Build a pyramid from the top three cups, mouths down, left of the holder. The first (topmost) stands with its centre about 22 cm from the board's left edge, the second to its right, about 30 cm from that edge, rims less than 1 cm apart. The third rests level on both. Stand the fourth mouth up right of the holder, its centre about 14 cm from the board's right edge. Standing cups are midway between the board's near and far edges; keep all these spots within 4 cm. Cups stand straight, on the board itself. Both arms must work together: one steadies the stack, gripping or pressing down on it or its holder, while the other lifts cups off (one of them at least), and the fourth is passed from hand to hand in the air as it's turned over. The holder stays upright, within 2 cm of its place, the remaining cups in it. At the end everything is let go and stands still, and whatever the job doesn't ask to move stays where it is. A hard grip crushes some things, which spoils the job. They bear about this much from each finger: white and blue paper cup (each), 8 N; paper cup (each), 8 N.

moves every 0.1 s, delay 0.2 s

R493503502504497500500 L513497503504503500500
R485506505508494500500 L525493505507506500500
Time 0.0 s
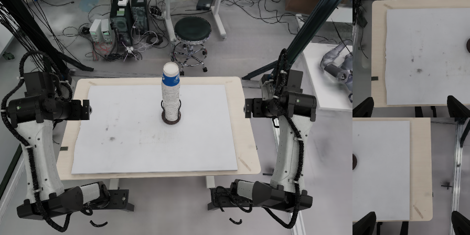C562 R581662344499588547600501502094 L413658341499587549600501501094

R473509508514489501500 L545487510514511499500
R464504511521484501500 L557478512520513498500
R458500515527482503500 L566472514525514496500
R456498519529480505500 L569469518527514494500
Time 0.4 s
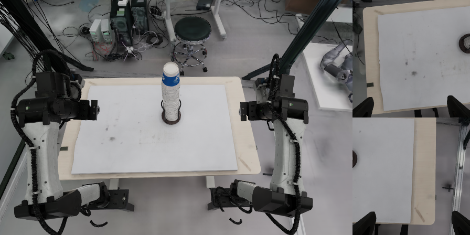C562 R577668345496587549600500508094 L423658343504585553600501490094

R455497522530480507500 L570468522528513492500
R454495524530479508500 L570467525528513490500
R454493524530479509500 L570464526528513487500
R454490523530479510500 L570460525529513485500
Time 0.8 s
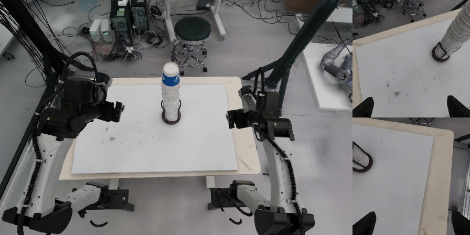C562 R565675347483576563597501524094 L448654346522571567595502467094

R456487521529480510500 L568459524528513484500
R456485519529480511500 L566460524526513484500
R458482517528481511500 L557467527521510485500
R459482515527482512500 L551475530517508487500
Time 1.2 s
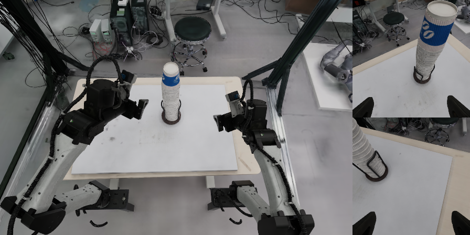C562 R553682352466561571591503541094 L470648351541552575587502451094

R460480513526483512500 L539482528512505490500
R461480512524483513500 L530486524509503492500
R464482511522484513500 L519486515507502494500
R466485510520484513500 L512483507507502494500
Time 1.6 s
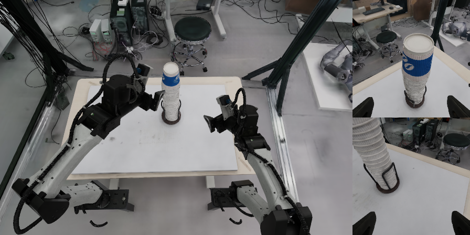C562 R543684355450544575584502554094 L484646360550540577583502445094

R467486508519485513500 L508481503506501494500
R467484506518485513500 L506482501505501495500
R468483505518485513500 L505485500504501496500
R470483504517486512500 L505486500504501496500
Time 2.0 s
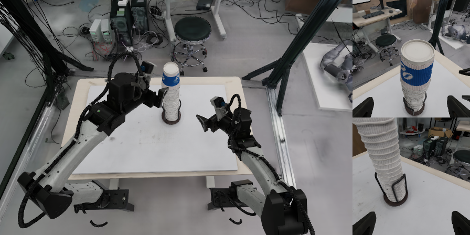C562 R534687359438530573577503564094 L486645363551537578583502444094

R471484503516486512500 L505487500504501496500
R472485502516487512500 L503489500503501497500
R471486502515487512500 L501492500
R471488502514488511500 L500495499
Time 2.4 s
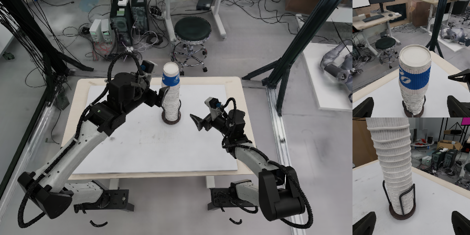C562 R527689362429517568570504572094 L487643363552534578583502444094

R471488503513490510500 L500496499
R472488504512491509500 L500497499
R475487506511493507500 L500497499
R479485508510495506500 L500497500
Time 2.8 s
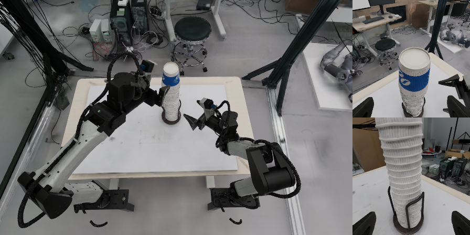C562 R519693364422508563563505577094 L488643363553533578583501444094

R485480507509497505500 L499497500
R491480504508498504500 L499498500
R495483503506499503500
R496486502505499502500
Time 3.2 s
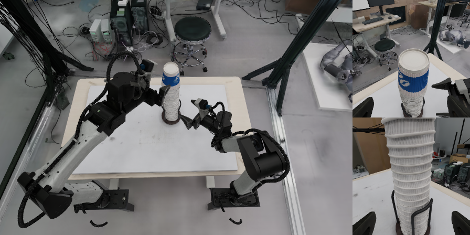C562 R514693365420503559559504580094 L488642363553532578582501443094

R496487503504499502500
R496487503504499502500
R496489502504499502500
R498494500
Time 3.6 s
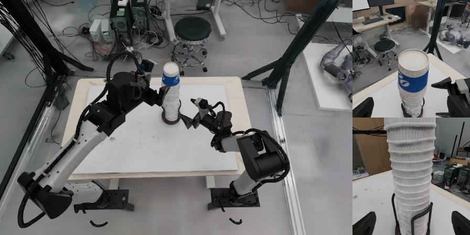C562 R513692366419501559559502581094 L488642363554532578582501443094

hold
hold
hold
R500502500
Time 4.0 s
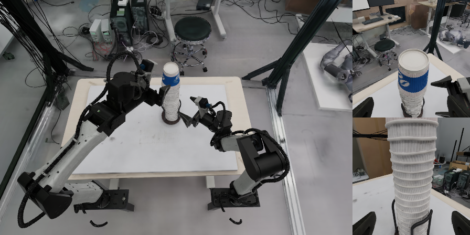C562 R513689366419497559559501581094 L488642363554532578582501443094

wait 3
R496501502500500501500 L505502505
R492502505501500502500 L511505511
R484503510503500504500 L520509522
R479501514505501505500 L529517532
R477499519505502506500 L531520535
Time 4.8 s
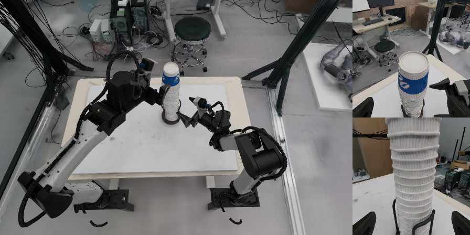C562 R510691367418497557557502582094 L489641364554531578582501443094

R477495521506503506500 L528519534
R481493521505504504500 L521512528
R484495520503504503500 L516506523
R487497518502504502500 L510504515
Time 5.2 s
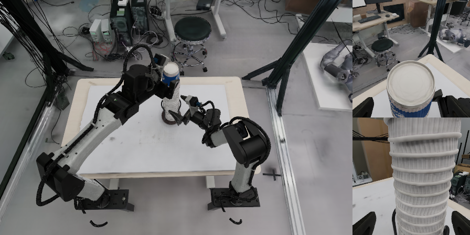C562 R501693371417492555555502583094 L497647374554534577582501442094

R488501517501504501500 L507503510
R494503512499504500500 L504505507
R499503507499503500500 L504505506
R502503505499503500480 L504507506
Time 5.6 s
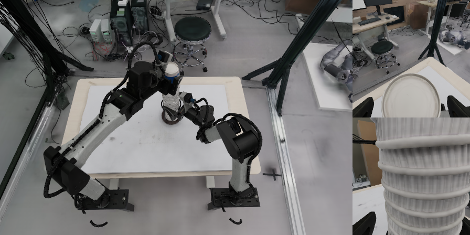C562 R495692376418489555556500583094 L499647378554532578582501442094

R503503505499503500480 L503508506
R503503504499503500489 L503508505
R502503504 L502505502
R502503503 L501502501
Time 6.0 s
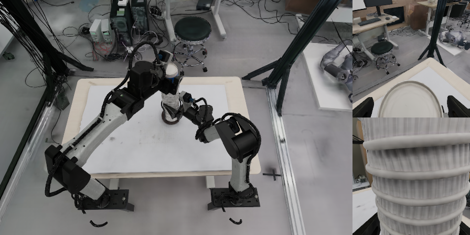C562 R495692376418488556556500583077 L500647379554532578582501442094

R502503503
R502503503499502499507
R501503502
R501503502
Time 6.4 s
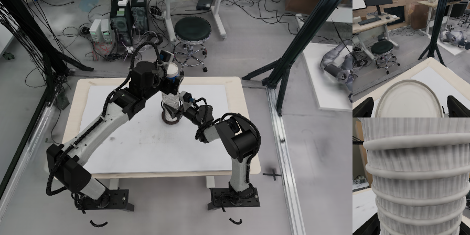C562 R495692377419488557557501582077 L501648379554532578582501443094

R501503501
R501503501
R500503501
R500503501
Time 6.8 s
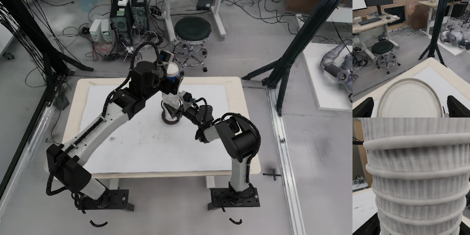C562 R495692377419488558558501581077 L501648379554532578582501443094

R500503500
R500503500
R500503500
R500503500
R500503500
R500503500
R500503500 L500501500499500500465
R500503500 L500501500499500500465
R500503500 L500501500500500500481
R500503500
R500503500
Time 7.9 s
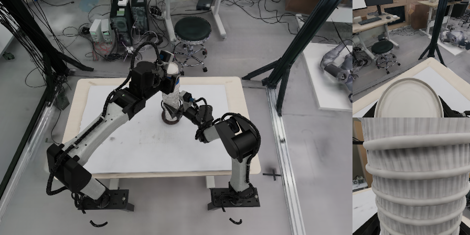C562 R495692377419488558558501581077 L501648379554532578582501443062

R500503500
R500503500 L499496500
R500502500 L499491500
L499480500
L499470499
L498464498
L498464497497500502500
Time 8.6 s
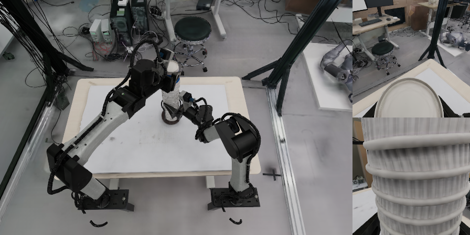C562 R495692377419488558558501581077 L501644380554531578582501443062

L498473497496500503500
L497482497495500504500
L497494496493500505500
L497499497493500505500
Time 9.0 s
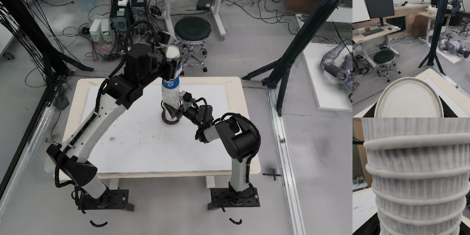C562 R495692377419488558558501581077 L501627380555526580582501443062

L497502497494500504500
L497503496495500504500
L497506497495500503500
L498506498496500503500
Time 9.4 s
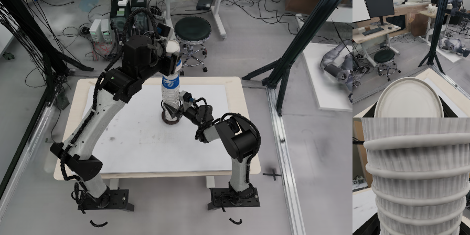C562 R495692377419488558558501581077 L501622380554528579582501443062

L498508498497500502500
L498507498497500502500
L499506498497500502500
L499506498498500502500
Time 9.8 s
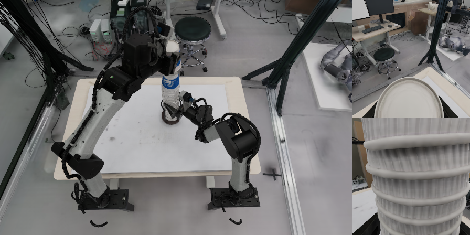C562 R495692377419488558558501581077 L501622380554530579582501443062

L499504499
L499502499
L499502499
hold
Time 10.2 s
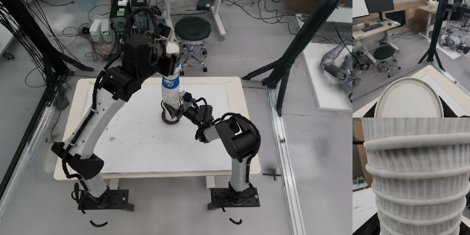C562 R495692377419488558558501581077 L501624379554532578582501443062

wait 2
L490500505500498500500
L480499509500496500500
L461498518500492500500
L444496526500488500500
L429496529500485500500
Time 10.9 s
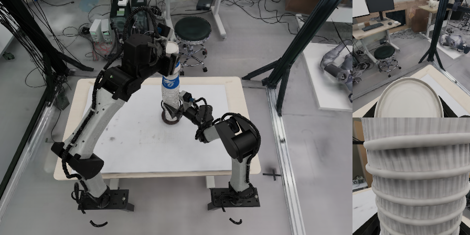C562 R495692377419488558558501581077 L499624381552532579583501444062

L425495526501484500500
L435504512501487500500
L446510500502490499500
L460512490504494498500
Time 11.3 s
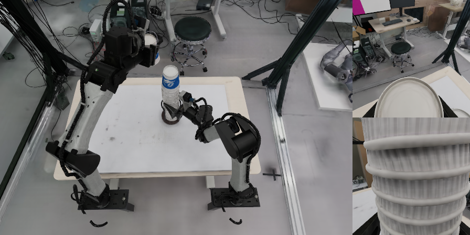C562 R495692377419488558558501581077 L477627392537535586592501461062

L469507488508495497500
L473506487510496497500
L474508487510496497500
L472512486510495497500
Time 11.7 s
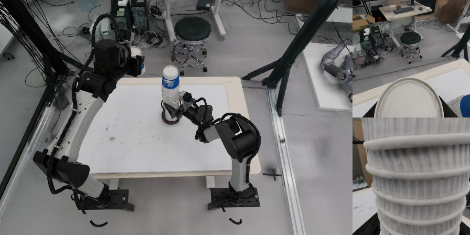C562 R495692377419488558558501581077 L464640389528542587595501469062

L470515486511494497500
L468519485511494497500
L466521485511493497500
L464523485511493497500
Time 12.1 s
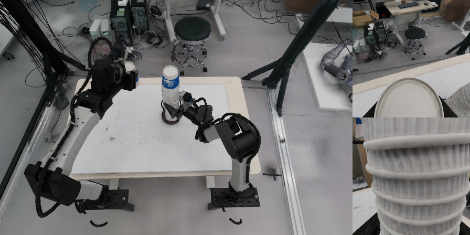C562 R495692377419488558558501581077 L457654383524542588596501473062

L464525485511493497500
L464529484512493498500
L465532484512493498500
L470536486512494498500
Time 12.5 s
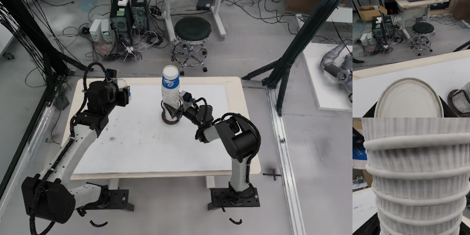C562 R495692377419488558558501581077 L445671376516542589598501482062

L474536490512495498500
L482533496512498498500
L488529500513499498500
L495525505513501498500
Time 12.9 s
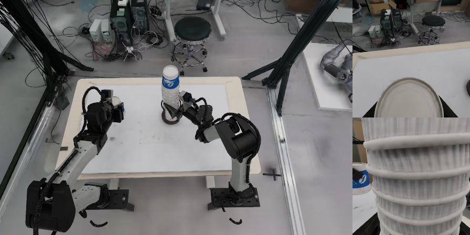C562 R495692377419488558558501581077 L435693368509543590600501490062

L499526506512502499500
L500518508512502499500
L500512508512502499500
L500504508512501499500
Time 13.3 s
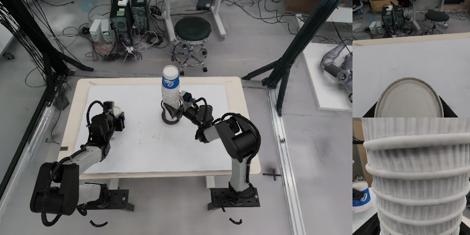C562 R495692377419488558558501581077 L433710367508542590600500492062

L499501507512501499500
L499498506511501499500
L499498505509501500500
L499497504508501500500
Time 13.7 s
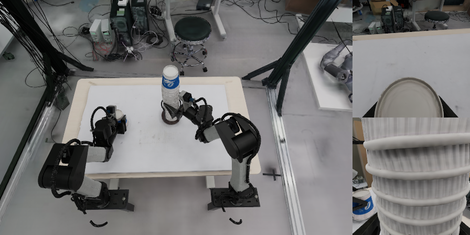C562 R495692377419488558558501581077 L433718368508539592600500491062

L499499502506501500500
L499499500505501500500
L499498499504501500500
L499498499503501500510
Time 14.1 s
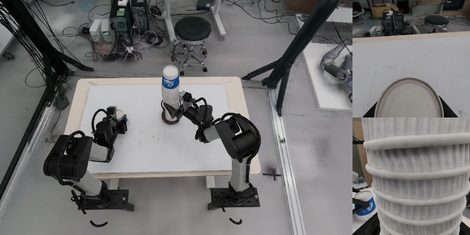C562 R495692377419488558558501581077 L433719369508535593600500491062

L499498499502501500510
L498498499502501500508
L499498498
L499499498
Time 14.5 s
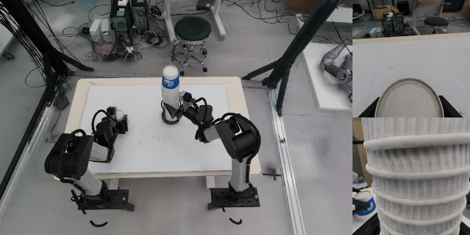C562 R495692377419488558558501581077 L433719369508534594600500491070

hold
hold
hold
hold
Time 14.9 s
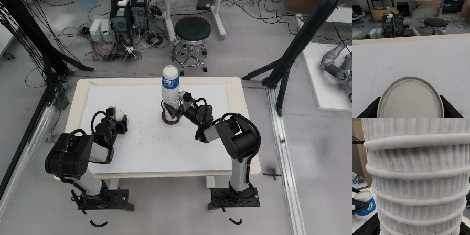C562 R495692377419488558558501581077 L433719369509532594600500491071

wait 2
L499495500
L499490500
L500479500
L500468501
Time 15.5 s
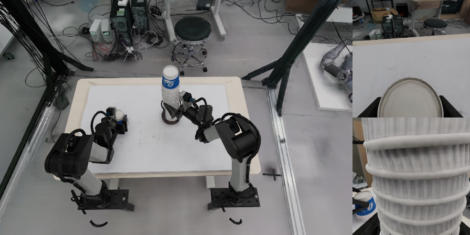C562 R495692377419488558558501581077 L433719369509532594600500490071

L501460502
L501458503
L504456502497501500500
L507456500495502501500
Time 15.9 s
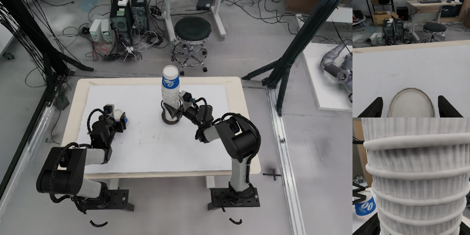C562 R495692377419488558558501581077 L433709368509529595600500491071

L517454496494505501500
L526452493494507501500
L542451488494511501507
L552451484494513501507
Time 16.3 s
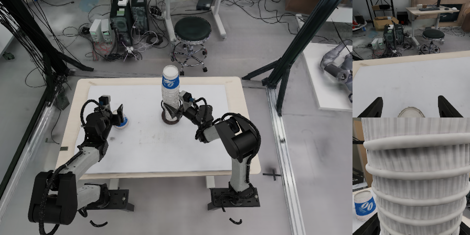C562 R495692377419488558558501581077 L434692369510527596599501489071

L557452482494514501508
L555451481495514501505
L553450481495513502507
L552448480496512501505
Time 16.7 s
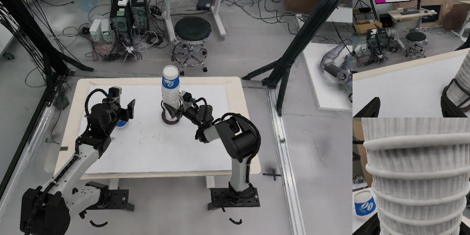C562 R495692377419488558558501581077 L453676367528529592596501471079

L553447480497512501507
L553452482496512502505
L555461490494511502507
L557465497495511502505
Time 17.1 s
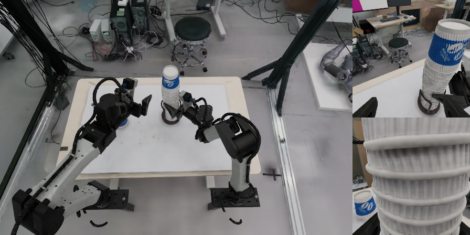C562 R495692377419488558558501581077 L472657362544527585589502454085

L551484515495506502500
L543501529496502502500
L531512535496499501500
L525510535
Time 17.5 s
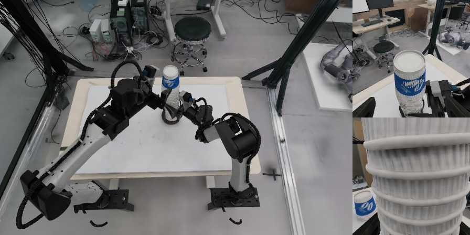C562 R495692377419488558558501581077 L491648365555530578582502442090

L518494528502499497500
L515481523505499495500
L508475514506499495500
L504475508505499495500
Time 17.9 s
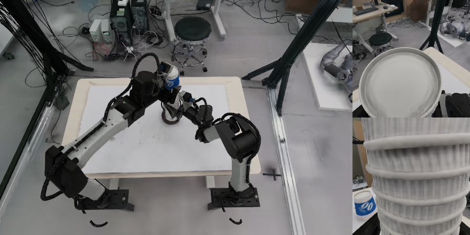C562 R495692377419488558558501581077 L499659376553539575581502442090

L501477504504499496500
L501479503504499496500
L501479502503499496500
L501481502503499497500
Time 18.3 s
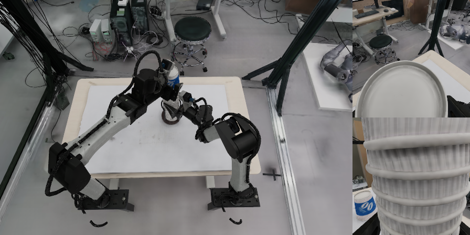C562 R495692377419488558558501581077 L501658378553537576582502442090

L501483502503499497500
L500491501
hold
hold
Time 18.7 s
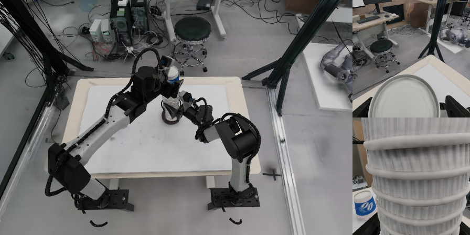C562 R495692377419488558558501581077 L501653379554533577582502442090

hold
L500500500499499500471
L500500500500499500471
L500500500500500500483
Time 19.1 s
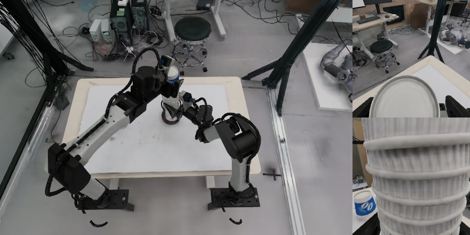C562 R495692377419488558558501581077 L501653379554532577582501442084

hold
hold
hold
L500497499
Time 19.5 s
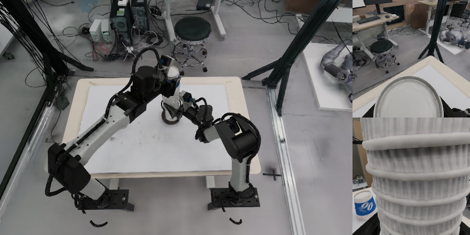C562 R495692377419488558558501581077 L501653379554532578582501443063

L500492499
L500481499
L500473499
L500469499
L499470498496500503500
L499477497495500504500
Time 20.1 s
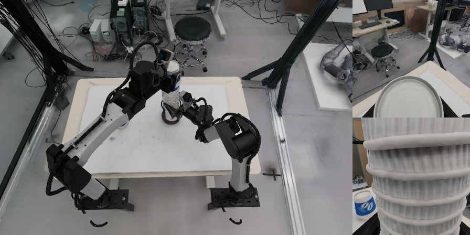C562 R495692377419488558558501581077 L501643379555528579582501443063

L498485497494500505500
L498495496493500505500
L499501497493500505500
L499505497493500505500
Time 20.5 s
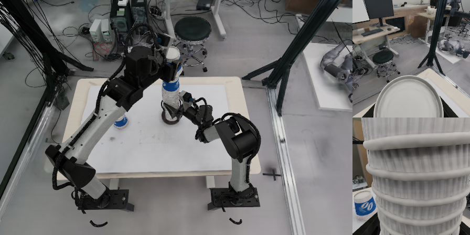C562 R495692377419488558558501581077 L502628380555525579582501443063

L499506498494500505500
L499509498494500504500
L499511498495500504500
L499513498495500504500
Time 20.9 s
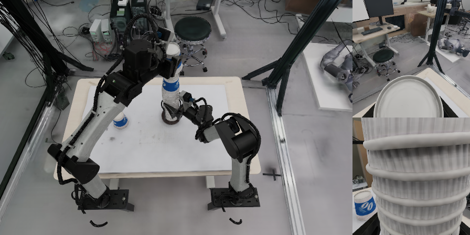C562 R495692377419488558558501581077 L501625379555527579582501443063

L500512499496500503500
L500510499497500503500
L500509499497500502500
L500508499
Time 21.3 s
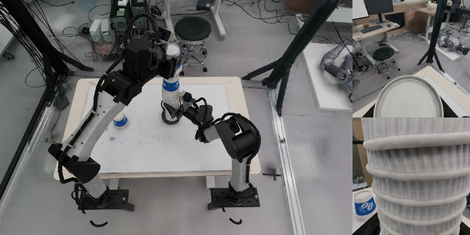C562 R495692377419488558558501581077 L501626379555530578582501443063

L500506500
L500504500
hold
hold
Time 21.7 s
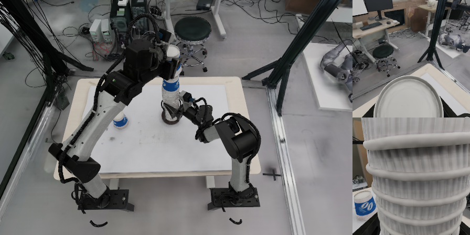C562 R495692377419488558558501581077 L501628379554532578582501443063

hold
L490499505500498500500
L480498510500495500500
L460497519500491500500
L444495526501487500500
L431496528501485500500
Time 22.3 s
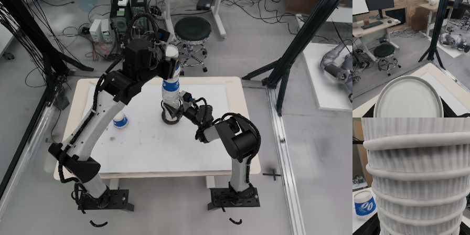C562 R495692377419488558558501581077 L499628381552533579583500445063

L427498525501484500500
L440510511501486500500
L454518497502489500500
L472521485504492499500
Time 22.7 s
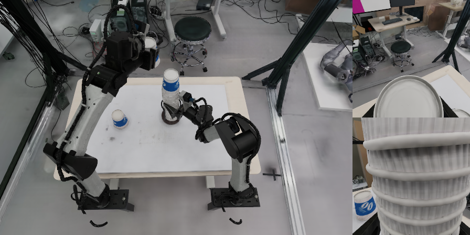C562 R495692377419488558558501581077 L477631392537535586592500461063

L481516482508493497500
L484515481510493496500
L485516481511493496500
L486520481511492496500
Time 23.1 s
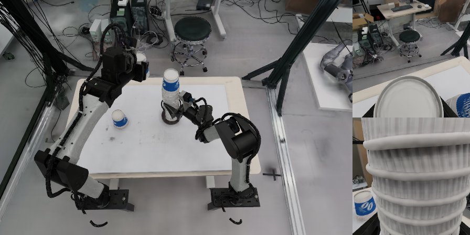C562 R495692377419488558558501581077 L468647388528542586595501469063

L487523480511492496500
L488528478511492496500
L487530477511491496500
L486534478511491496500
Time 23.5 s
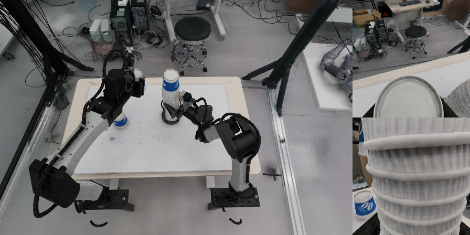C562 R495692377419488558558501581077 L463663381521542588597502476063

L486537478511491495500
L487540482511491495500
L488541486511492495500
L491535493512494495500
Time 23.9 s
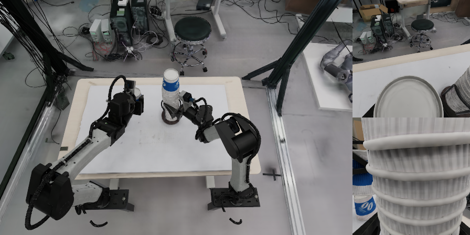C562 R495692377419488558558501581077 L459684373513542590599504484063

L494535498511496495500
L497533502510497495500
L498530502510499495500
L499519503510499495500
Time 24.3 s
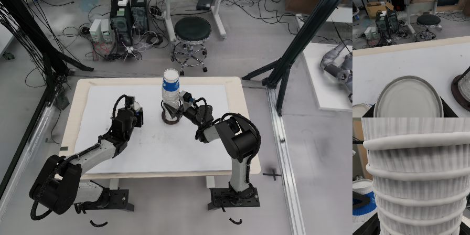C562 R495692377419488558558501581077 L456703369508541591599504489063

L499513503510499495500
L500504503510500496500
L499502501509500496500
L498497500507500497500
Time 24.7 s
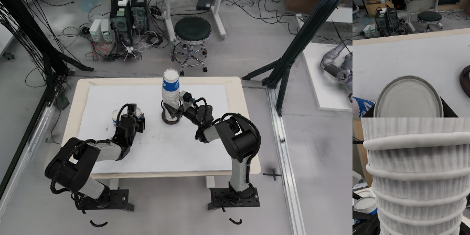C562 R495692377419488558558501581077 L456716369508539592599503490063

L498494499506500498500
L498493498505500498500
L497496497503500499500
L497499496
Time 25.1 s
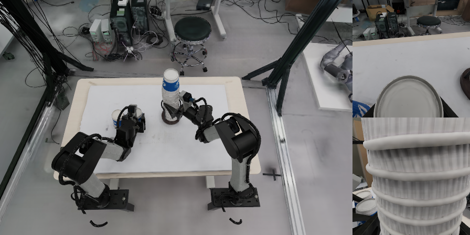C562 R495692377419488558558501581077 L456716370509535593599501490063

L497500496
L497499497
L498498499
L499498500
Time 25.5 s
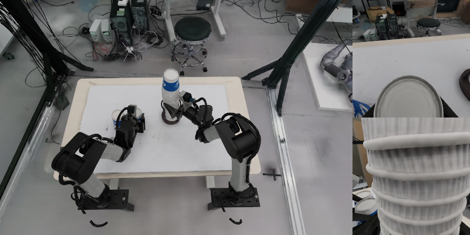C562 R495692377419488558558501581077 L456716370509534594599501490063

L499498500
hold
hold
hold
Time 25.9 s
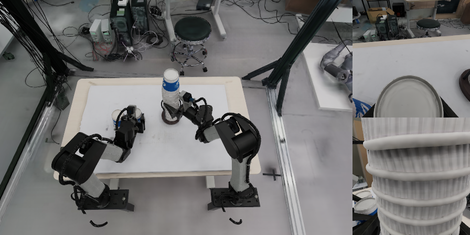C562 R495692377419488558558501581077 L456716369509533594599501490063

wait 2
L498501500
L496504499
L496507499
L497509499
L500511499
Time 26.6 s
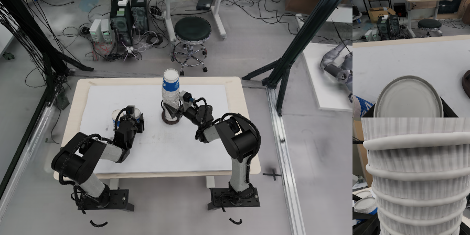C562 R495692377419488558558501581077 L454716369508532594600501491063

L501512499
L503509500
L503506500
L503504500500501500511
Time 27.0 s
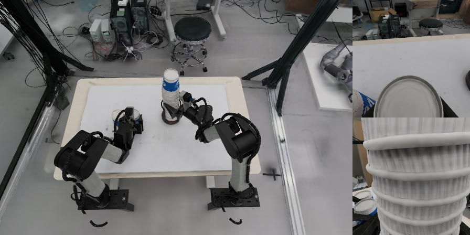C562 R495692377419488558558501581077 L453718369508532594600501492063

L503504500500501500511
L502506499499501501508
L502507499
L502506499
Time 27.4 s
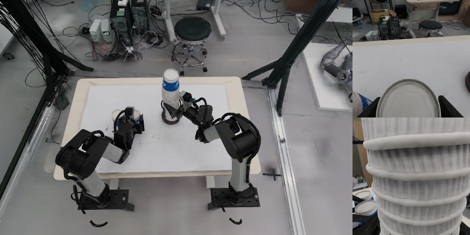C562 R495692377419488558558501581077 L453718369508531595600500492072

L502503499
L502502499
L502501499
L502501499
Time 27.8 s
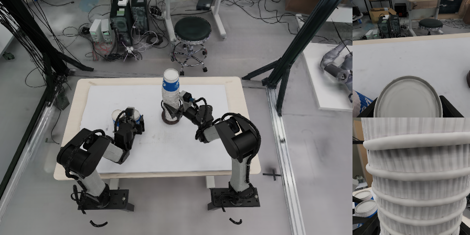C562 R495692377419488558558501581077 L453719369508532594600501491072

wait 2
L500494500
L500488500
L500475500
L501460501
L502449502
L503447503500501500500
L507446500498503501500
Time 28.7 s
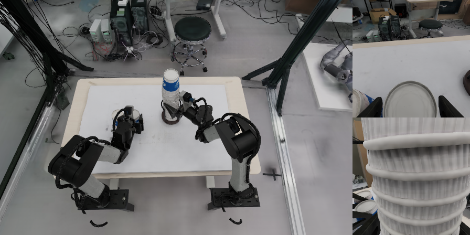C562 R495692377419488558558501581077 L453713368508531595600501491072

L510448497496505501500
L521444492495509502506
L530441487495513502506
L541439481495518503508
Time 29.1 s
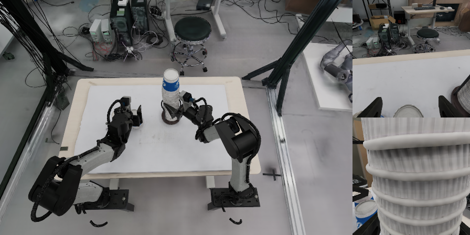C562 R495692377419488558558501581077 L455694369510528595599500489073

L545439478495521503506
L548439475495523503508
L549439474496524503506
L551440477496524503508
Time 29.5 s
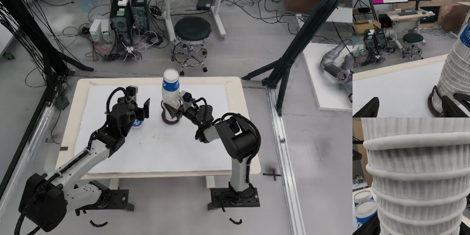C562 R495692377419488558558501581077 L468673367527528592596500472082

L554442481497523503506
L553468504496517503505
L550497523495512504500
L538518534494507504500
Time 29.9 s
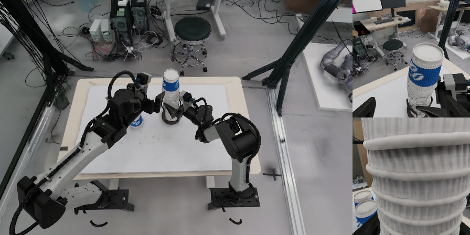C562 R495692377419488558558501581077 L485652363548527584587500450089

L530518535496504502500
L520500527
L515484523504501497500
L508475516506501495500
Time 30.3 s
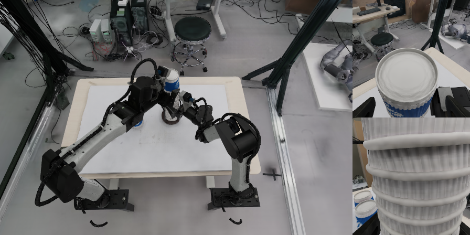C562 R495692377419488558558501581077 L498662374552538577583501444090

L503474511506500495500
L499477506505500496500
L499478505505499496500
L499478505505499497500
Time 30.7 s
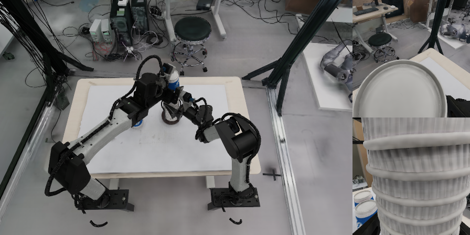C562 R495692377419488558558501581077 L501663377553537576582501443090

L498479505504499497500
L498481505504499497500
L498488503503499498500
L499495501
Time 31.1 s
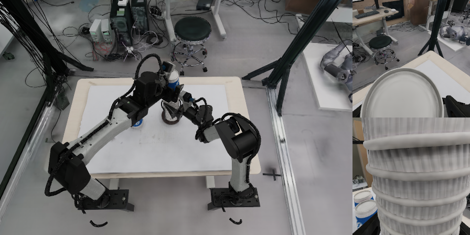C562 R495692377419488558558501581077 L501659378553535577582501443090

hold
hold
hold
L500499499500500500471
L500500499500500500471
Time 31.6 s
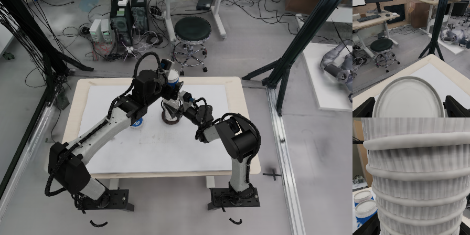C562 R495692377419488558558501581077 L501657379554532578582501443090

L500499499500500500483
hold
hold
hold
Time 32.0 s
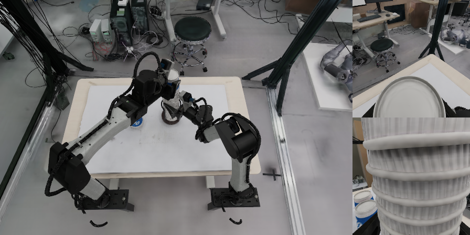C562 R495692377419488558558501581077 L501657379553532578582501443063

L500495499
L500491499
L500481499
L500474499
L499468498
L499469498496500502500
L500479499494500504500
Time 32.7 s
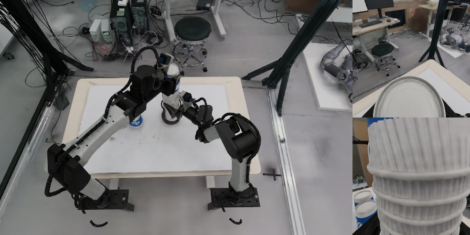C562 R495692377419488558558501581077 L501647379554528579582501443063

L501491500492500506500
L501503500491500506500
L501509500491500506500
L501512500492500506500
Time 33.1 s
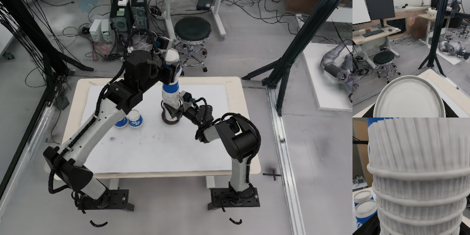C562 R495692377419488558558501581077 L501630379555523580582501443063

L501511501493500505500
L501514501493500505500
L501517501494500504500
L502519501494500504500
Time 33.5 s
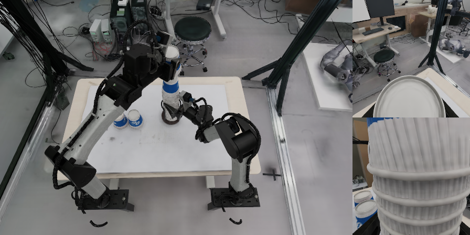C562 R495692377419488558558501581077 L501627379555526580582501443063

L502519502495500504500
L502518502495500504500
L502517502495500503500
L502515502496500503500
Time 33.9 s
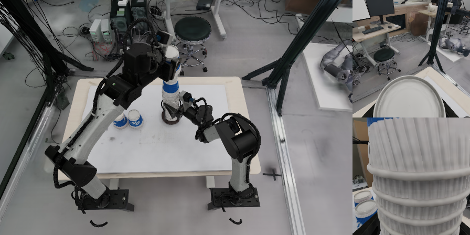C562 R495692377419488558558501581077 L501628378554528579582501443063

L501509501497500502500
L501504500
hold
L500497500
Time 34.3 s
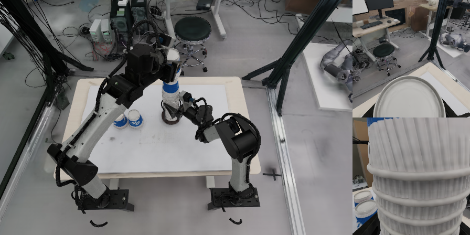C562 R495692377419488558558501581077 L501632379553533578582501443063

L500496500
L500497500
hold
hold
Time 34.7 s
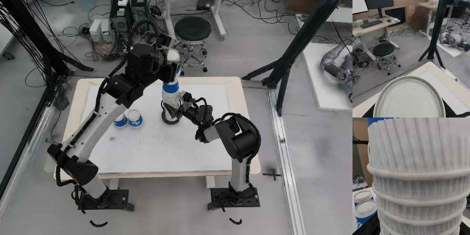C562 R495692377419488558558501581077 L501632379553533578582501443063

hold
L491499505500498499500
L481498509500496500500
L463497518501492500500
L448495524501489500500
L435495526500486500500
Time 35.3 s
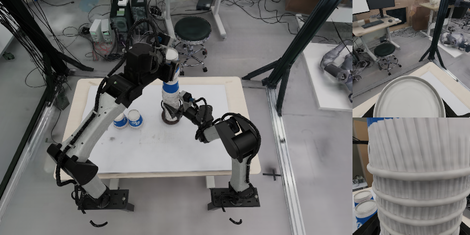C562 R495692377419488558558501581077 L498632381552533579584501445063

L430495524500485500500
L434505510501486500500
L440514497501488499500
L454522483502491499500
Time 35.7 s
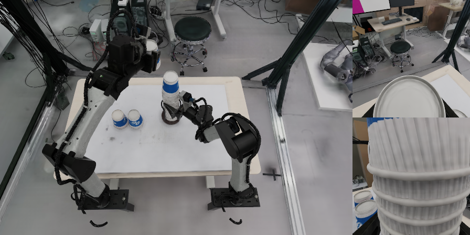C562 R495692377419488558558501581077 L478632391537534587592501461063

L463517478505492498500
L469515476507492498500
L468517475508491497500
L464521475508489497500
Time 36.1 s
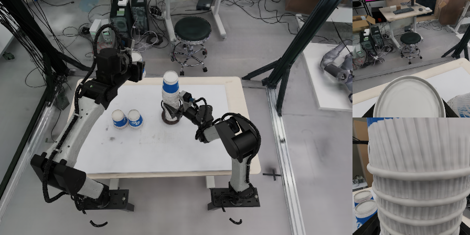C562 R495692377419488558558501581077 L464645387528540587595501469063

L461524475508488497500
L462528476508487497500
L463531477508487497500
L467538480508488497500
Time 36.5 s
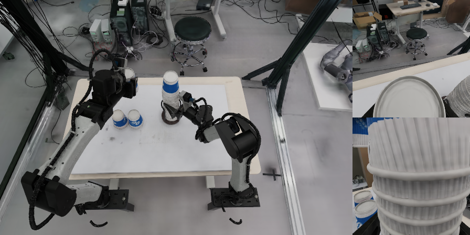C562 R495692377419488558558501581077 L455658378521540589597502476063

L470543483508489497500
L477543489509491497500
L483541494509493497500
L488528499510495496500
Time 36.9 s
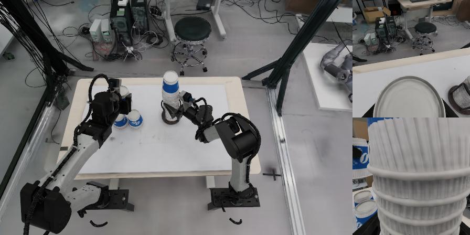C562 R495692377419488558558501581077 L447677370513541590599503484063

L491520502510496496500
L493514504509496497500
L494512503507497497500
L494505501506497497500
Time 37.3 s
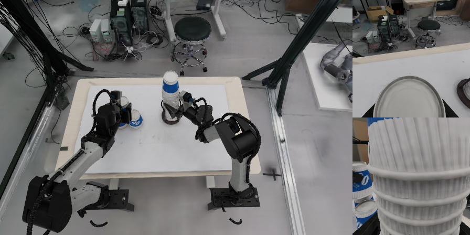C562 R495692377419488558558501581077 L445691369511538592599502487063

L494500500505497498500
L493498499504497498500
L493501498503497498500
L493503497502497499500
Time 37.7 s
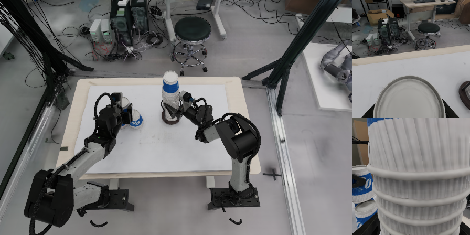C562 R495692377419488558558501581077 L445692370512534593599502487063

L493504497501497499500
L494504497
L495500499
L497498499
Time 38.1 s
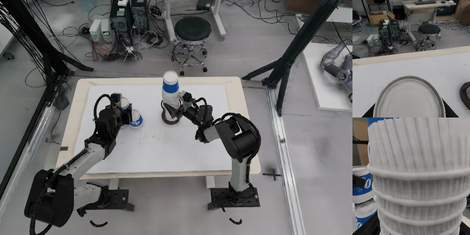C562 R495692377419488558558501581077 L445693370511533594599502488063

L499498500
L500498499
L500498499
hold
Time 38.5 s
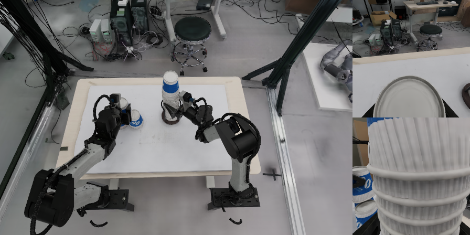C562 R495692377419488558558501581077 L444693370509533594599501490063

hold
hold
hold
hold
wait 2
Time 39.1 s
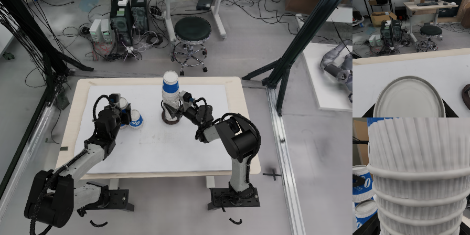C562 R495692377419488558558501581077 L443693369509532594599501490063

hold
L501506500
L501510499
L501512500
L501513501
L501509503
L502507503
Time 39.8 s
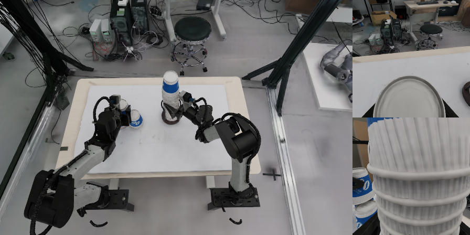C562 R495692377419488558558501581077 L443695368509533594599501490063

L502504503500500500511
L502504503500500500511
L501504503500500500508
L501505503
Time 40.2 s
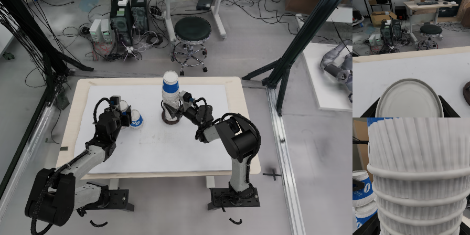C562 R495692377419488558558501581077 L443696369509532594599501490069

L501505502
L501503501
hold
hold
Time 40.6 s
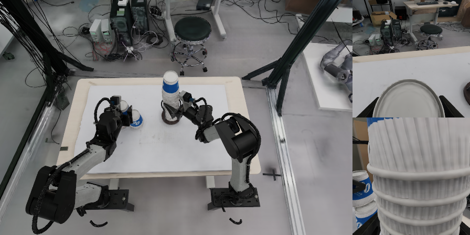C562 R495692377419488558558501581077 L443697369509532594599501490072

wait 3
L500494500
L500487500
L500471500
L500455500
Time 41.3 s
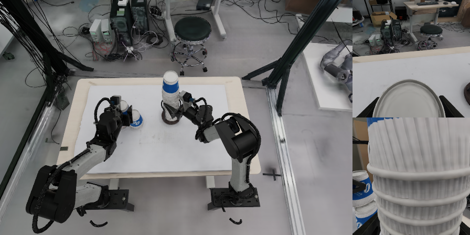C562 R495692377419488558558501581077 L443697369509532594600501490072

L505432501502502499500
L508425498501503499500
L524432491498508500506
L539442483496513501506
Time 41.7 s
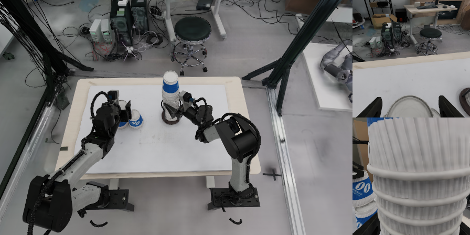C562 R495692377419488558558501581077 L444684370509530595600501490072

L557457476494520502508
L563466473494522502506
L567470472495524502509
L570471472497526502507
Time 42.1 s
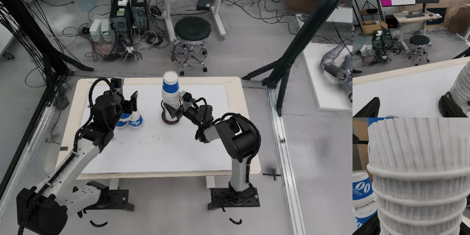C562 R495692377419488558558501581077 L457665368522529593597500477080

L573476482497525502508
L575481490497524503505
L565494511498518503500
L554503526499512502500
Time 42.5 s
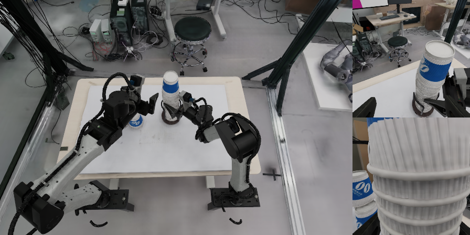C562 R495692377419488558558501581077 L479656363543530585589500455089

L538507533500507501500
L531500534503505499500
L523488528505505497500
L518480524507504496500
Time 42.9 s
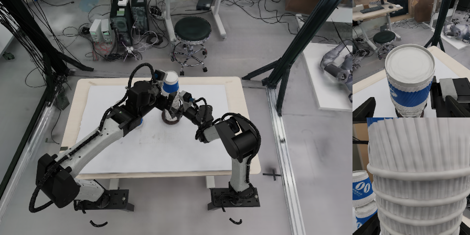C562 R495692377419488558558501581077 L495664371550538578584500446090

L511477515507504497500
L506478509506503497500
L504479504505503498500
L503480504504503498500
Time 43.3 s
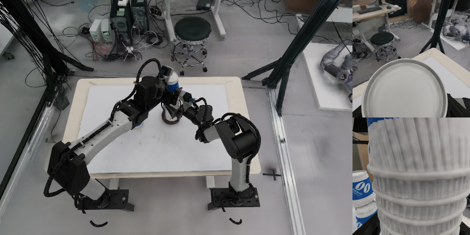C562 R495692377419488558558501581077 L500666378551537578584500445090

L503480504504503498500
L503481503504503498500
L502486502503503499500
L502494501
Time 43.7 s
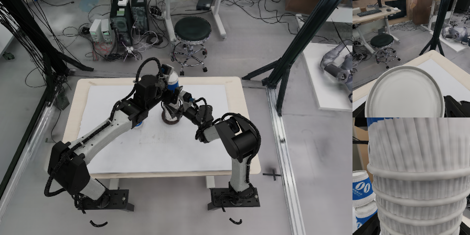C562 R495692377419488558558501581077 L500663378552534578583500445090

L501498500
hold
hold
hold
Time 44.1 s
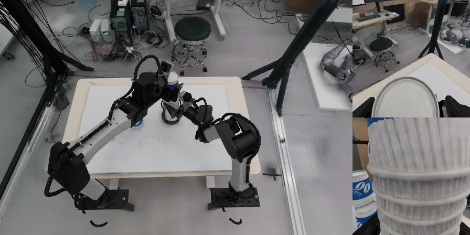C562 R495692377419488558558501581077 L501660379554532578582501443090

hold
L500501500500499500471
L499501500500499500471
L499501500500499500483
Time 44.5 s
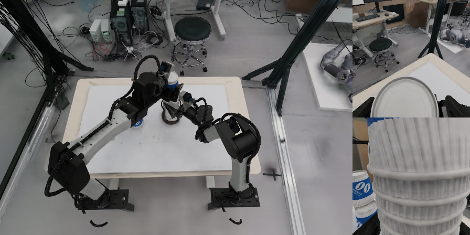C562 R495692377419488558558501581077 L501660379554532578582501442084

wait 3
L501497499
L501492499
L500481500
L500470500
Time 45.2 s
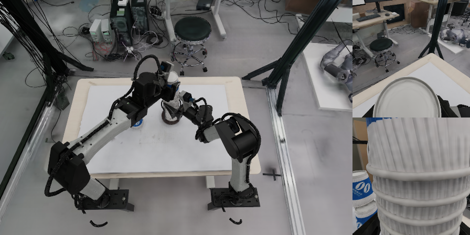C562 R495692377419488558558501581077 L501660379554532578582501443063

L500461499
L499459497497500502500
L498464497496500503500
L498471496494500504500
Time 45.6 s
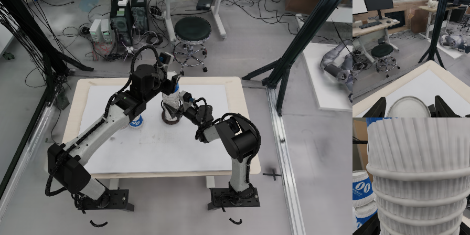C562 R495692377419488558558501581077 L501646380555527579582501443063

L498483496493500505500
L499491497492500506500
L498498496492500506500
L498500496493500505500
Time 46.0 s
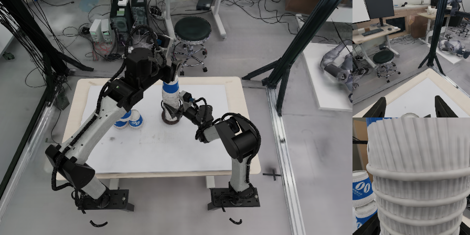C562 R495692377419488558558501581077 L501630380555525580582501443063

L498503496494500505500
L499503497495500504500
L499506497495500503500
L499509498496500503500
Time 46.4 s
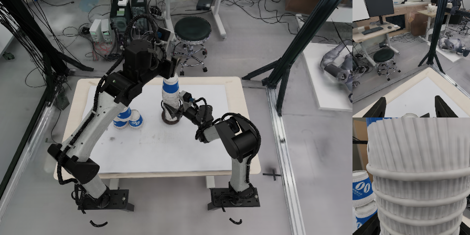C562 R495692377419488558558501581077 L501625380555528579582501443063

L499510498496500503500
L500509498497500502500
L500508498497500502500
L500507499497500502500
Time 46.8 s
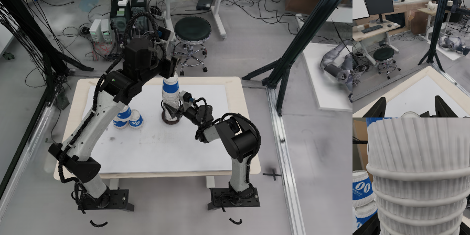C562 R495692377419488558558501581077 L501625379554530578582501443063

L500506499
L500504499
hold
hold
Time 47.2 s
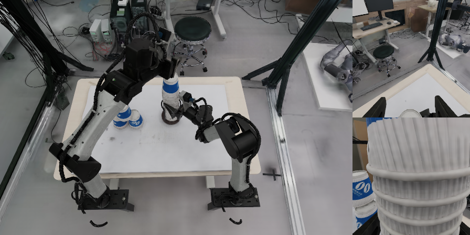C562 R495692377419488558558501581077 L501627379554532578582501443063

hold
hold
L500498500
hold
L500498500
L500498500
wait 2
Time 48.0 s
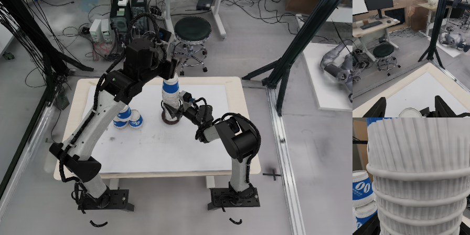C562 R495692377419488558558501581077 L501628379554533578582501443063

hold
hold
L500506500501500500524
L500511500501500500523
L500523500500500500514
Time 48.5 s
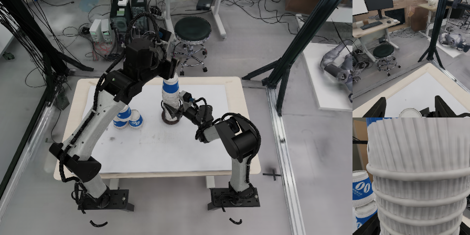C562 R495692377419488558558501581077 L501627379554533578582501443067

L498528499
L496525496503500497500
L496520495506500495500
L496517495508500494500
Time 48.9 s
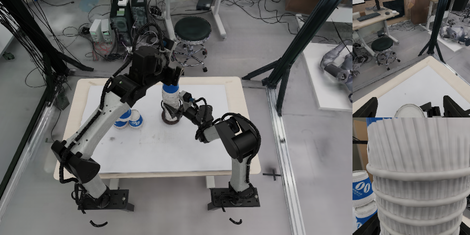C562 R495692377419488558558501581077 L502641380552540575582501443084

L497516497508500494500
L498515498508500494500
L498514498508500494500
L498509498508500495500
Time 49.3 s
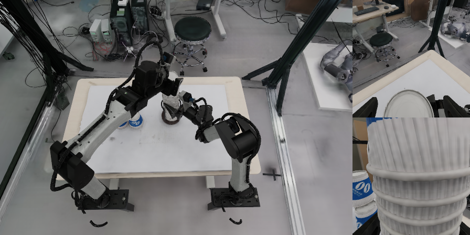C562 R495692377419488558558501581077 L501655379552540575582501443084

L498504498507500495500
L497492498507500495500
L497487497507500495500
L496486496506500496500
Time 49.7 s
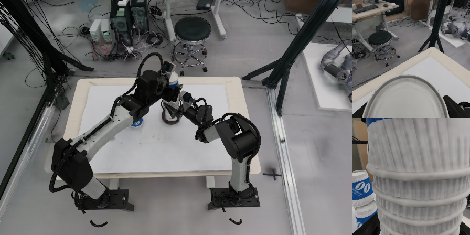C562 R495692377419488558558501581077 L501664380552539576582501443084

L496487495505500496500
L495489495504500497500
L495489494504500497500
L496490496503500498500
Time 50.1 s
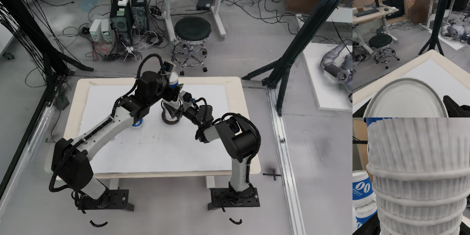C562 R495692377419488558558501581077 L502663380553536577582501443084

L498493498
hold
L500503500
L500504500
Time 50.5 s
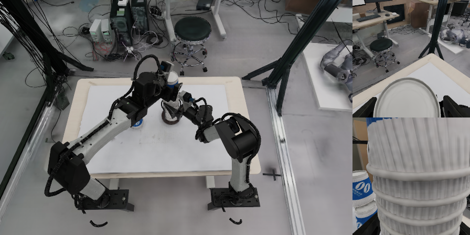C562 R495692377419488558558501581077 L501660379554532578582501443084

L500503500
L500503500
L500503500
L500502500
L500502500
L500502500
L500502500
L500502500499500500475
L500502500499500500475
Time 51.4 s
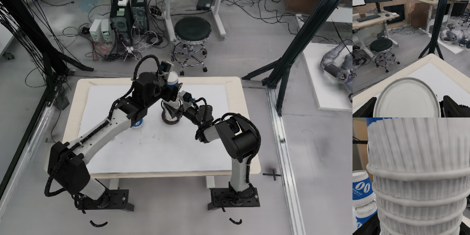C562 R495692377419488558558501581077 L501660379554532578582501443084

L500502500499500501485
L500502500
hold
hold
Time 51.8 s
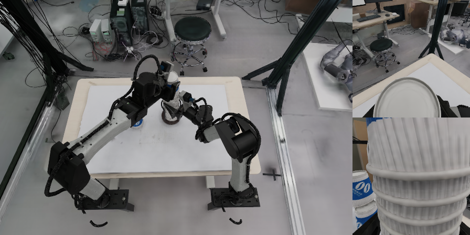C562 R495692377419488558558501581077 L501660379554532578582501443062

L500498500
L500493500
L500482500
L500470500
L501454501
L501446502
L501451502
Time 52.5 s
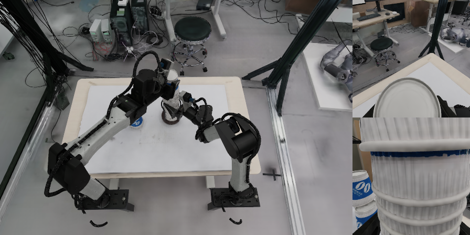C562 R495692377419488558558500581077 L500655379553533578582501443062

L502463502
L502480503495500503500
L502488504495500504500
L502493503495500503500
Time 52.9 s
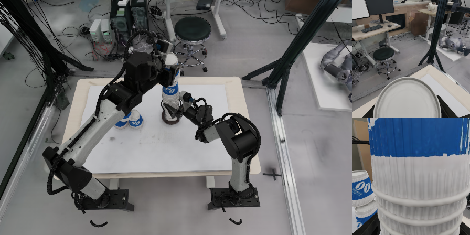C562 R495692377419488558558500581077 L500633378555527579582501443062

L502493503496500503500
L502494503497500502500
L503496504
L503501504
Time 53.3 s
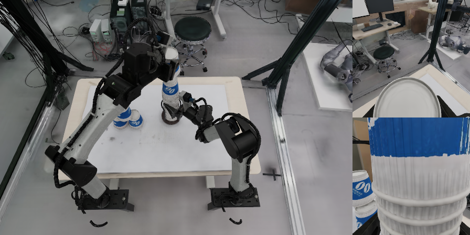C562 R495692377419488558558500581077 L500628378554530578582501443062

L504504505
L504504505
L504502506
L504501506
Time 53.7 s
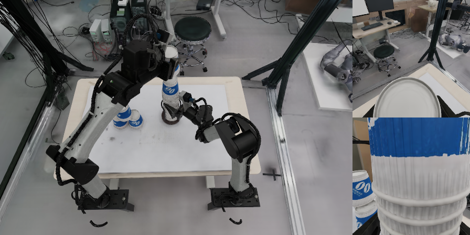C562 R495692377419488558558500581077 L500627378554532578582501443062

L504500505
L503500504
L502499503
L501498502
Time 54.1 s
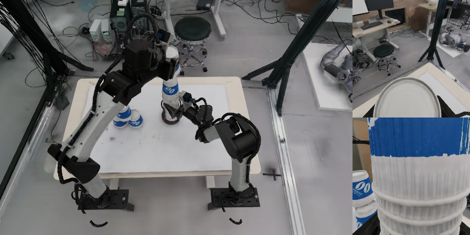C562 R495692377419488558558500581077 L500628379553533578582501443062

L500497501
hold
hold
hold
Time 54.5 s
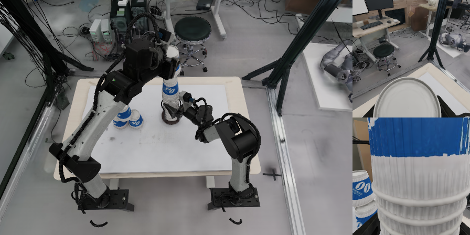C562 R495692377419488558558500581077 L501627379554533578582501443062

hold
hold
R500500500500500500516
R500500500500500500516
R501496500502500501510
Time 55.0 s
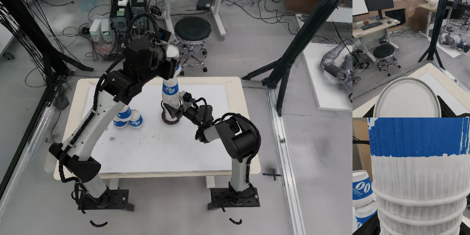C562 R495693377419490558558501581080 L501627379554533578582501443062

R501487499505500502500
R501486499506500502500
R500486498506500502500
R507483493506500502500 L500500499498498495500
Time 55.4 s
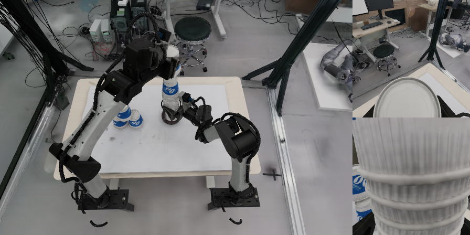C562 R495696377419494558558504581093 L501627379554533578582501443062

R515480488505500501500 L501500497496496490500
R527474478503500499500 L501500495492493481500
R537463472503499498500 L500502493489491476500
R539456468501499499500 L498497488488489470500
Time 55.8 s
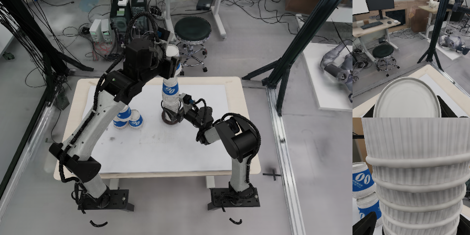C562 R498697375420495559559504581093 L501628380554532578583496445062

R536459466497498499500 L496486484490488466500
R525464468488499504500 L495478482491487463500
R518468472480501509500 L496477482491488462500
R509469478472503516500 L497480484490488461500
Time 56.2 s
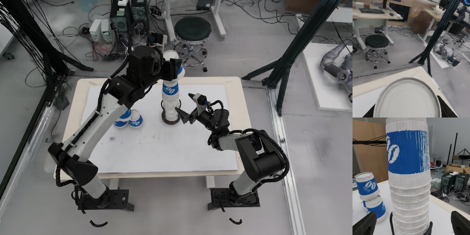C562 R511683367422492562562503578093 L501633380553531579584468456062

R506472484467506520500 L497485485489489462500
R505473489465508523500 L497487485488489462500
R503468492466510525500 L497486484488490461500
R505460493468512527500 L496485483489490461500
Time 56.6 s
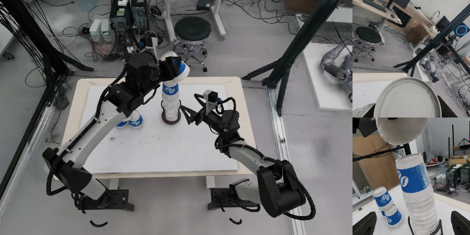C562 R515670360425494566562528573093 L502631377553522582572437471062

R507456492470513529500 L495485483489491460500
R508456492471514530500 L494485484490492461500
R510457491472515530500 L494486484490493462500
R510457491473515531500 L494486485491494465500
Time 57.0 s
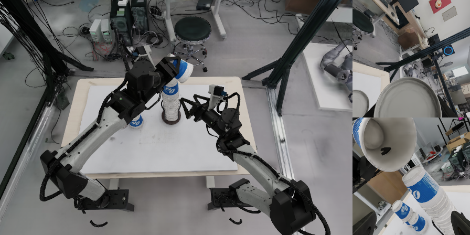C562 R514658357432496573556563555093 L502631375552515584547413486062

R512455489474515532500 L495487485492495468500
R513455489476515532500 L495487486494496473500
R514455488478515532500 L494489486495496477500
R515459488481514530500 L494490487497497484500
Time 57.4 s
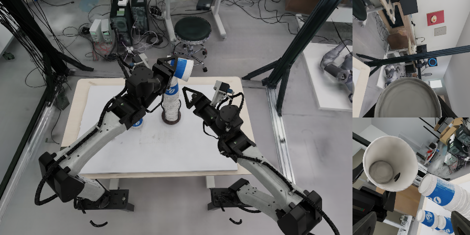C562 R514645354442498581538588529093 L502630373551507586519402497062

R515463488484514528500 L494491488499498489500
R515470490487512523500 L494492489500498493500
R514474491489510519500 L495493489501499496500
R513482494493508513500 L495495489
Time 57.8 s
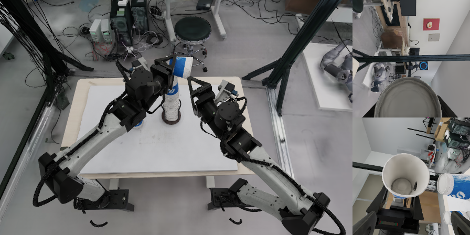C562 R514633352452499588513599508093 L502629373549503587504400501062

R510488495496505507500 L496495489
R506494496497503503500 L496495490
R505493495 L497496494
R504490495 L499500498
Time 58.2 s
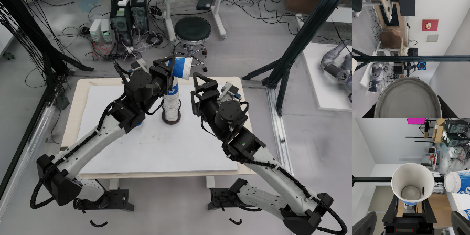C562 R517630351458500591501600500093 L501628371549502587502400501062

R503489495 L500503501
R503490495 L501504501
R502494496 L502504501
R502497497 L502504501
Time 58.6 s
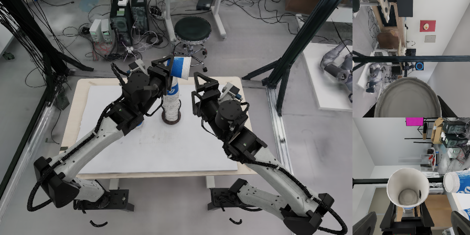C562 R517629351459501591500600499093 L500627369549500587501400500062

R502496498 L502503501
R502496498 L502503501
R502496498 L502503501
R502497498 L501503501
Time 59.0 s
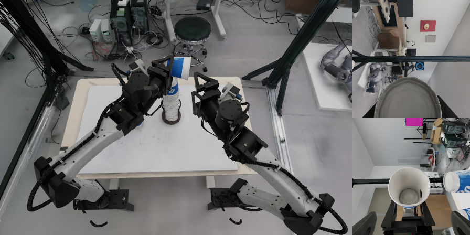C562 R517628350459502591501600498093 L500627369549500587501400500062

R501497499 L501503501
L501502501
L501502501
L501502501
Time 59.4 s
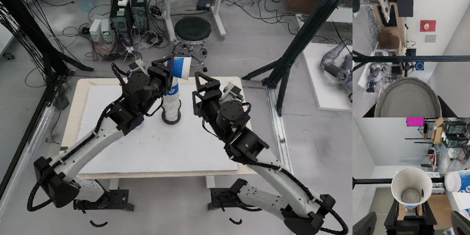C562 R518628350459501591500600499093 L501627369549500587501400500062

L501502501
L501502501
R496499507 L501502501
R493499514 L501502501
R486500527 L501502501
R480503538 L501502501
R479503541 L501502501
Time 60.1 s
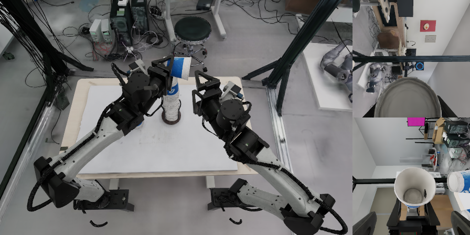C562 R517626351460500592500600499093 L501627369549500587501400500062

R479500537502497501500
R483495528503497502500
R485493523503497502500
R489494515503497502500
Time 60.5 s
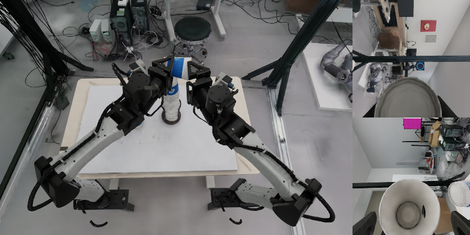C562 R512629363462504592502600497093 L501627370549501587501400500062

R492496510503497502500
R494500507502497501481
R494500506502497501481
R494502506501497500490
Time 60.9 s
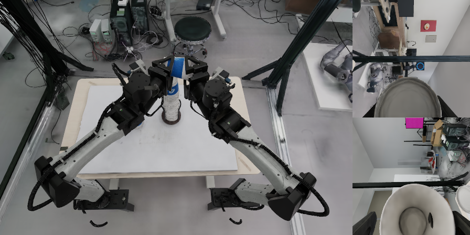C562 R510627366462502592501600498088 L501628370549501587501400500062

R494501506501497501500
R495501505
R496501504
R497501503 L502500498
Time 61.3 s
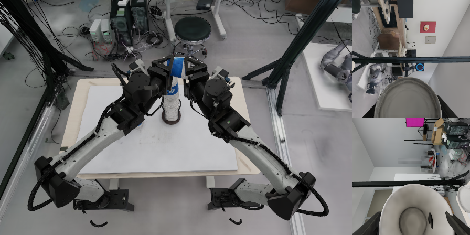C562 R510627367460501592500600499077 L500627370547500588501400500062

R498500502 L503500498
R498500501 L503500498
L504500497
L504500497
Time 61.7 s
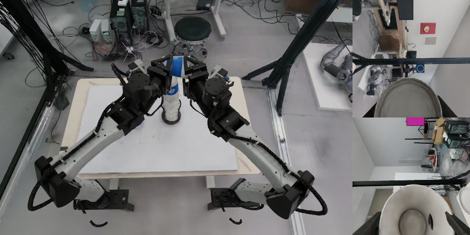C562 R509627368460501591500600499077 L500627370546501589502400500062

L504500497
L504500497
L504500497
L503500497
L503500497
L503500497
L503500498
L503500498
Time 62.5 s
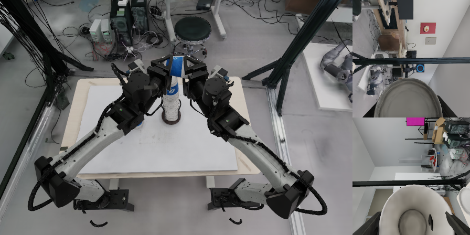C562 R509627368460501592500600499077 L500627371546501589502400500062

L503500498500501500526
L502500498500501500526
L497498501500498500516
R503502498 L487496508501493499500
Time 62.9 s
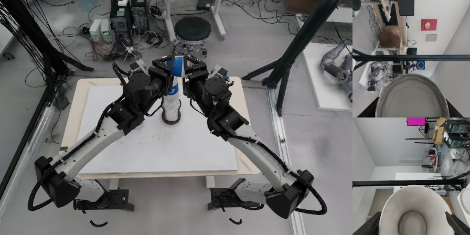C562 R509627368459500591499600500077 L503628369552502586502400501078

R503502498 L485494510502492498500
R503503498 L487494509502492498500
R503503498 L482494502502493498500
R503503498 L476494495502493498500
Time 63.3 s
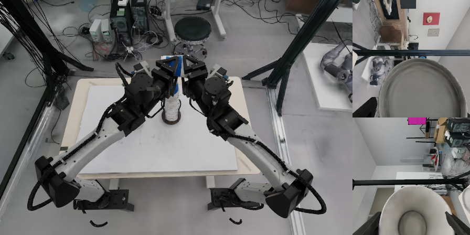C562 R509627368459499591499600500077 L504629367554503584503400502086

R503503498 L466494481502495499500
R503503498 L457493468502496499500
R512506497500502494500 L453483463502497499500
R522509496501502489500 L454477463
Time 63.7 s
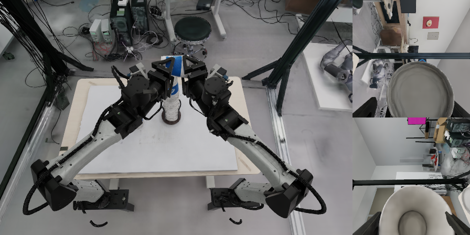C562 R509627368459500591499600500077 L499629365551503586502400502086

R540516495502502481500 L463478471
R553521495502501474500 L472484478497498503500
R561528494502499466500 L480488485497498504500
R560533492501496462500 L483487487497498503500
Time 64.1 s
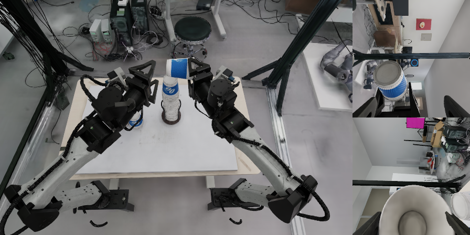C562 R517629367462503592509600501077 L487619353550497586498400498086

R551543492500493459500 L486492490
R541551493499491458500 L488495493
R524560496498489457500 L491498496
R515565498498488457500 L492498497
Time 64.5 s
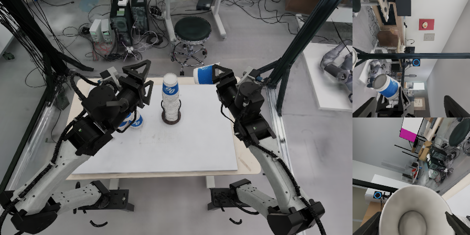C562 R540637367469512594541591502077 L484615350550501586501400500086

R503569500499487458500 L493495497
R498570502501487458500 L493494497
R494568505503486459500 L493494497
R493564510505486460500 L494494498
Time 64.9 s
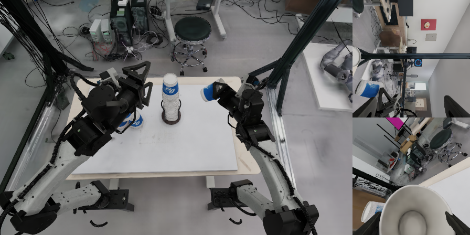C562 R546660366469530590574568502077 L484616349550503587502400502086

R491564514506486461500 L496496499
R492567516506486460500 L499498501
R496564515506488464500
R498560516507489467500
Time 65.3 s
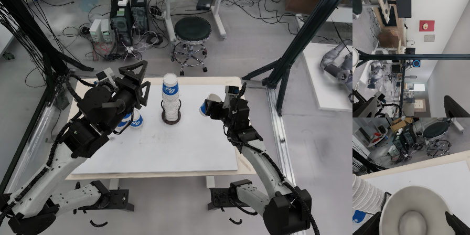C562 R543685366469545584592536515077 L482615348549501587501400501086

R500547514508492476500 L501502501
R500537512509495484500 L501503501
R501521511509498491500 L501502501
R501513511509499495500 L501502501
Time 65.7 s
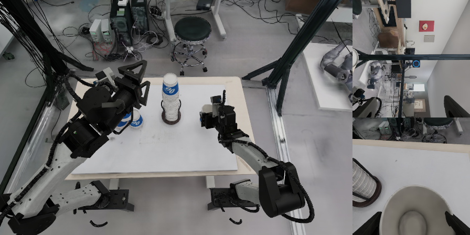C562 R542707367473555579596509527077 L482614348549501587501400500086

R501507510508500498500 L501502501
R501508507506501499500 L501502501
R502510505504501499500 L501502501
R502512504503501499500 L501502501
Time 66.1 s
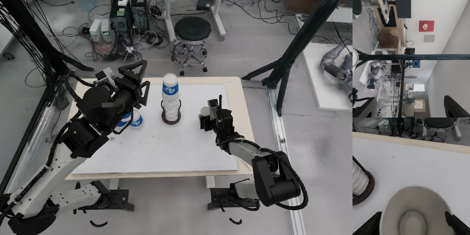C562 R542713368473552581595503530077 L482614348549501587501400500086

R502509504503501499500 L501502501
R502506503503501499500 L501502501
R502503503503501499500 L501502501
R503503502 L501502501
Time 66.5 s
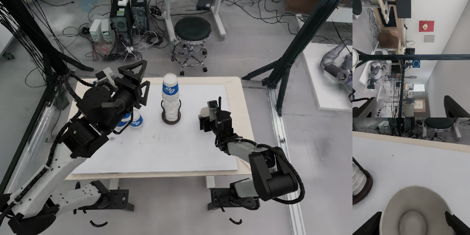C562 R542715369473551582595503530077 L482614348549501587501400500086

R503505502 L502502501
R503506501 L502502501
R503505501 L502502500
R502502501 L501502500
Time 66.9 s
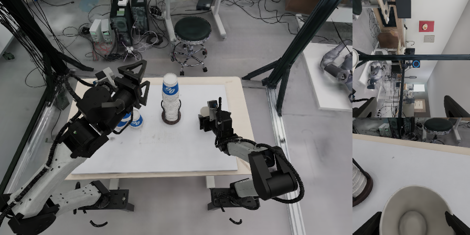C562 R542715369473550582595503530077 L482614349549501587501400500086

R502502500
R501502500
hold
hold
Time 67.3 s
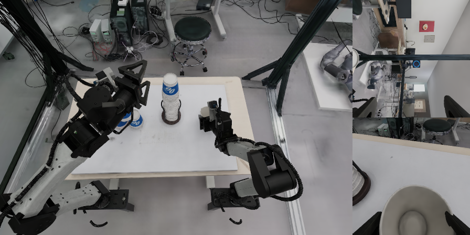C562 R542716370474549583596502529077 L482614349549501587501400501086

hold
hold
R501501499499500499517
R500501499499500499517
R500501499499500500510
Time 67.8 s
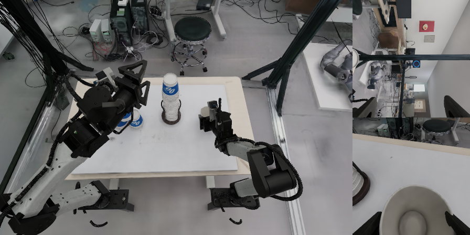C562 R542716370474549583596501529080 L482614349549501587501400501086

hold
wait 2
R501498493
R503494488
R506487478
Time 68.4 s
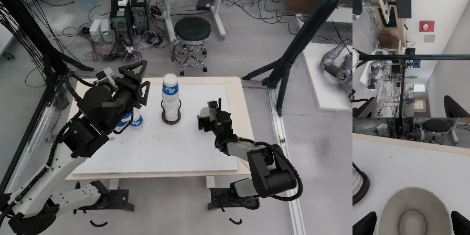C562 R543716370475549583596501529093 L482615349549501587501400501086

R507478471
R508475468
R508479467
R508486469
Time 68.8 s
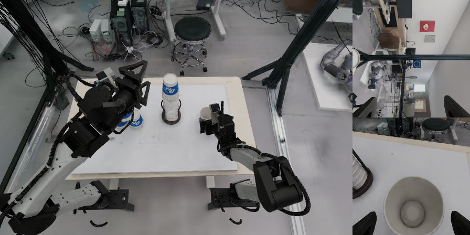C562 R544712363474549583596501529093 L482615349549502587501400501086

R507492471496500499500
R506496475496500499500
R505499479496500499500
R504502485497500499500
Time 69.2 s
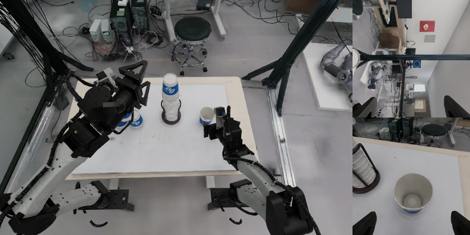C562 R547705355474547585596501529093 L482615349549502587501400501086

R502503491
R501502494
R501500496
R500498497
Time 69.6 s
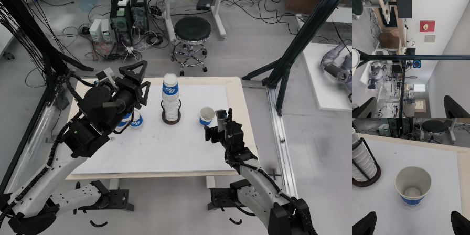C562 R548705352475550583596501529093 L482615349549502587501400501086

R500497498
R500496499
R500497499
hold
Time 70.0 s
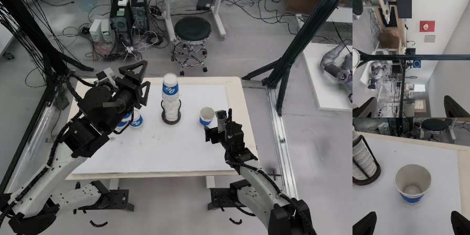C562 R548705351475550583596501528093 L482615349549502587501400501086

hold
hold
hold
hold
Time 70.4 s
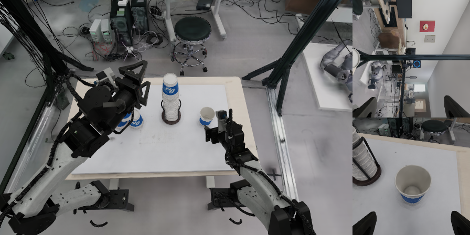C562 R548705351475549583596501529093 L482615349549502587501400501086

hold
hold
hold
hold
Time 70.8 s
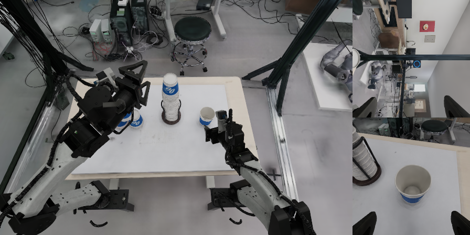C562 R548705351475549583596501529093 L482615349549502587501400501086

hold
hold
hold
hold
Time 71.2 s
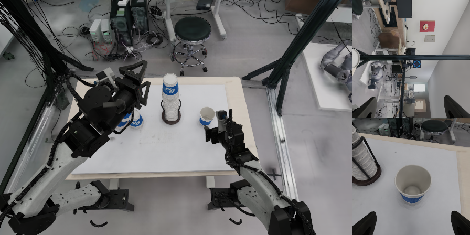C562 R548705351475549583596501529093 L482615349549502587501400501086

hold
hold
hold
hold
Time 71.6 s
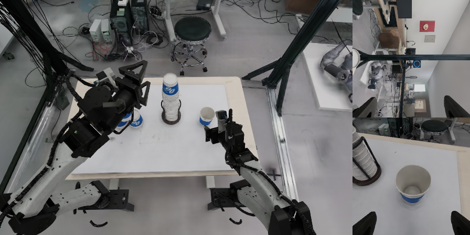C562 R548705351475549583596501529093 L482615349549502587501400501086

done
